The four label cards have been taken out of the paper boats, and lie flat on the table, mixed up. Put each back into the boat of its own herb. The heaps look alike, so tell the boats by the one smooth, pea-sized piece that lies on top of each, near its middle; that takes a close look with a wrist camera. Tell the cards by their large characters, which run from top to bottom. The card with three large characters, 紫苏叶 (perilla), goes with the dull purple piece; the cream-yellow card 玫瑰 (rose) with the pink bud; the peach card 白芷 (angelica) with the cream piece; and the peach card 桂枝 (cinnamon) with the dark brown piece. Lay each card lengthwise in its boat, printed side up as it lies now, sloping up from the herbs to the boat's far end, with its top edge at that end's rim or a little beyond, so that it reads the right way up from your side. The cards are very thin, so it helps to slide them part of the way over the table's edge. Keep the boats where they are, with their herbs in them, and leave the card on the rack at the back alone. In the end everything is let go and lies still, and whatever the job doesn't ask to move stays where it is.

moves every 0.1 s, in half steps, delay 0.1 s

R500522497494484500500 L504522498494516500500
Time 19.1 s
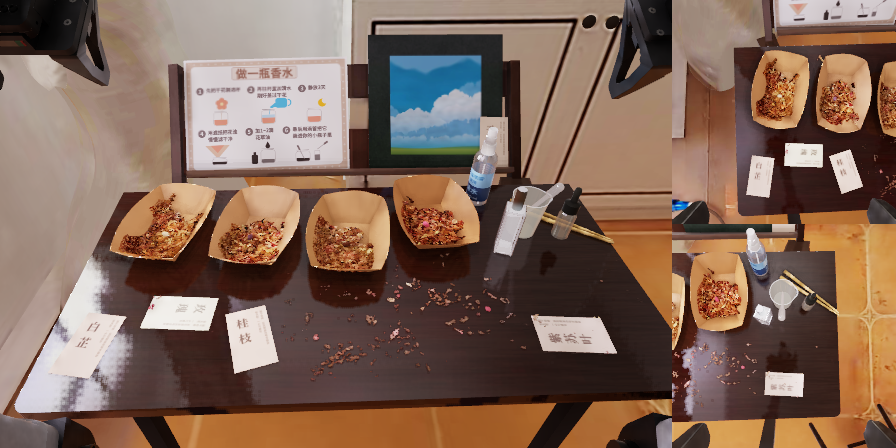C541 R576539346501588547600499500092 L441537347503586551600497499092

R500542492490470499500 L510544498489532501500
R495590485479436497500 L522592493478568504500
R492620479474408496500 L532628491469598507500
R487640478473384492500 L539650492465620512500
R488646481472372489500 L542654495470632516500
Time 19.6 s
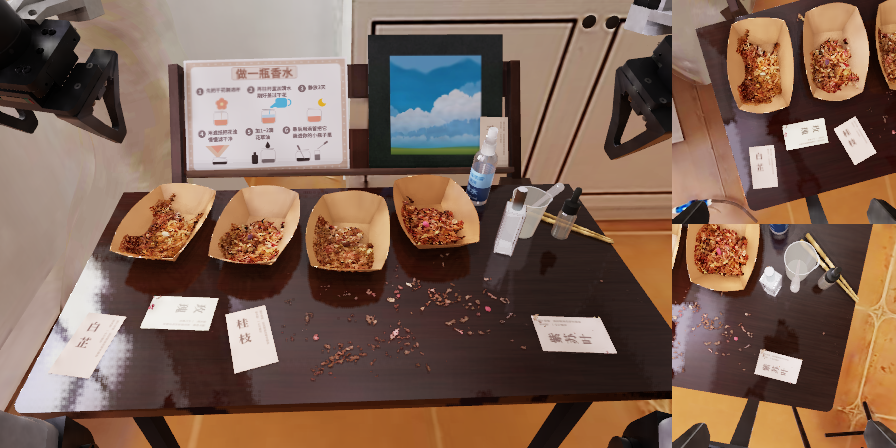C541 R577554342493595532596498527092 L443553345513593534595498470092

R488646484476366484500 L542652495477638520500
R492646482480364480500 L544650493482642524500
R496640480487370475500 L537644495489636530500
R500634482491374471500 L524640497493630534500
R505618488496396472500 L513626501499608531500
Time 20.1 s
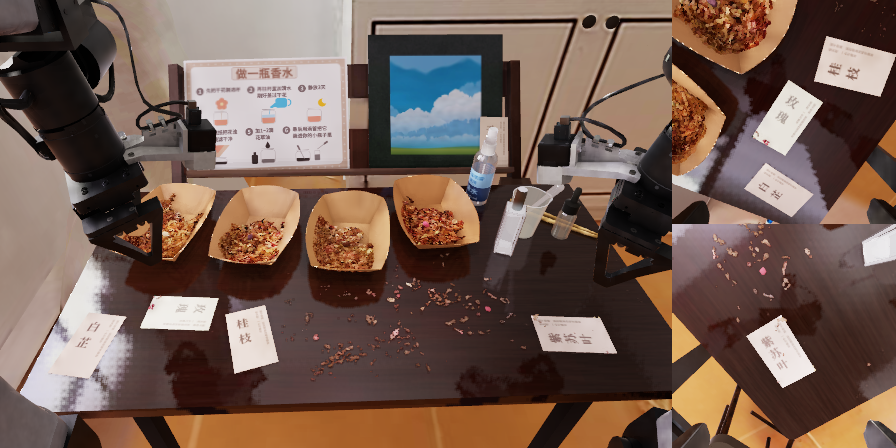C541 R576584337489599505550502587092 L451584343515599502544495410092

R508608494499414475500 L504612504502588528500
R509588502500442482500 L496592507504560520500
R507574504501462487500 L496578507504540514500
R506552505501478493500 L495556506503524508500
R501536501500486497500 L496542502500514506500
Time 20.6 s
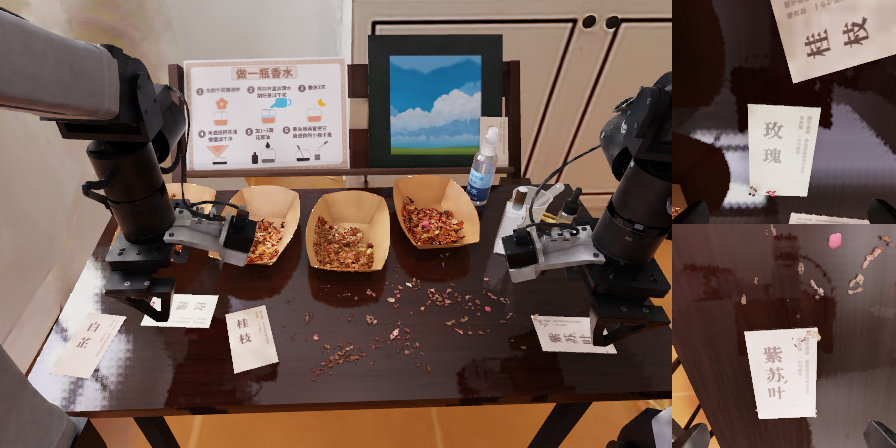C541 R576603335500600501510499600092 L452603343502600498501498400092

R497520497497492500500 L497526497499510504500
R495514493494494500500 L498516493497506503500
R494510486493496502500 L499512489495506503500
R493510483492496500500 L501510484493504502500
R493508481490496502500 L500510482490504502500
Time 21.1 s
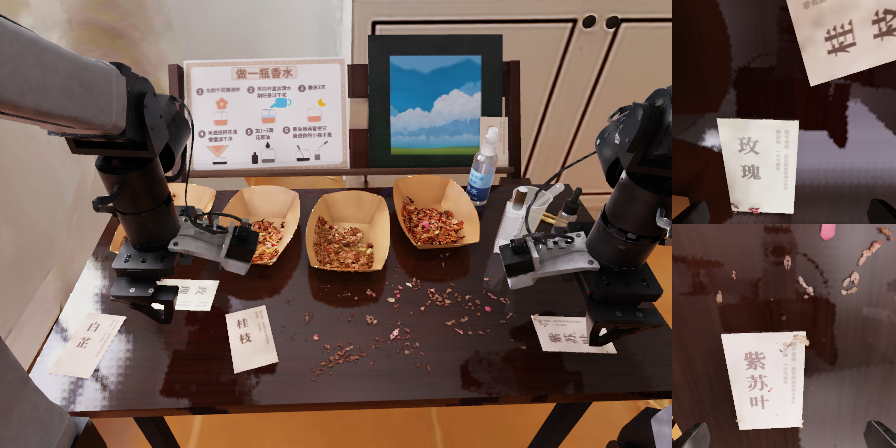C541 R577606338502600504507496600092 L452606345500600502498502400092

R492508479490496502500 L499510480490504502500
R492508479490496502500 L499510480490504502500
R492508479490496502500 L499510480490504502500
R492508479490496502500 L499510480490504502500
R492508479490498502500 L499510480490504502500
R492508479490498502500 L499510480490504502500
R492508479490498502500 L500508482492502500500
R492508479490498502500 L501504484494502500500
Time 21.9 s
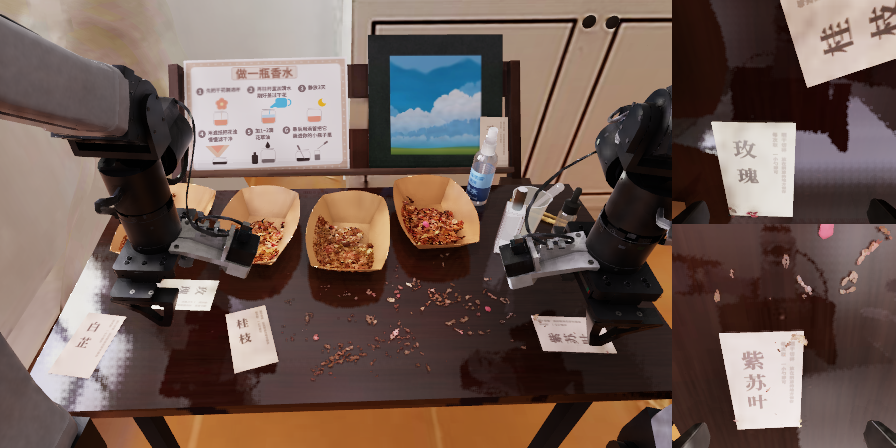C541 R577606338502600505506495600092 L452607345500600501496501400092

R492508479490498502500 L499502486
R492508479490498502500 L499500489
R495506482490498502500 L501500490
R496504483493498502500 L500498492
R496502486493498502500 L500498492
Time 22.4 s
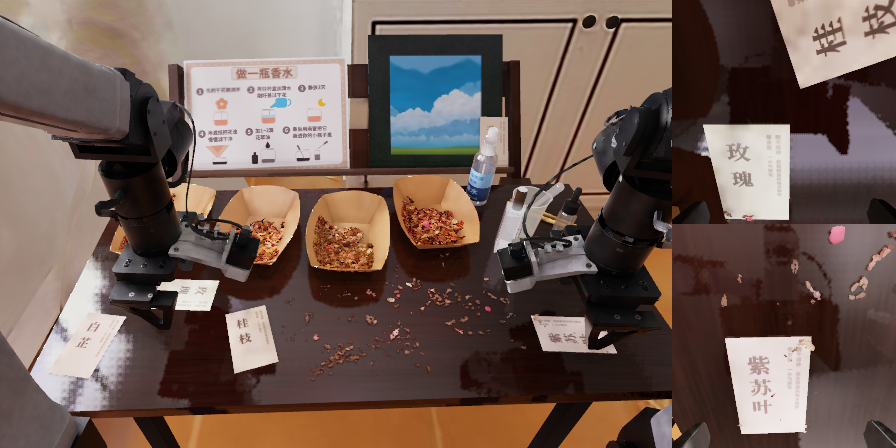C541 R577607337502600503505497600092 L452608344500600500496500400092

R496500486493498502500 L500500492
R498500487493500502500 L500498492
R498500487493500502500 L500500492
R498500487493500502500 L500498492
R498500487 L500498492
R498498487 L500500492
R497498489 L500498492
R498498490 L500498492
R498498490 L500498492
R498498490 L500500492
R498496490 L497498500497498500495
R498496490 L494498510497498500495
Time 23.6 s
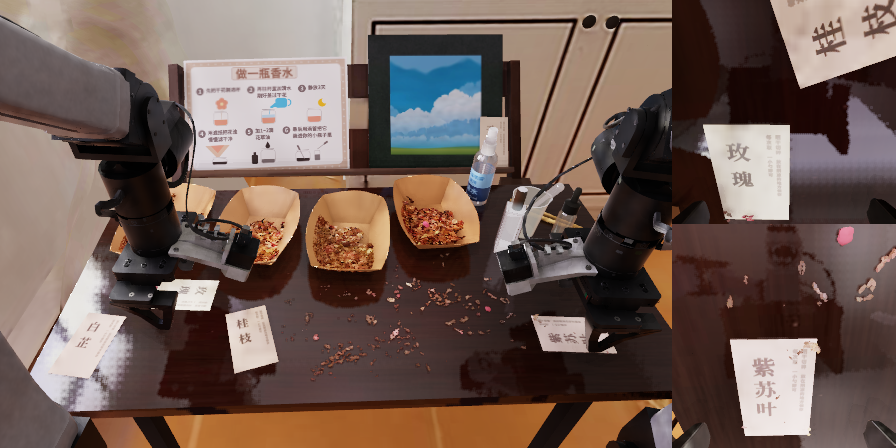C541 R577607336501600502505498600092 L452608344500600500495500400091

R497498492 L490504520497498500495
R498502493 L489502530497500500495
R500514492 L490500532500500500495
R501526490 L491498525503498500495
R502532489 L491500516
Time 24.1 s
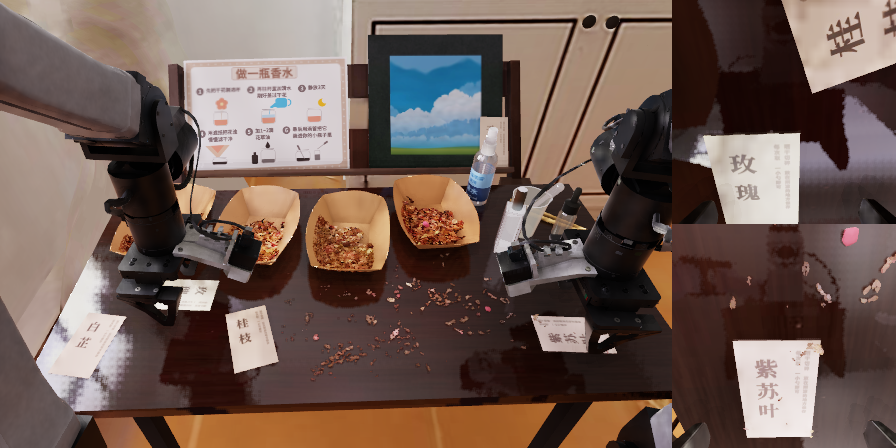C541 R576608335501600500505500600092 L452610346500600496494496400082

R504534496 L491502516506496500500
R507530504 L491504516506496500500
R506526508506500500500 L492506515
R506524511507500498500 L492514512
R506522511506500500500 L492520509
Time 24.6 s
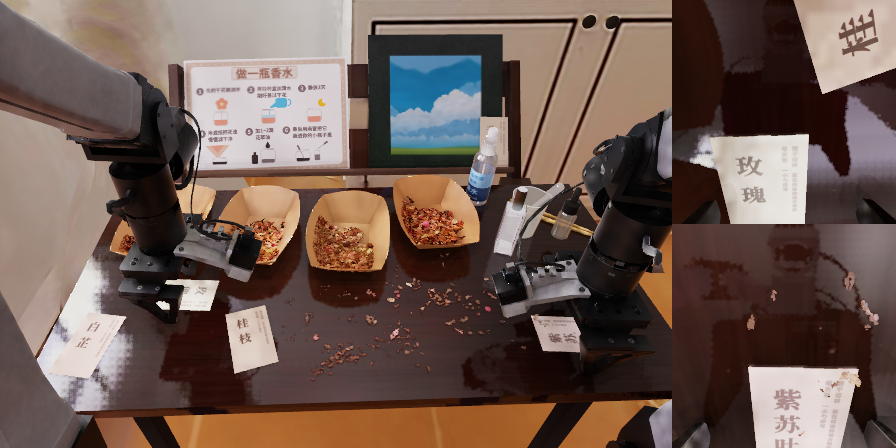C541 R576614333500600497504503600092 L452611347500600497494497400080

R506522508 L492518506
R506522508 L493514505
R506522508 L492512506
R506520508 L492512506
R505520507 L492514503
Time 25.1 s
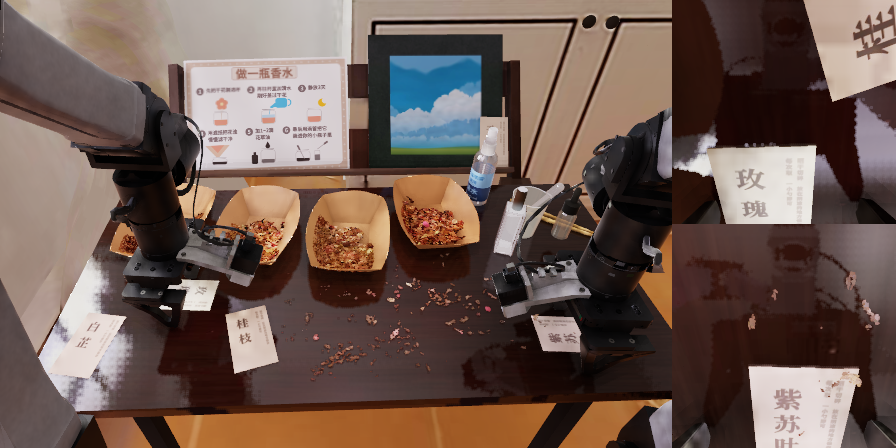C541 R576614333501600497504503600092 L452613347500600498494498400080

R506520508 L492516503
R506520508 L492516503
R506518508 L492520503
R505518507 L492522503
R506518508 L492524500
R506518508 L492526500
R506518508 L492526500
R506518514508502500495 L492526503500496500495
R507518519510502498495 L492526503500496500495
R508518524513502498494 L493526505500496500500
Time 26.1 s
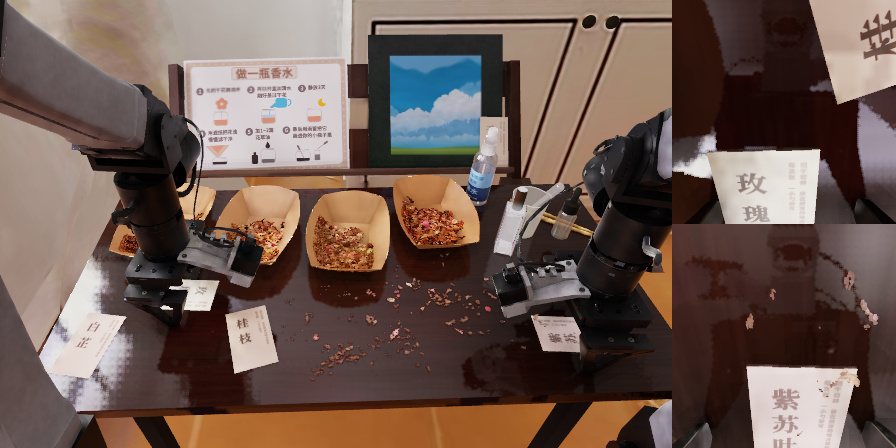C541 R576614333501600498504502600089 L452614348500600498494498400076

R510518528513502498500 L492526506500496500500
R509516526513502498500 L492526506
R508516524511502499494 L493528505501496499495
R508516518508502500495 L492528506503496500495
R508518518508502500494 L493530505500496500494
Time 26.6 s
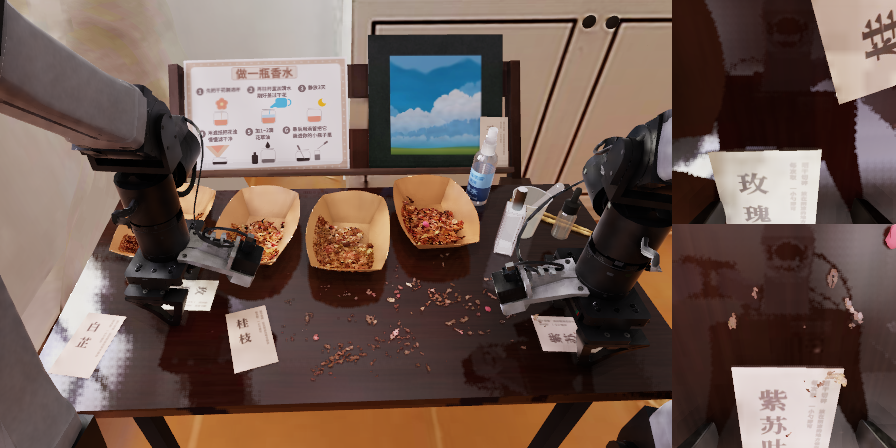C541 R576614335501600501503499600081 L452614348500600499494499400072

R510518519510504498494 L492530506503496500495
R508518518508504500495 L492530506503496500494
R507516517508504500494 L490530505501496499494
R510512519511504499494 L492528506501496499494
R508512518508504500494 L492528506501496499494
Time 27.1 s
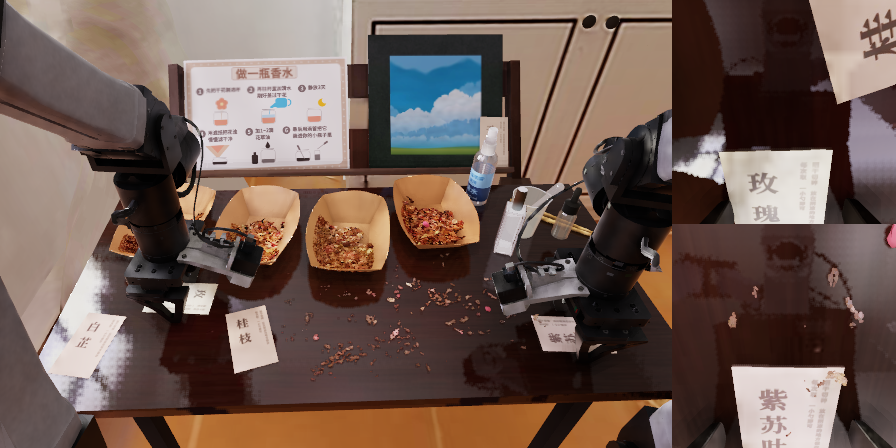C541 R576614335501600501503499600073 L452614347500600498494498400063

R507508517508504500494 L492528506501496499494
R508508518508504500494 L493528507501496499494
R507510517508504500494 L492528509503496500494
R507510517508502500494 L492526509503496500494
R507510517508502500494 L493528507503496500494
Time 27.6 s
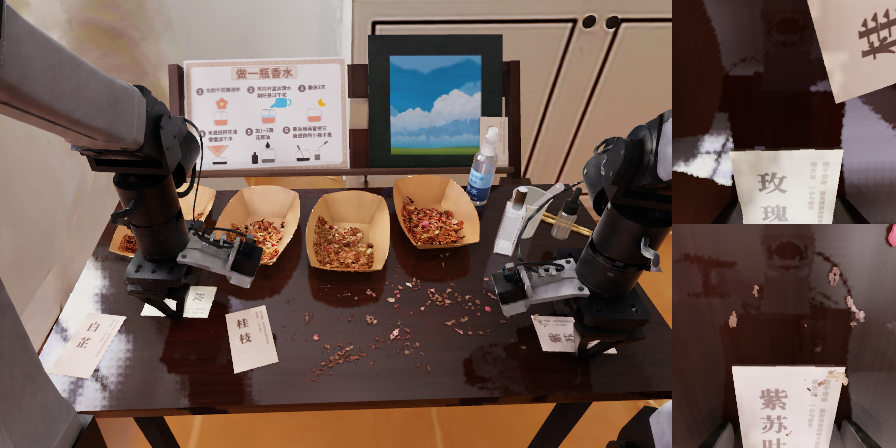C541 R576614335502600501503499600063 L452614347500600498494498400053

R505510518508502500494 L493528507501496499495
R505510518508504500494 L493528507
R505510518508504500494 L493528507
R505510518508504500494 L493528507503496500507
R505510518508502500494 L493528507
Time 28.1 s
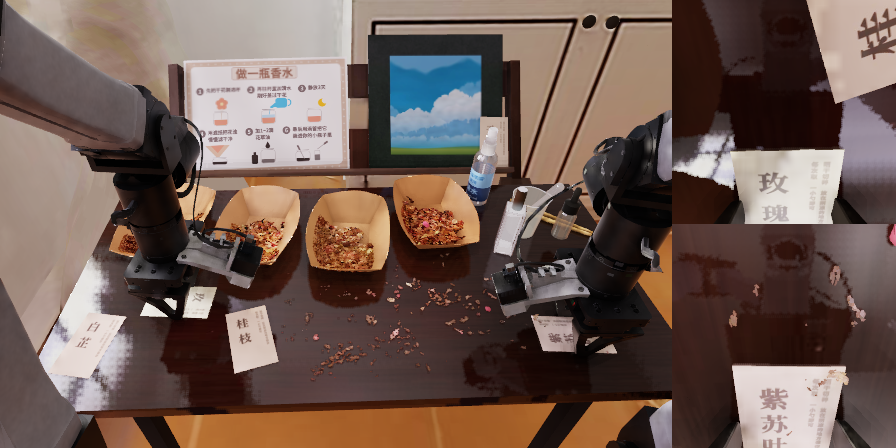C541 R576614335502600501503499600054 L452614347500600498494498400051

R505510518508502500494 L493530507
R505510518508502500495 L493530507
R500500500500500500500 L500500500500500500500
hold
R501500501500500500507 L500500500
L497498503
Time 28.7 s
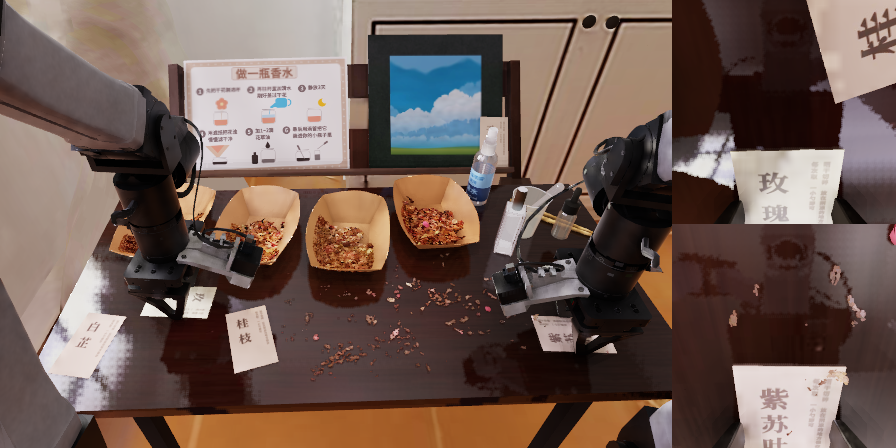C541 R576614335502600501503499600052 L452614347500600498494498400051

L497496503
R503500503 L497494503
L497494503
R503500503 L499494501
R502500504 L497494503
L497494503
L497494503
L499494501
L499494501
L497494503
L497494503
L499494501
L499494501
L499494501
L499494501
L499494501
L499494501
L499494501
L499494501
L499494501
L500494503
L500494503
L500494503
L500494503
L500494503
L500494503
L500494503
L500494503
R502500504501500499509 L500472503508500500509
L500450503517500499500
L506410505534496498500
L512384505544494496500
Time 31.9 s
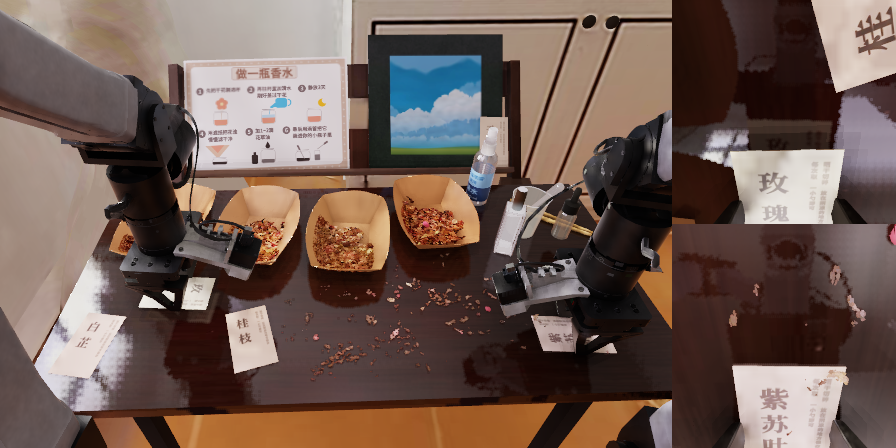C541 R576614335502600501503499600052 L452608349500600506494506400051

L547408513530476484500
L583448521510460471500
L624492541486442458500
L648506560476426449500
L661512569472414448500
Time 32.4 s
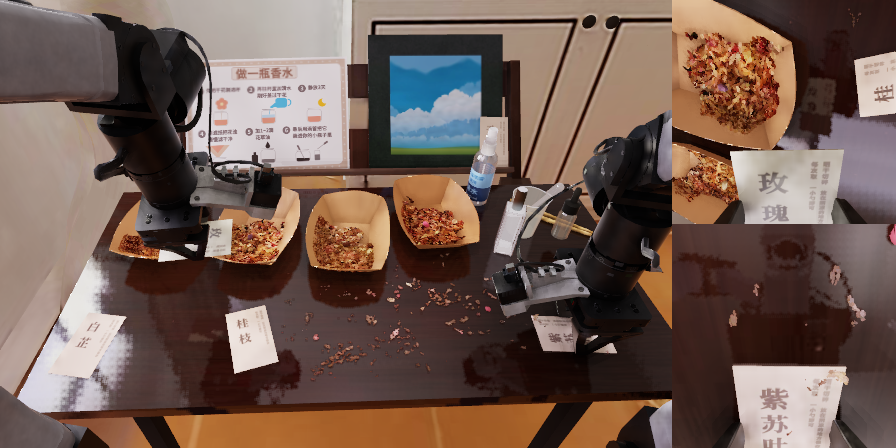C541 R576614335502600501503499600052 L464591354507597524511523403052

L664514566467408449500
L664512566469404456500
L664512566470402462500
L662516564475400467500
L658520563480400474500
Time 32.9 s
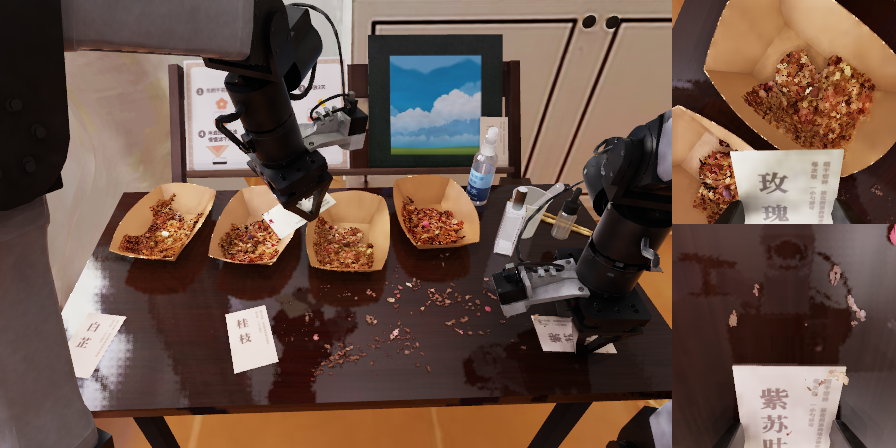C541 R576614335502600501503499600052 L495590369520596519559504420052

L651522562489402479500
L641524567498402485500
L624528565506408487500
L610530566513412488500
L589536566516422491500
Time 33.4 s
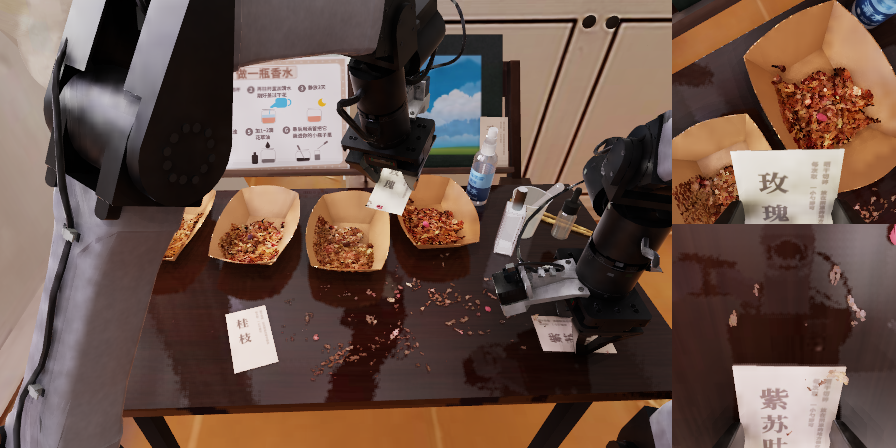C541 R576614335502600501503499600052 L526589380521594528591492458052

L573538568519432490500
L552546565515446492500
L536550562514456494500
L520554556508470497500
L510558549506480500500
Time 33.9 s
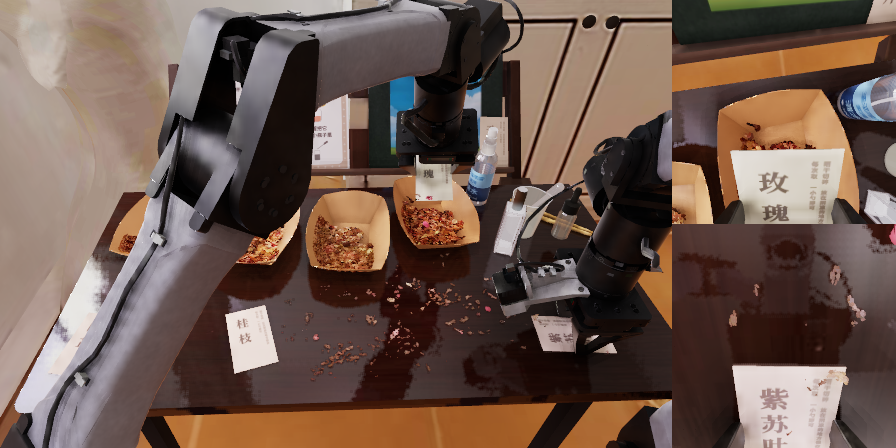C541 R576614335502600501503499600052 L540591389515589542599489488052

L505554539504488501500
L503552532503492503500
L501544525501494501500
L503540524503494500500
L500538521501494501500
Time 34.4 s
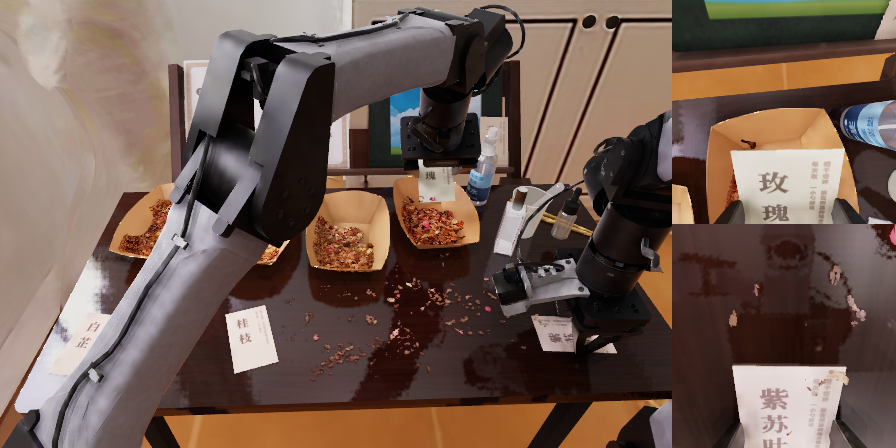C541 R576614335502600501503499600052 L541594392514589544599488492052

L500538521501494501500
L500538521501494501500
L500538521501494501500
L500540521501494501500
L500536518501494501500
L500526518503494500500
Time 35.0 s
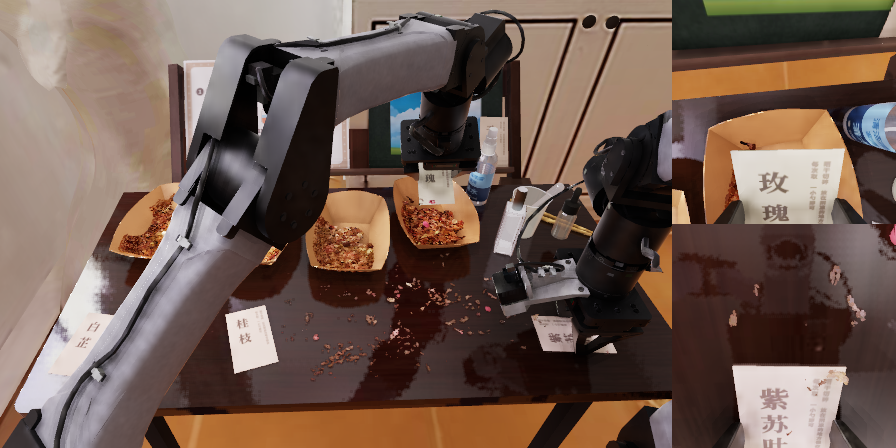C541 R576614335502600501503499600052 L541595393513589543599489492052

L500522518504494498500
L500522518504496498500
L500522518
L500522518
L500522518
L500522518
L500522518
L500522518
L500522518
L500522518
L500522518
L500522518
L500522518
L500522518
L500522518
L500522518
L501522517
L502532531504498498500
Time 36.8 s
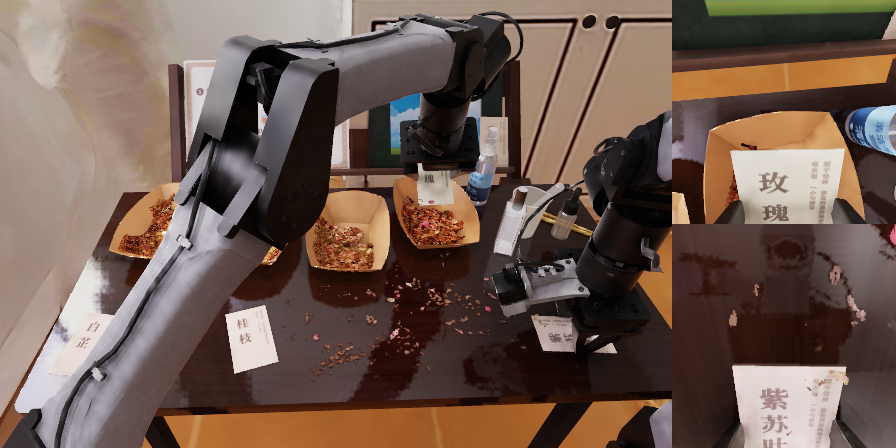C541 R576614335502600501503499600052 L541596393513589544599489493052

L504544547507502495500
L506550553509504492500
L510544555511506488500
L515532540509508490500
L520530526505508491500
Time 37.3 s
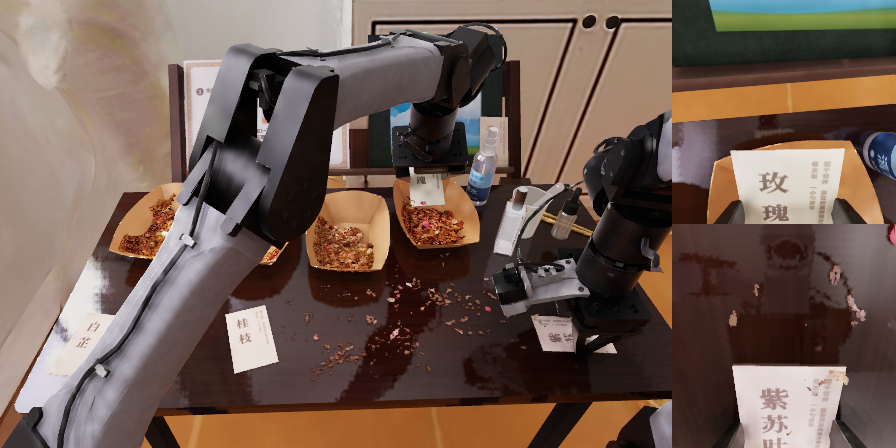C541 R576614335502600501503499600052 L539600399513588546599488494052

L521532513503508494500
L519534506500508494500
L519532503500508494514
L516530501500506494514
L517524502501506496508
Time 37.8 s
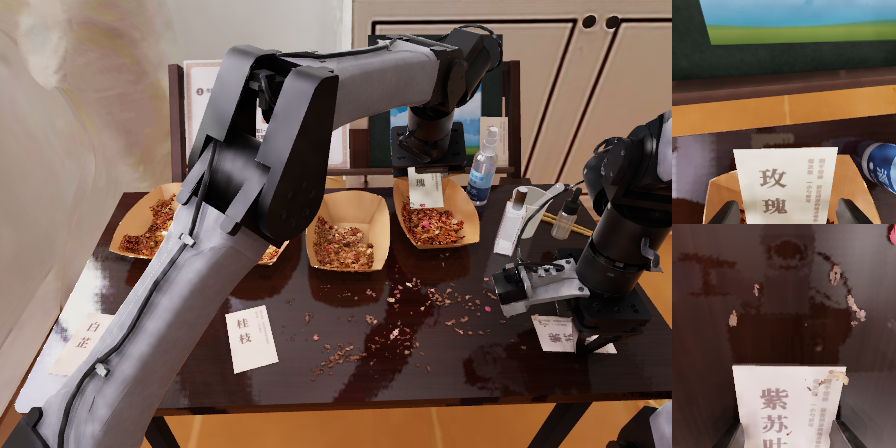C541 R576614335502600501503499600052 L539601401515587548599487493061

L516516503501506496500
L518490500503506494500
L520474496503506494500
L519444482503506494500
L518416471503506494500
R502478504513502498500 L495416463503504494500
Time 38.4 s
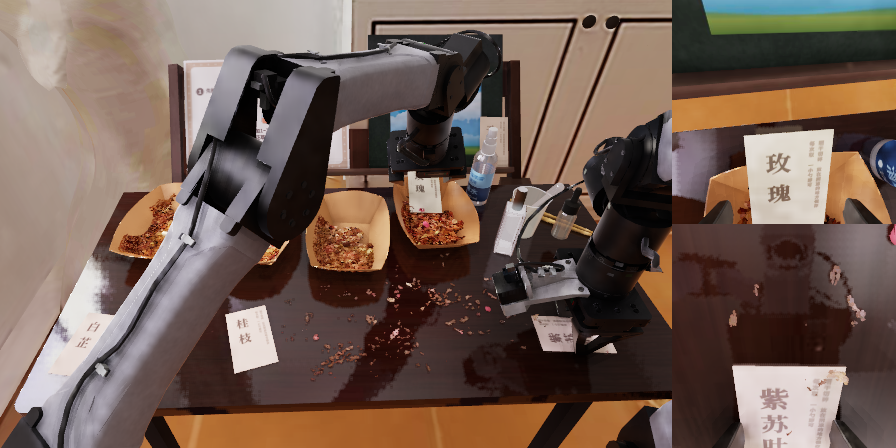C541 R576614335502600501503499600052 L539602399514588546599488493065

R502454504525502496500 L478414459504504493500
R495406509549504493500 L433418440501502493500
R488366511567504490500 L401428433500500494500
R449382524553520510500 L380438433498500493500
R408422528527534530500 L371438444502500491500
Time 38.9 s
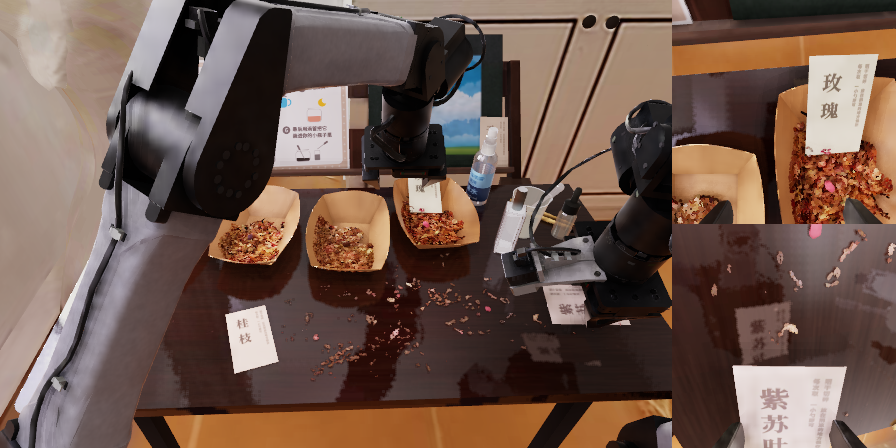C541 R577599338508596528503472596052 L524595386509591540600493494065

R366472539492550551500 L371442444502502491505
R349484553478566561500 L375448436501504493505
R341484562471580557500 L377452433500506494500
R338480562470588551500 L374458431497506495500
R338480559470594543500 L371464425496506496500
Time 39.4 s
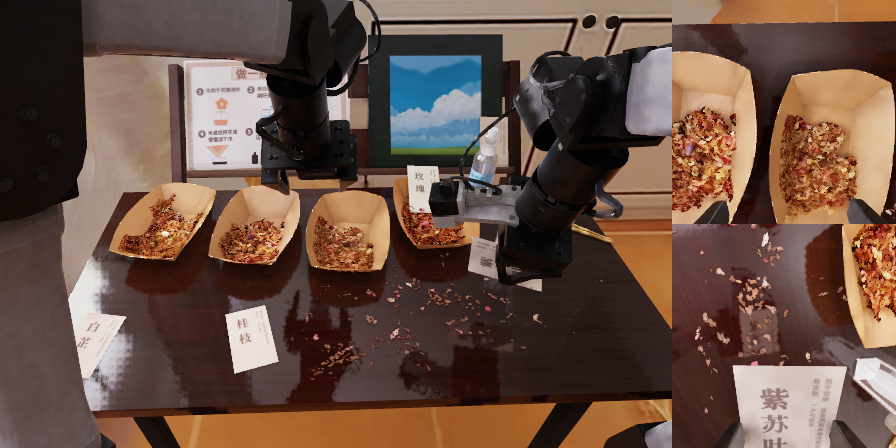C541 R551595349493597523532480593052 L493586373505593537600495500069

R340482556471596536500 L366470416492508500500
R342482554476598527500 L366476407487510502500
R344482554483598519500 L366478404485510502500
R349484553492598515500 L367482400485512502505
R356484556501598511500 L369486397482512502505
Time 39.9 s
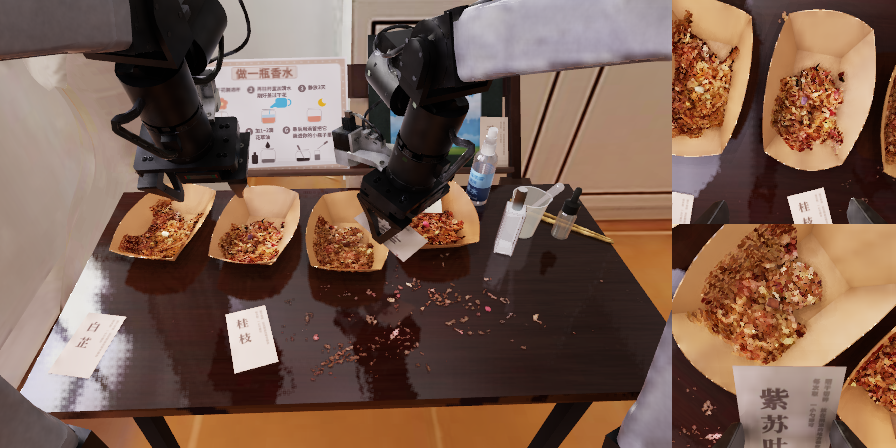C541 R517594363485597517573499568052 L462579359501594534600497506071

R367486559510596509500 L388490403483516501500
R373486564517592508500 L407492415484518499500
R387486563522586509500 L444498434487520496500
R397486561525582511500 L470500449490518496500
R422490554525572511500 L500502467493518493500
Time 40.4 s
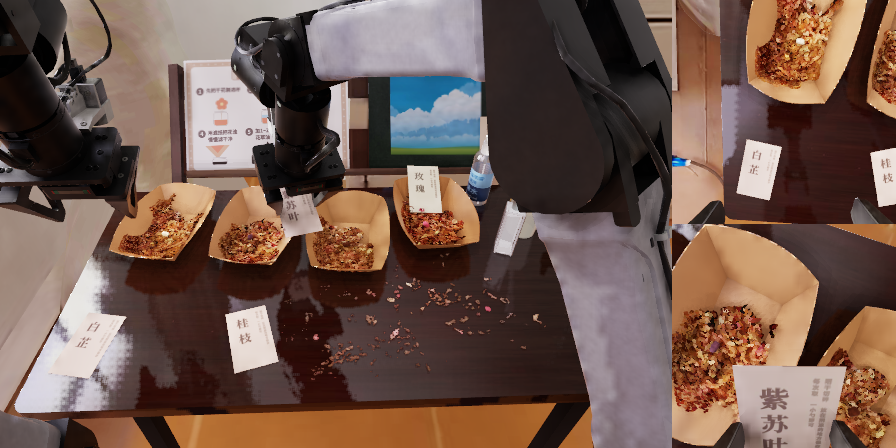C541 R487594375490595530596502528052 L437576346496596527600502508074

R439496553523562510500 L511500478498514493500
R462504549519550509500 L516500485500512492500
R476510548516538506500 L516498488501508493500
R494514540509526502500 L515500489501506493500
R501514538507518501500 L516498491501506493500
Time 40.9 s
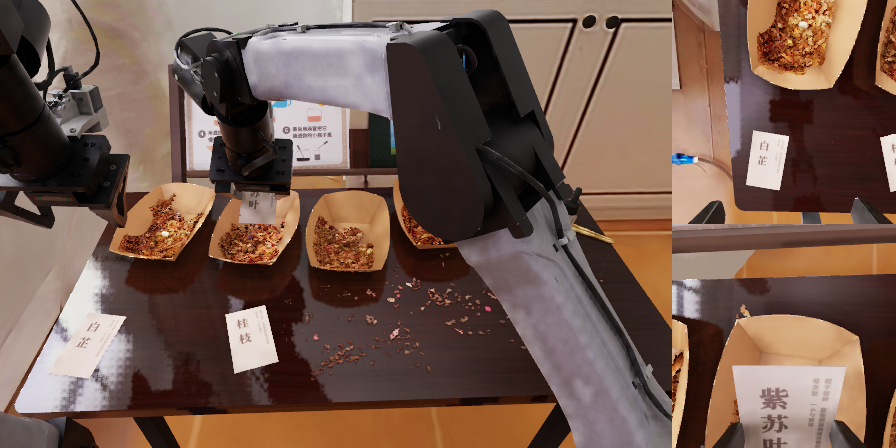C541 R475598384495591542600506500052 L435576344497597524600502503074

R506508529504512501500 L516498491502506491500
R508502524503510500500 L516498491502504491500
R507494519503508500500 L515498492502504491500
R508490518504508501500 L515498492501504493500
R512490511503508500500 L515498492501504493500
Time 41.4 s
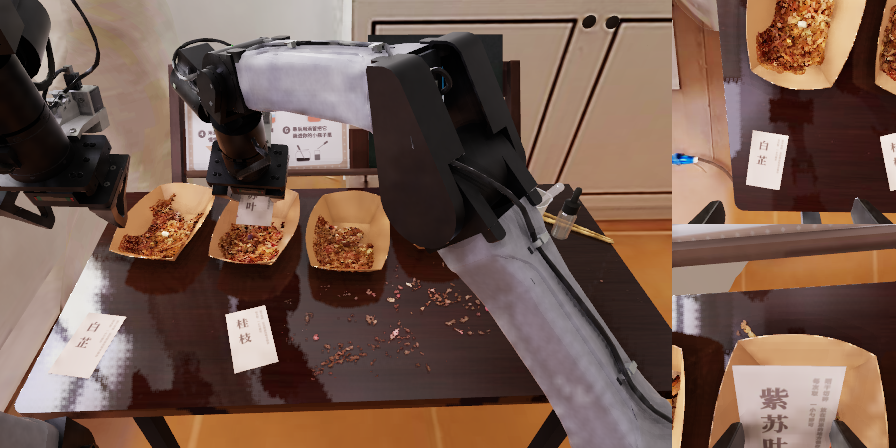C541 R473601387496590543600506498052 L436576344497597524600502502074

R512492508503508500500 L515498492501504493500
R510492509503508500500 L515498492502504491500
R510492509503508500500 L515498492502504491500
R510492509503508500500 L512498492503504494500
R510492509503508500500 L511500491501504496500
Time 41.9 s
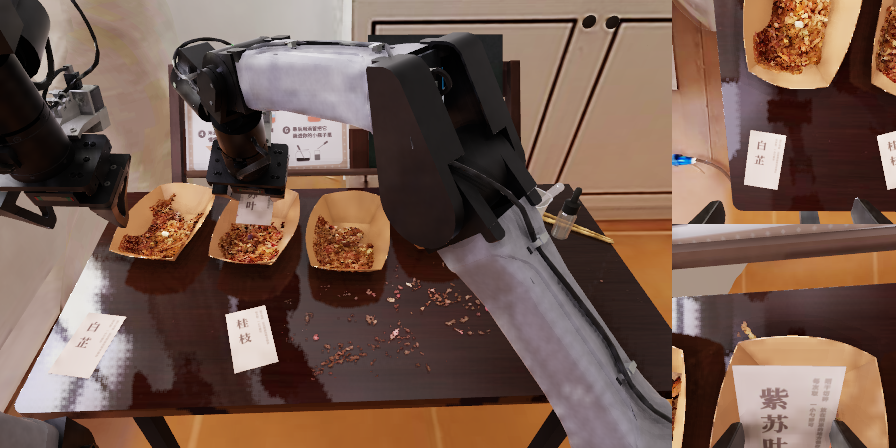C541 R473601387495590543600506497052 L436576343498597525600501502074

R512492508503508500500 L509502492501504496500
R510492509503506500500 L509502492501504496500
R509492508 L509502492500504494500
R506492505 L509502492500504494500
R504492504 L509502492500502494500
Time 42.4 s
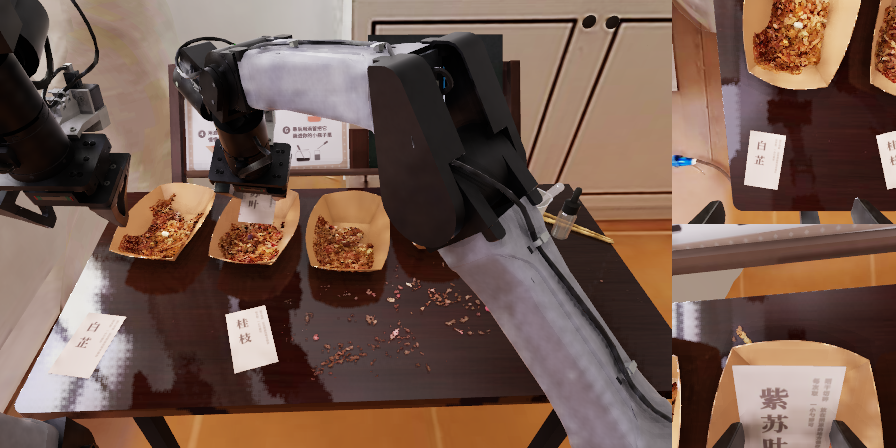C541 R474601388496590543600506495052 L436576343498597525600501502074

R503492503 L509502492
R503494503 L509502492
R503492503 L509502492
R503492503 L509502492
R503494503 L511502494
R503492503 L508502494
R503492503 L507502495
R503492503 L505502497
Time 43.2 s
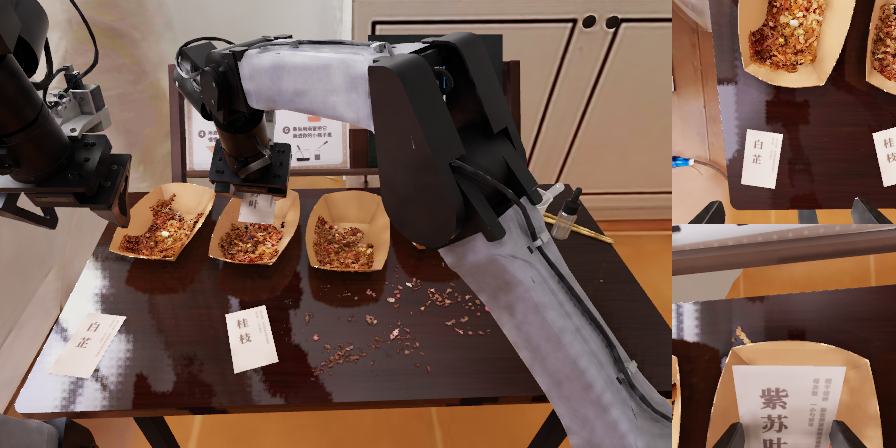C541 R474601388496590543600506495052 L437576343500597525600500501074

R503494503 L504502496
R503494503 L504502496
R503492503 L503502497
R503492503 L503502497
R506502514 L497518489496504499500
R508510524501502499500 L490534481490508499500
R509516526 L477568466480514498510
R509520526 L467590459473520500510
R507516517 L462608458467522500509
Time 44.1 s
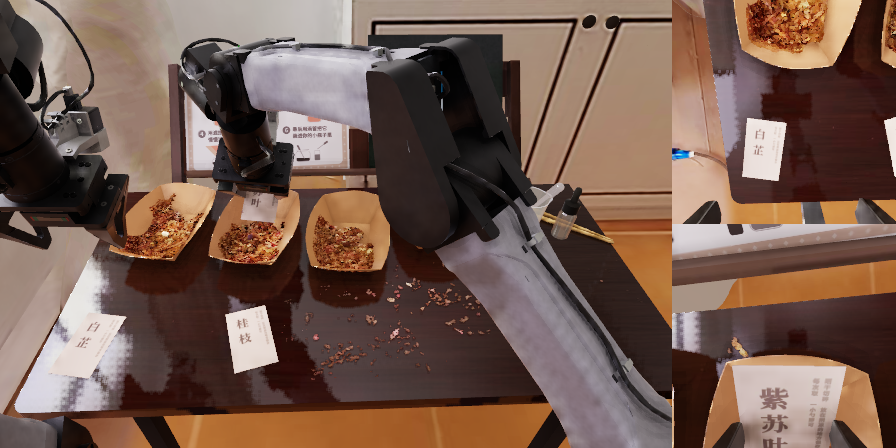C541 R475602390497590543600506494052 L435582338501598518600499499081

R501508511 L463612467469524502505
R495500509 L466602484480522504500
R493498507 L468592493489518506500
R495498506503498500514 L473576506498514509500
R493496505503498500514 L478568513500510508500
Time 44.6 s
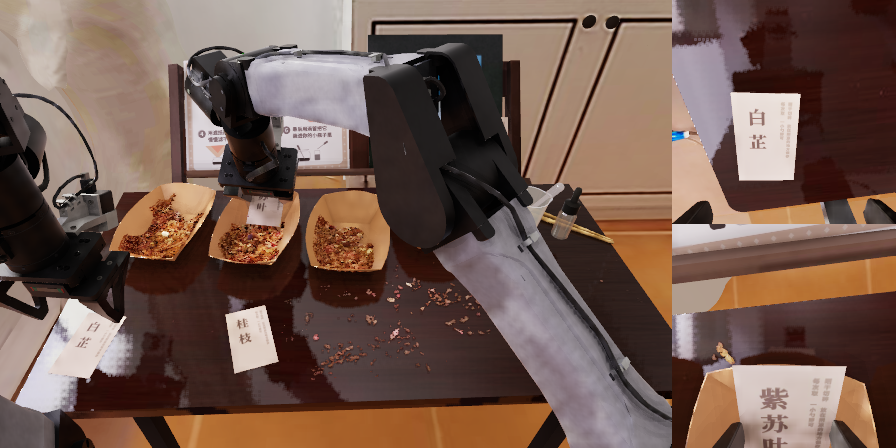C541 R476605391499591542600505493057 L431602329505600498599494489088

R493496505503498500508 L481550515503506508500
R493494505 L482538514503504508500
R496478499 L484526512502502507500
R495464493 L486520509500502506500
R496438478 L488516505497502506500
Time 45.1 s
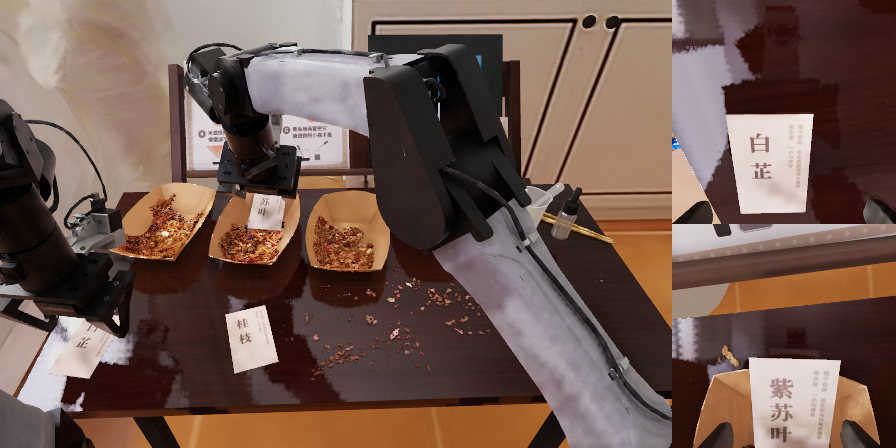C541 R476603391498590543600506493065 L430607331504600501599496487088

R497416468 L487514502497502506500
R498432445496494499500 L489514501497502506500
R496448427490488499500 L489514501496502504500
R497464380479478500510 L490514499496502504500
R495472343469470502510 L490514499
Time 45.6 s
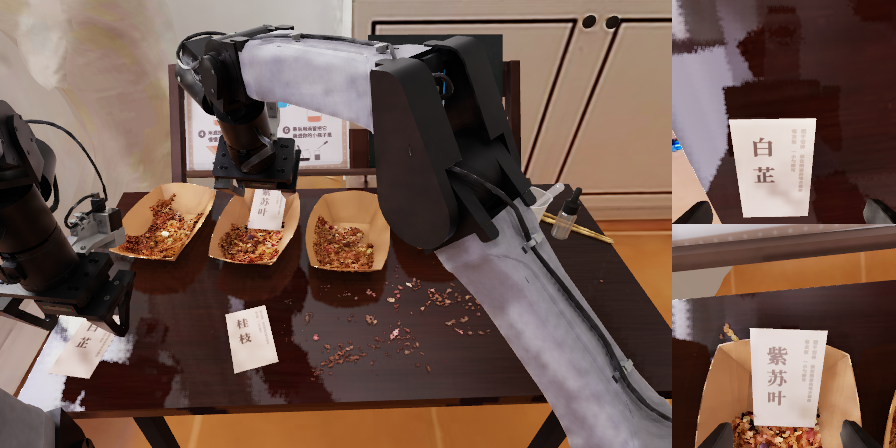C541 R477599385501592539600502495067 L429607331504600501599496487088

R492476316460462502512 L490514499
R485476310458458502507 L490514499
R488484315457458500510 L490514499
R495492319457458497507 L492512500
R501504348463466496507 L494508500
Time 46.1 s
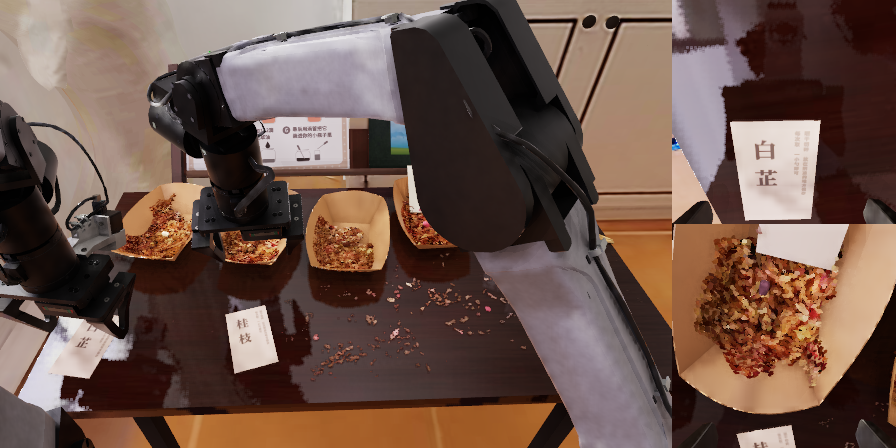C541 R477602354500599516599498514085 L429608331503600500599497486088

R504512378470472497500 L497504500
R504518420480480501500
R503522449488486505500
R493512472495490509500
R485502484498492511500
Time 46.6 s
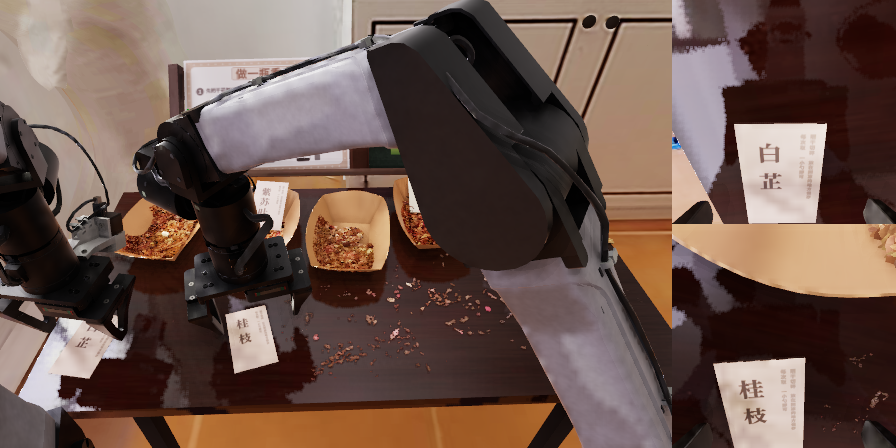C541 R479611337506600501596494526089 L428609331502600499599498486088

R481490488499494513500
R484488485498494511500
R489488482498492509500
R490486481496492507500
R492486482496492507500
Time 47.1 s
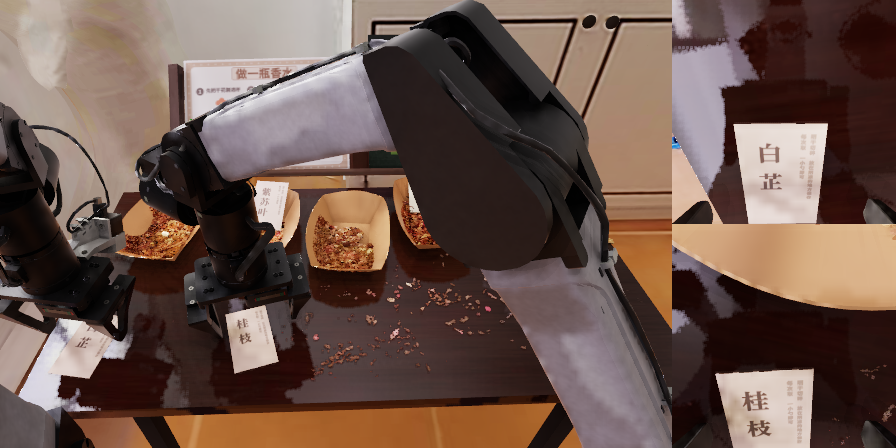C541 R478612337504600502596495526089 L428609331502600499599498486088

R492484482496494507500
R492484482496494507500
R492484482496494507500
R492484482496494507500
R491484484496494507500
R492484485499494507500
R491482489499494507500
R493482493500496506500
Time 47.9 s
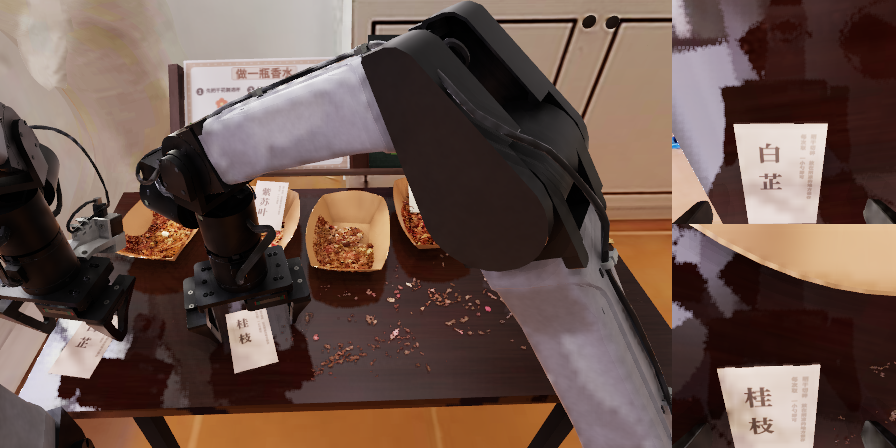C541 R478613336504600500596496527089 L428609331502600499599498486088

R491480495502496507500
R493480496502496507500
R493480496502496507500
R493480496502496507500
R493480496502498504500
R493480496
R493480496
R493480496
R493480496500498506500
R493480496
R493480496
R494482497
R494482497
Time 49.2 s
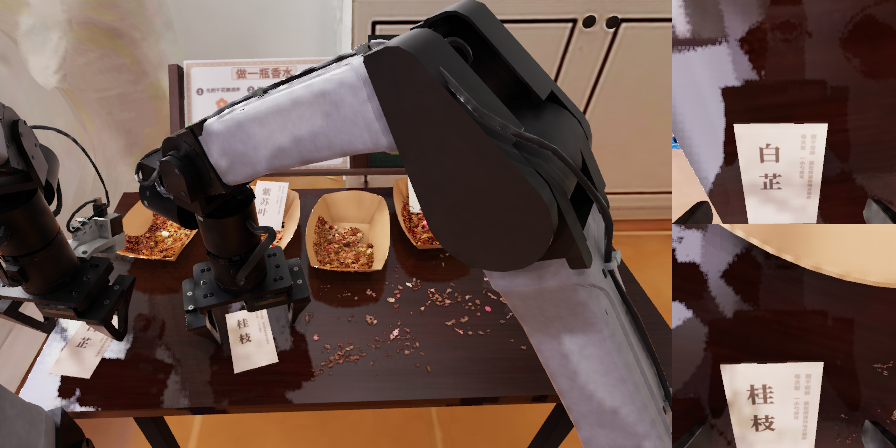C541 R478612335503600500596497528089 L428609331502600499599498486088

R497484497
R497490497
R497492495 L500504497
R497498492 L498514496
R497502489 L498522493
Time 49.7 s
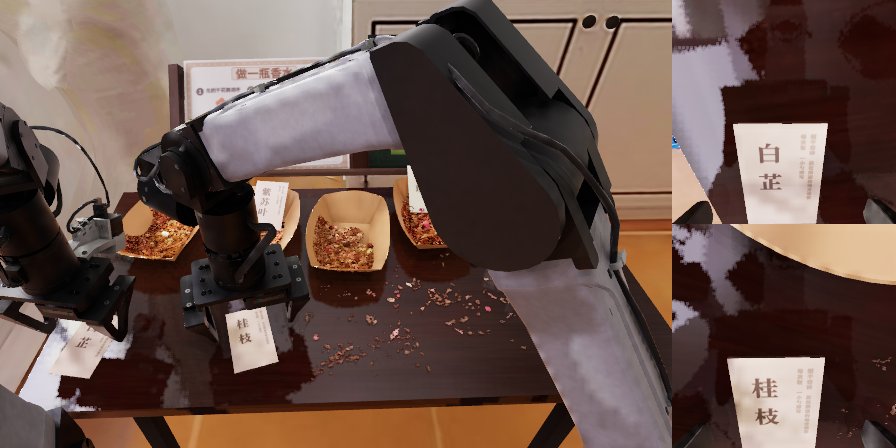C541 R477611335502600500596498528089 L428609331502600499599498486088

R497506492 L496520496
R498512496 L494520500
R499518499 L492520506
R499516499 L495516506
R499514499 L495512506
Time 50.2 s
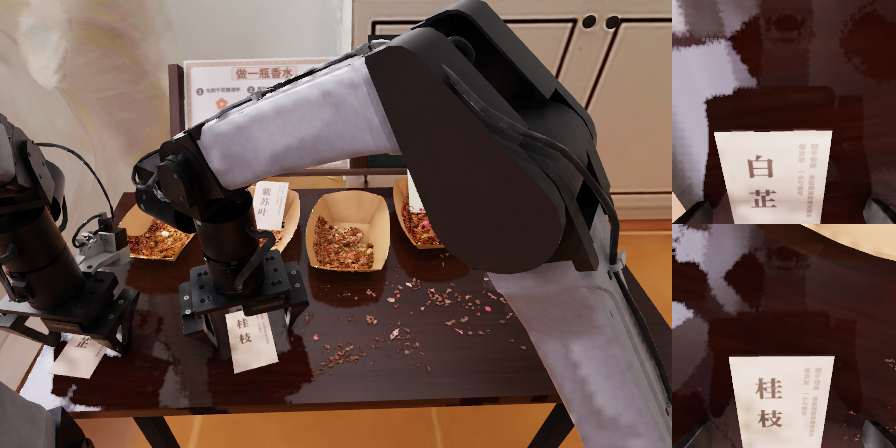C541 R477613334502600500596498529089 L429614330502600498599498486088

R497512500 L495510503
R497514500 L495510503
R499518499 L495510503
R500520500 L495510503
R501524499 L495510503
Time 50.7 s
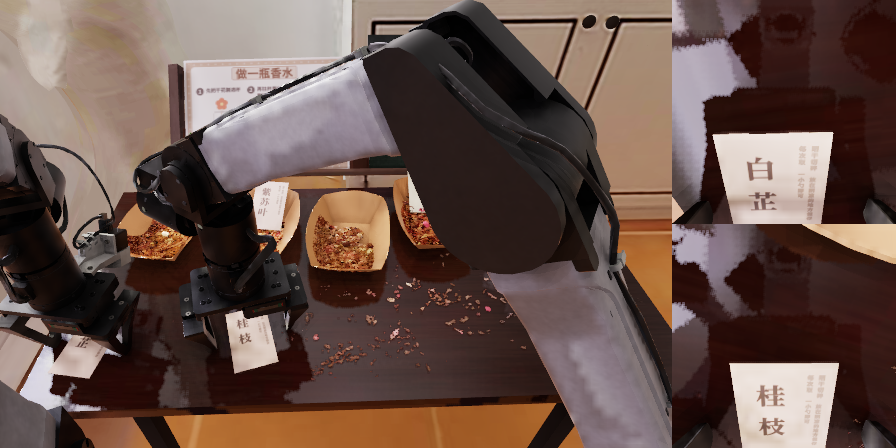C541 R477614334501600501596499529089 L429614330502600498599498486088

R503526497 L495510503
R503528497 L495510503
R503530497 L495510503
R504534496 L495510503
R504536496 L495510503
R505536494499502499495 L492510509506498503495
R505540491497502497495 L490512515507498504495
R505542491496502499494 L490514515507498504495
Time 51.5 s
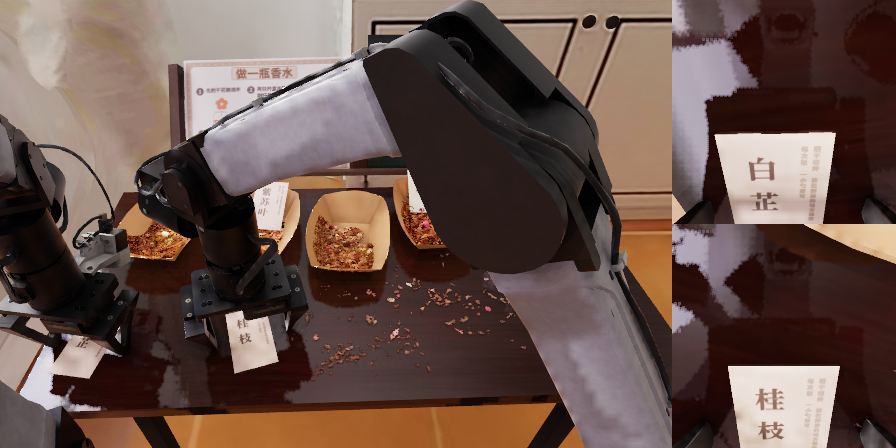C541 R477614334500600502596499529087 L428614330501600498599498486085

R502542491494502497494 L492512515509498502494
R502542491494502497494 L492514515507498501495
R501542490494502497494 L492512515507496501494
R501542490494502497494 L491512513507496501494
R501544490494502497494 L492512512506496503494
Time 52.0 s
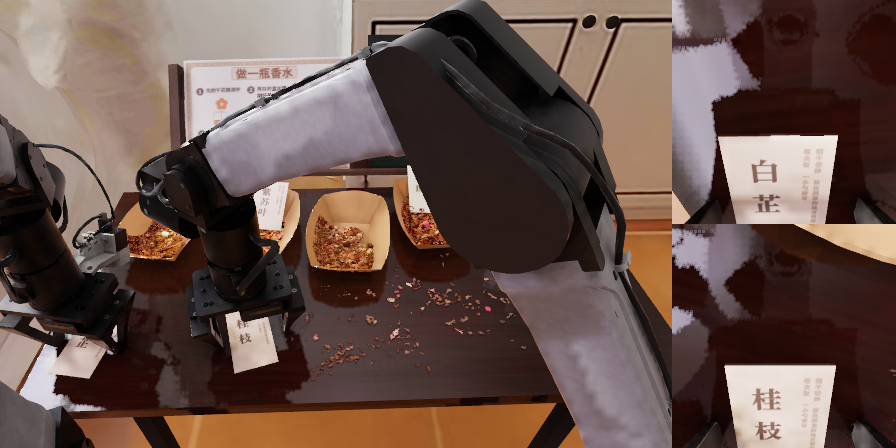C541 R477614335500600502596499529077 L428614330501600499599499486076

R501544490494502497494 L492514512506498503494
R501544490494502497494 L492510512506496503494
R501544490494502497494 L494510510506498503494
R501544490494502497494 L492510509504498501494
R501544490493502499494 L492510509504498501494
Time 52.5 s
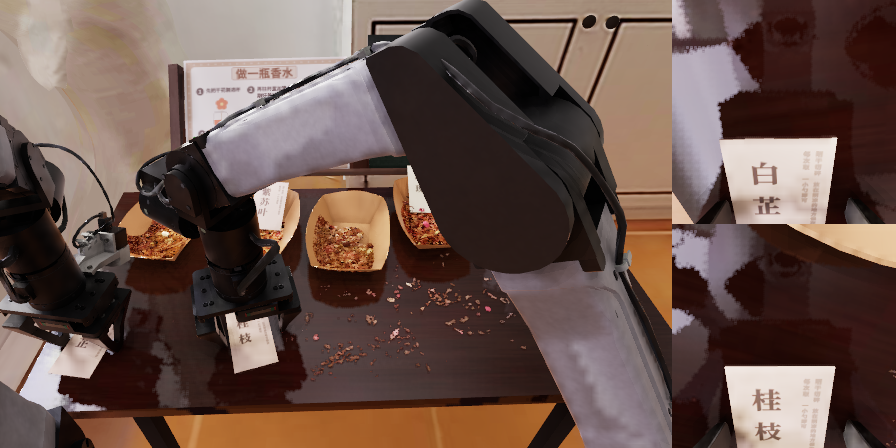C541 R477614335500600503596499529068 L428614330502600500599498486066

R501544490493502499494 L492510509503498503494
R502546489493502499494 L491510508503496503494
R502546489493502499494 L492510506503496503494
R501546487491502498494 L492510506503496503494
R499546489491502498494 L492506506503496503494
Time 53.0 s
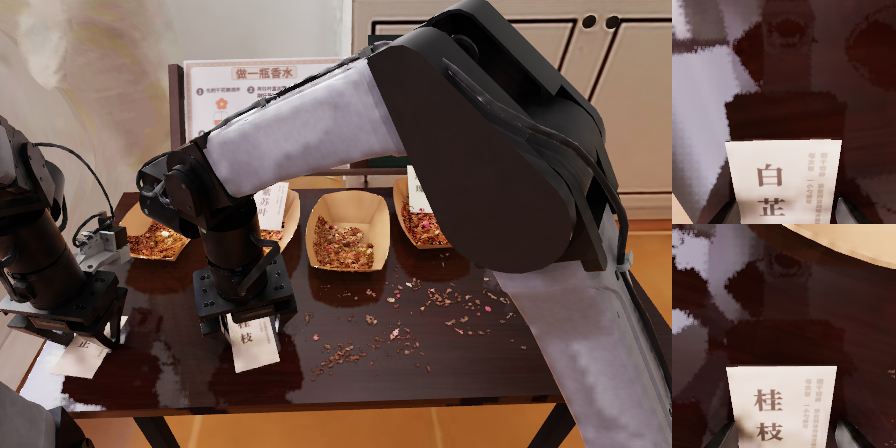C541 R477614335500600503596499529058 L428614331502600500599498486055

R499546489491502498494 L492506506503496503494
R500500500500500500494 L500500500500500500495
R500500500500500500494
R500502500500500500495 L500498500
hold
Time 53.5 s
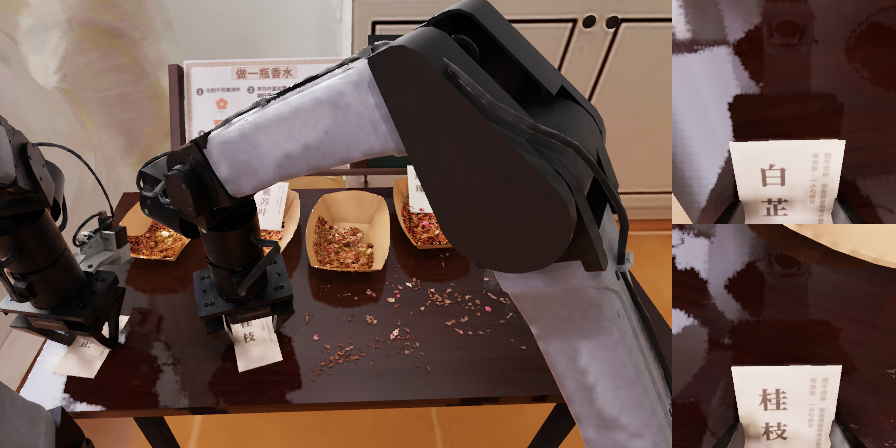C541 R477614335500600503596499529052 L428614331502600501599498486051

L499498501501500501507
R497502500500500500507
hold
hold
hold
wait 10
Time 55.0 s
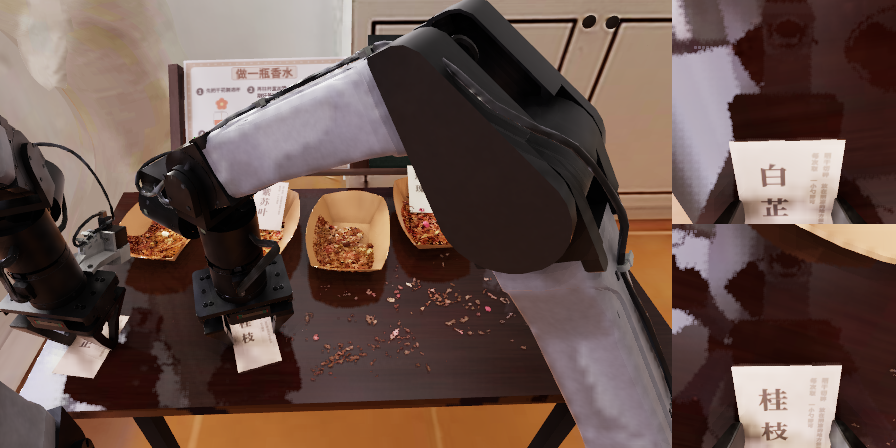C541 R477614335500600503596499529052 L428614331502600501599498486051

hold
R500482500503500505509 L497476503512500505509
R499460501506500511500 L497454503523500510500
R502414507516502525500 L499410513549500517500
R506370511523504534500 L500376524568500523500
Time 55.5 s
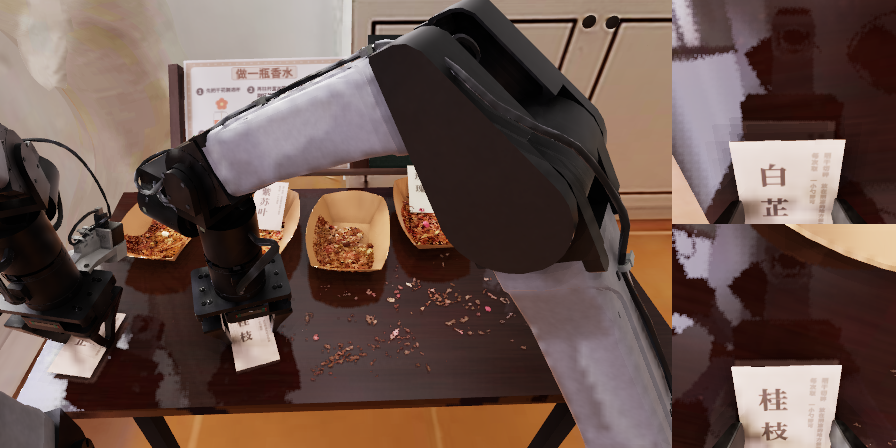C541 R477613335498600504596501529052 L428610330498600508599503486052

R531370544527512532500 L511390560556502512500
R551398578530522524500 L521420594535506499500
R582454613526532510500 L533462634513508485500
R605494634524538497500 L533476664507506480500
R610502638525538493500 L537474678513504479500
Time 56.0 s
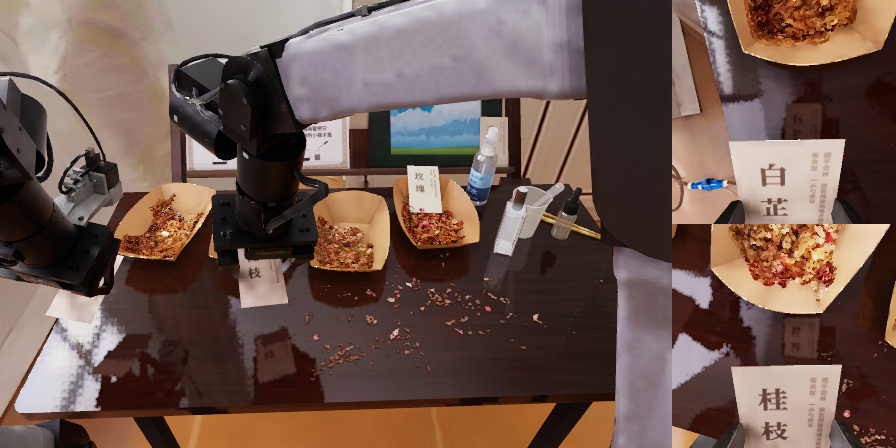C541 R483593345483597518597513520052 L430596342492595530598513484052

R604496636528536493500 L542470682519504479500
R594496626526532491500 L544474667519504479500
R588498618523530489500 L544480655517504478500
R571508606519524488500 L542490634513502479500
R558518600515520486500 L538500620510502482500
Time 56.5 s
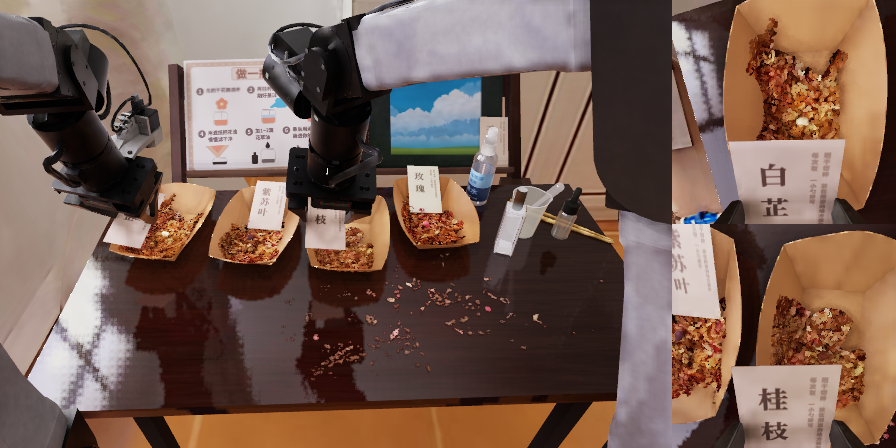C541 R501593367492595531600509498052 L435595370499594533598507481052

R545530585509512487500 L535512599506502484500
R535534574506510487500 L530520586505502486500
R529536561505506488500 L527524569502502486500
R523534550504504490500 L525522562502502486500
R519528539504502493500 L524514551504500487500
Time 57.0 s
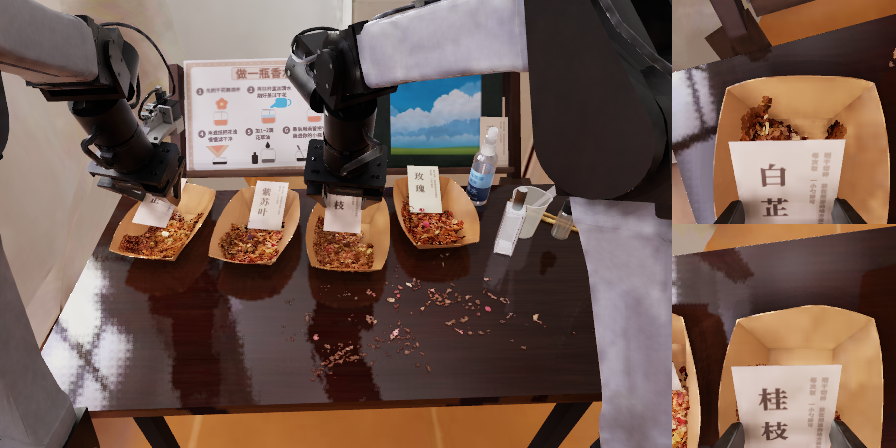C541 R506599379499594533600504492052 L438600384502595532598504480052

R518520534504502493500 L524508543505500488500
R517512529505502494500 L522502536505502488500
R517508526507504495500 L520498534506502490500
R518506522505504494500 L519496533506502490500
R518506522505504494500 L519498530506502490500
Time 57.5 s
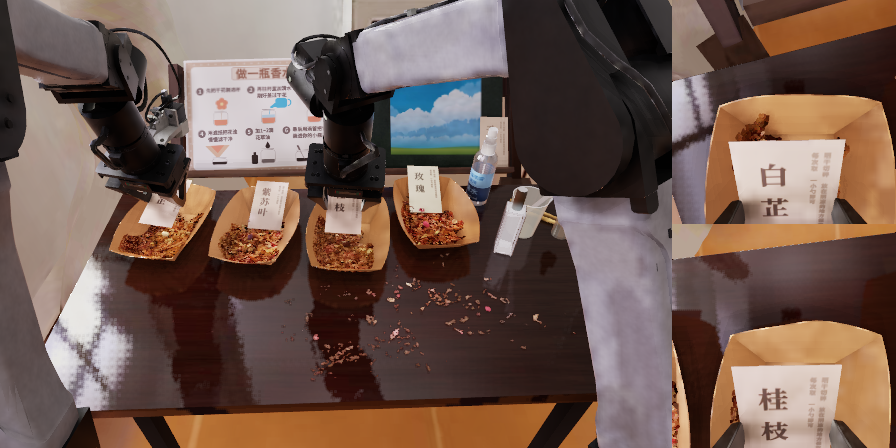C541 R506601382500595532600503492052 L438602386503595531598503480052

R518506522505504494500 L519498530506502490500
R520508520505504494500 L519498530506502490500
R521510519505504494500 L519498530506502490500
R517508517504504496500 L519496530506502490500
R512506513504502496500 L517496526505502491500
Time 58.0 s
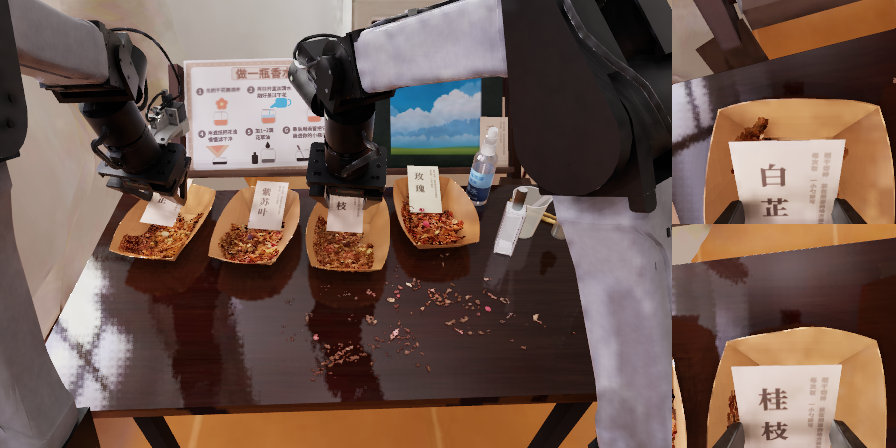C541 R507601383500594533600503491052 L439602387504595532598502480052

R511508512 L512498516504500493500
R511506512 L508498512
R511506512 L508498509
R511506512 L506498511
R511506512 L505498510
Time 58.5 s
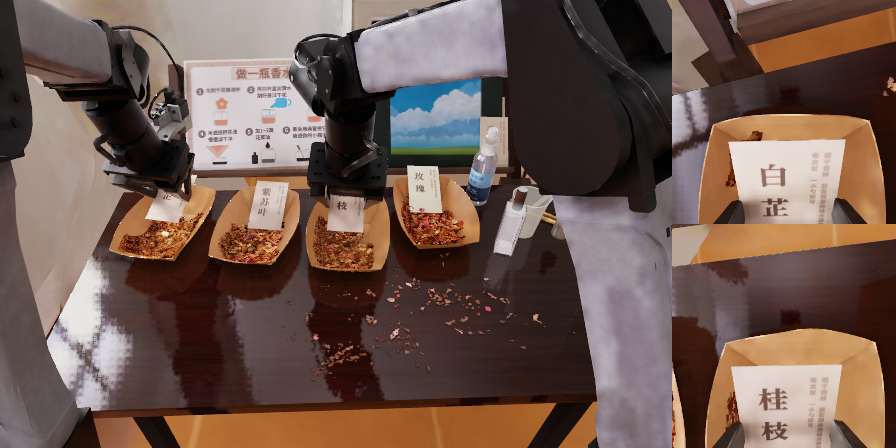C541 R507601383501594533600502492052 L440602388506594533598501480052

R511506512 L505500510
R509506511 L505500510
R508502509 L505500510
R503500505 L505500510
L505500510
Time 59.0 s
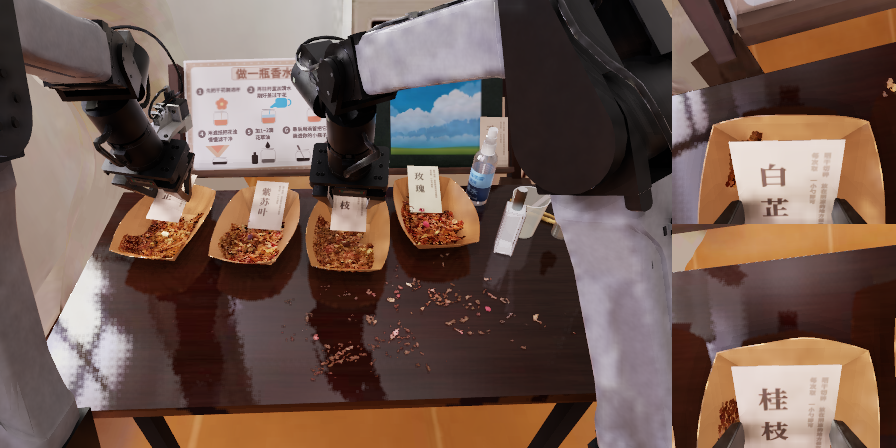C541 R508602384502594534600501491052 L440602388506594533598500480052

L505500510
L505498507
L503498505
L503498503
L503498503
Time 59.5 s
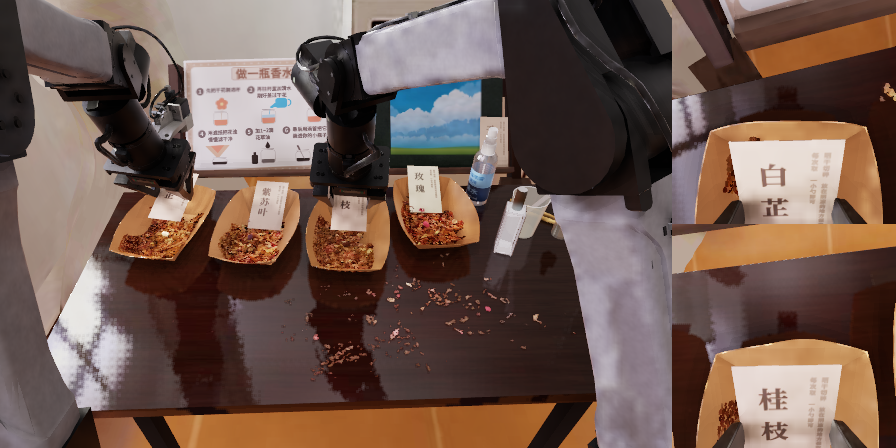C541 R509602384503594534600501491052 L441602389507594533598499480052

hold
R502508513 L505506512
R501518525499502499500 L507516522497502500500
R502522528497504497500 L509520526
R503522524496504499500 L508522521
R505514510 L505516507
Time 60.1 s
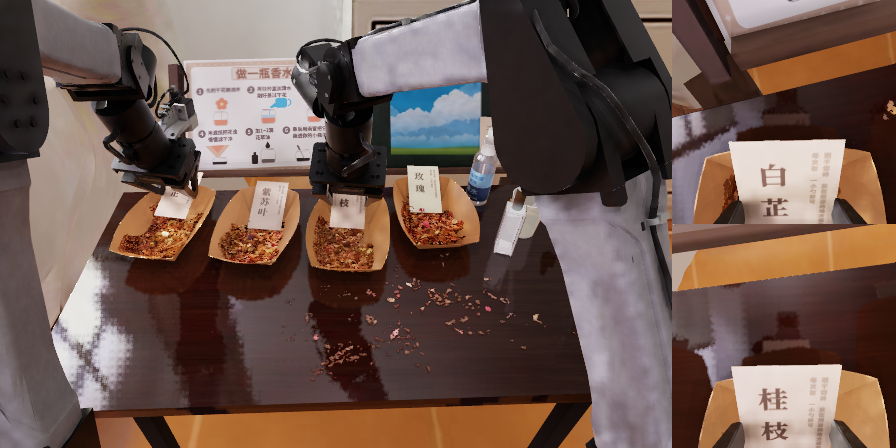C541 R508604389503594534599501490052 L441604393508594533598499480052

R506510500 L503508503
R504506493 L500502503
R504506490 L500502500
R502506489496500499514 L499502499499500501514
R504504487496500499514 L500502497497500500514
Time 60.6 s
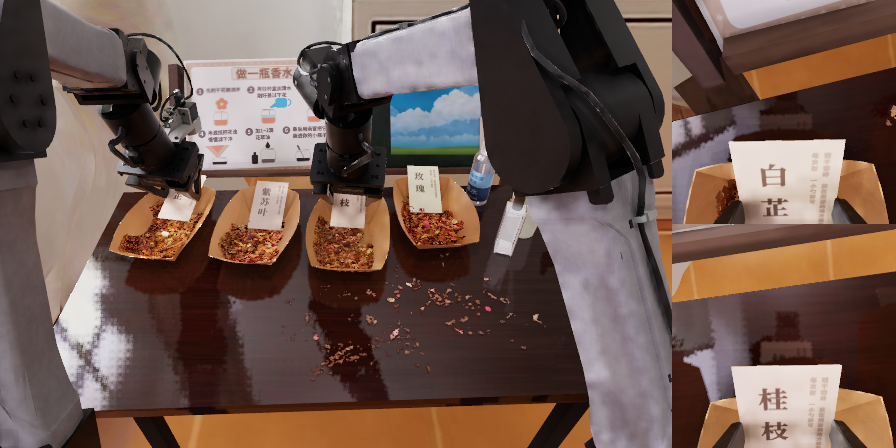C541 R508605390503594534599500489054 L442605394508594532598499480054

R504504487496500499508 L500500497497500500508
R504502487 L498500496
R502486483 L499484489
R502470477 L498470482
R499440465 L495442469
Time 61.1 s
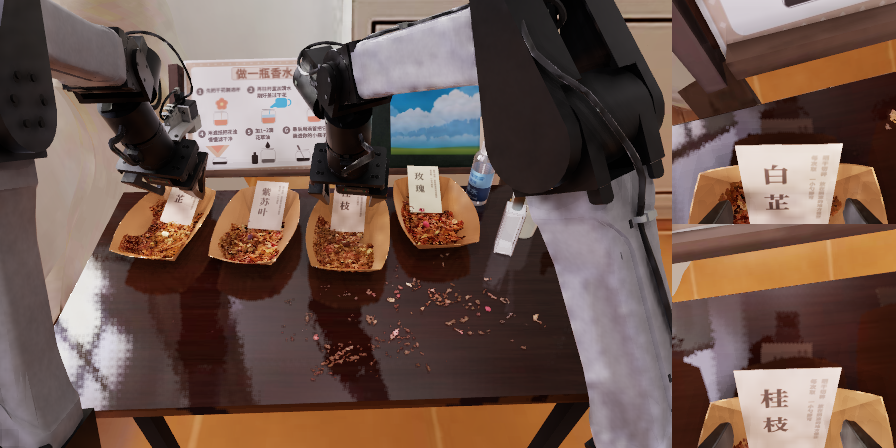C541 R508605390504594534599500489065 L442605394508594533598499480065

R500412455 L493416454
R508404446 L495410442
R512402438 L499408438
R521404428 L500414425
R532418413 L499428408
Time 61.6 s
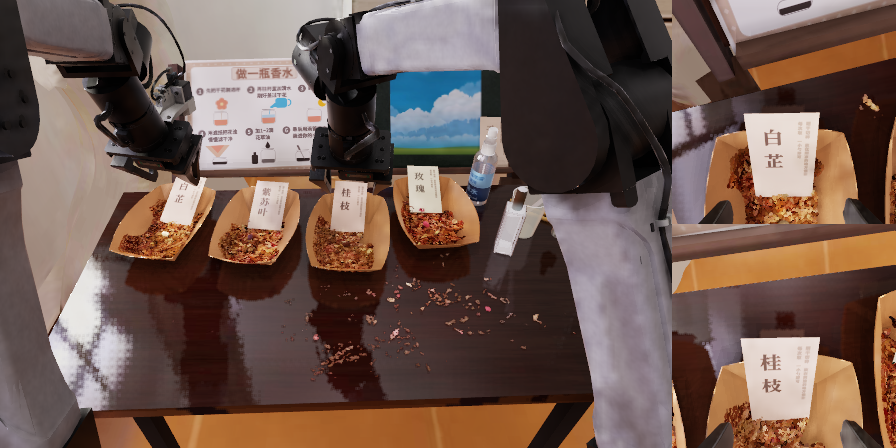C541 R509596387503594534599500490065 L442594391508594534598499480065

R531440418494504497500 L500452406492500500500
R524454428494504497500 L499468416490500499500
R515470447496504499500 L496484438490500499500
R512484454493502499500 L494496449489500501500
R509486460494502500500 L493498456489500501500
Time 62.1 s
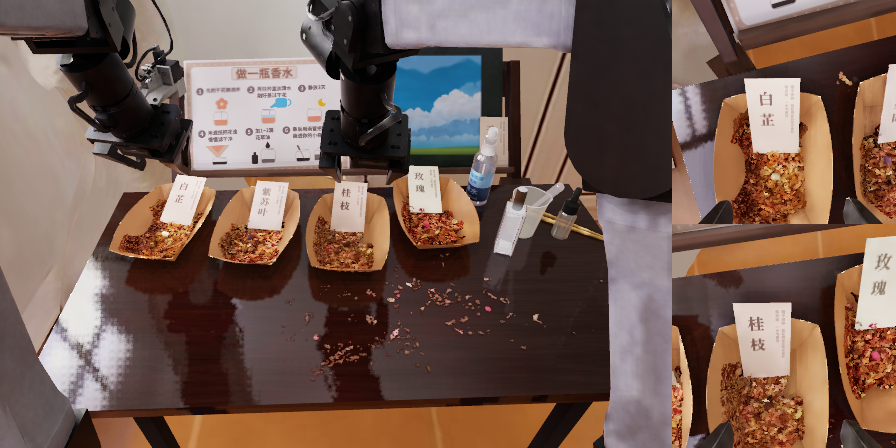C541 R513587379504594535599500489065 L443586383508593535598499480065

R508484464 L495498458492500500500
R507484466 L493496459492500500500
R505480467 L494496462493500502500
R505480467 L494494462493500502500
R505480467 L494494462493500502500
R505480467 L494494462493500502500
R505480467 L494496462493500502500
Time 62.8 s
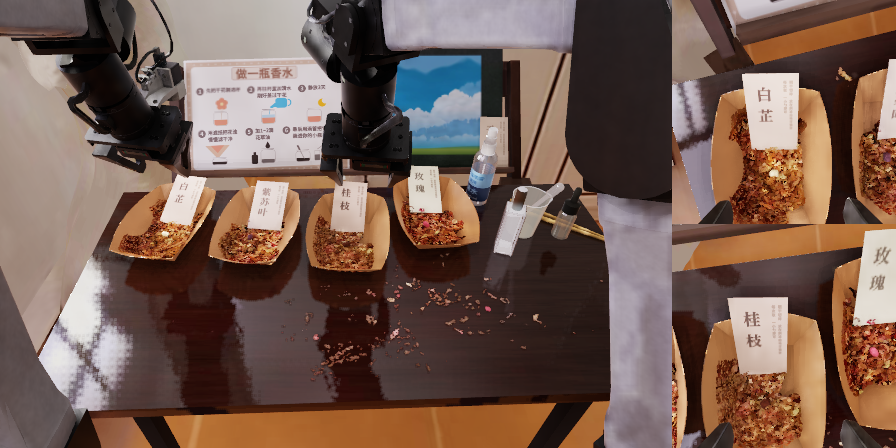C541 R513588379504594534599499489065 L443586383508594534598499480065

R504482471 L494496462493500502500
R500488479 L493494469
R501500487 L493494475
R500508492 L493494475
R500508494 L493494475
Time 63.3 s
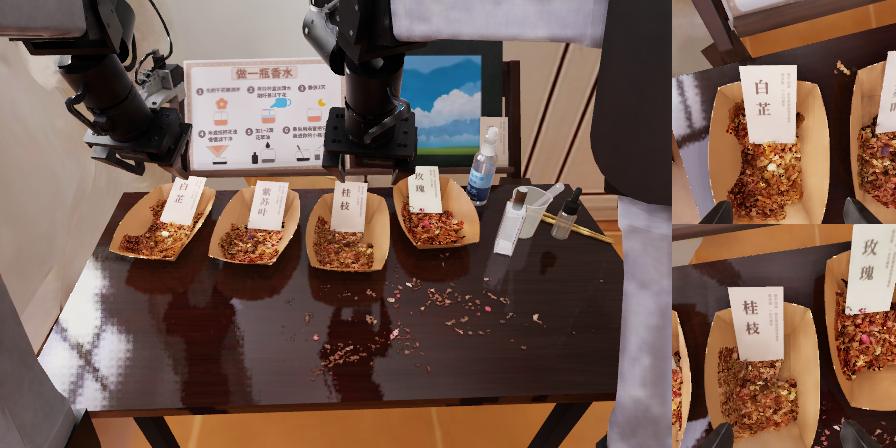C541 R514585376504594534599500488065 L443586381508594533598498480065

R500506494 L492494476
R500506494 L492494476
R500506494 L492494476
R498506496 L492494476
R498506496 L492494476
R498506496 L493494481
R498506496 L495498485
R498506496 L497502492
R498506496 L497504495
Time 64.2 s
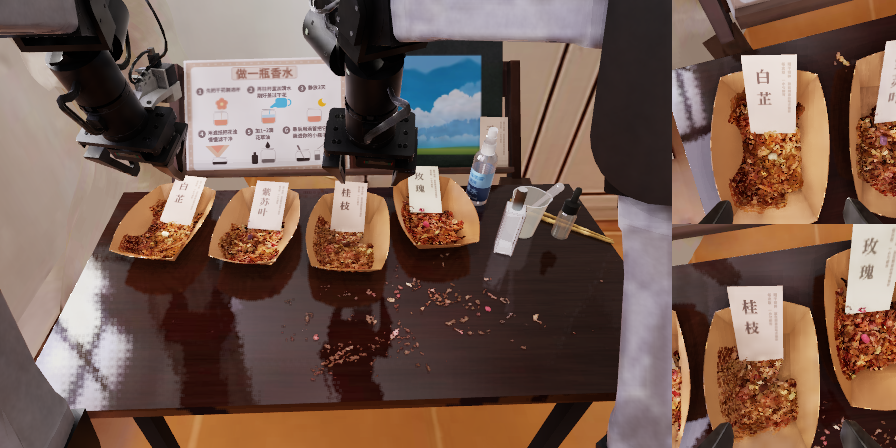C541 R514585376504594534599500488065 L443585378508594532598498480065

R498506496 L497504497
R498506496 L497504497
R498506496 L497504497
R498504496 L497504497
R497504497 L497504497
L497504497
L497502497
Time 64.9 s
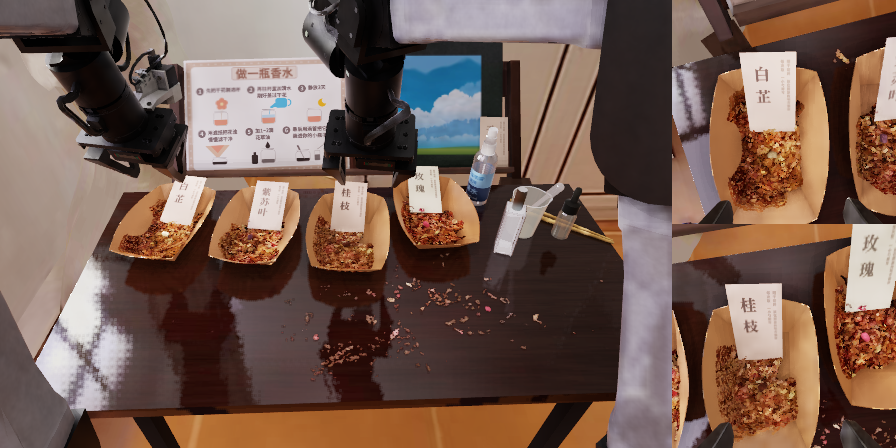C541 R514585375504594534599500488065 L443585378508594532598498479065

hold
hold
hold
hold
hold
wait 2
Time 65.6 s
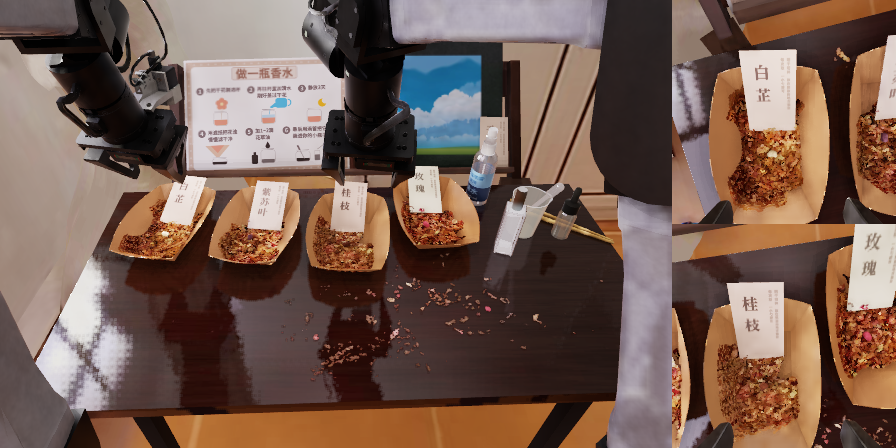C541 R514585375504594533599500488065 L443585378508595532598498479065

hold
hold
hold
hold
hold
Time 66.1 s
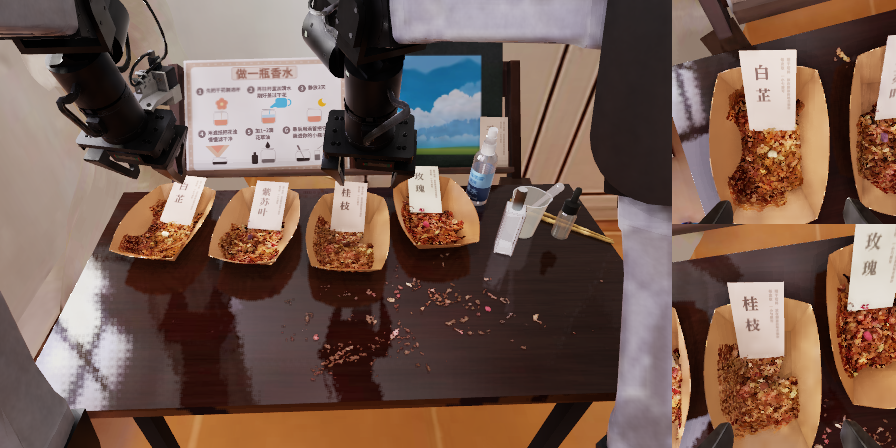C541 R514585375503594533599500488065 L443585378508595532598498479065

hold
hold
hold
hold
hold
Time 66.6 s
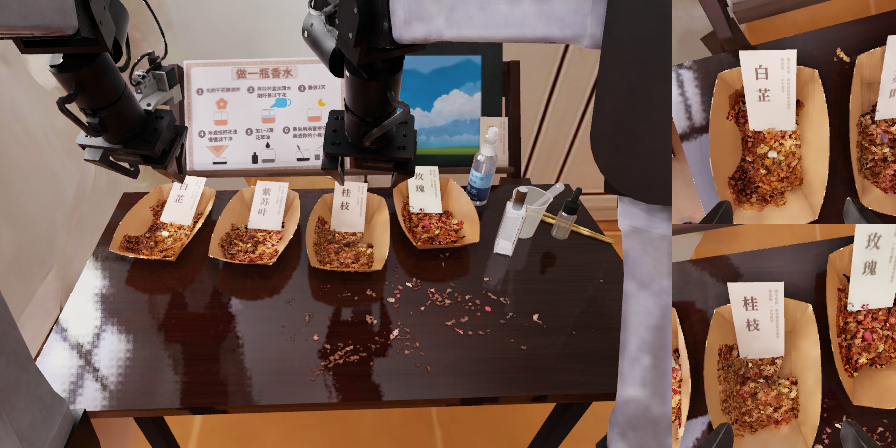C541 R514585375504594533599500488065 L443585378508595532598498479065

done
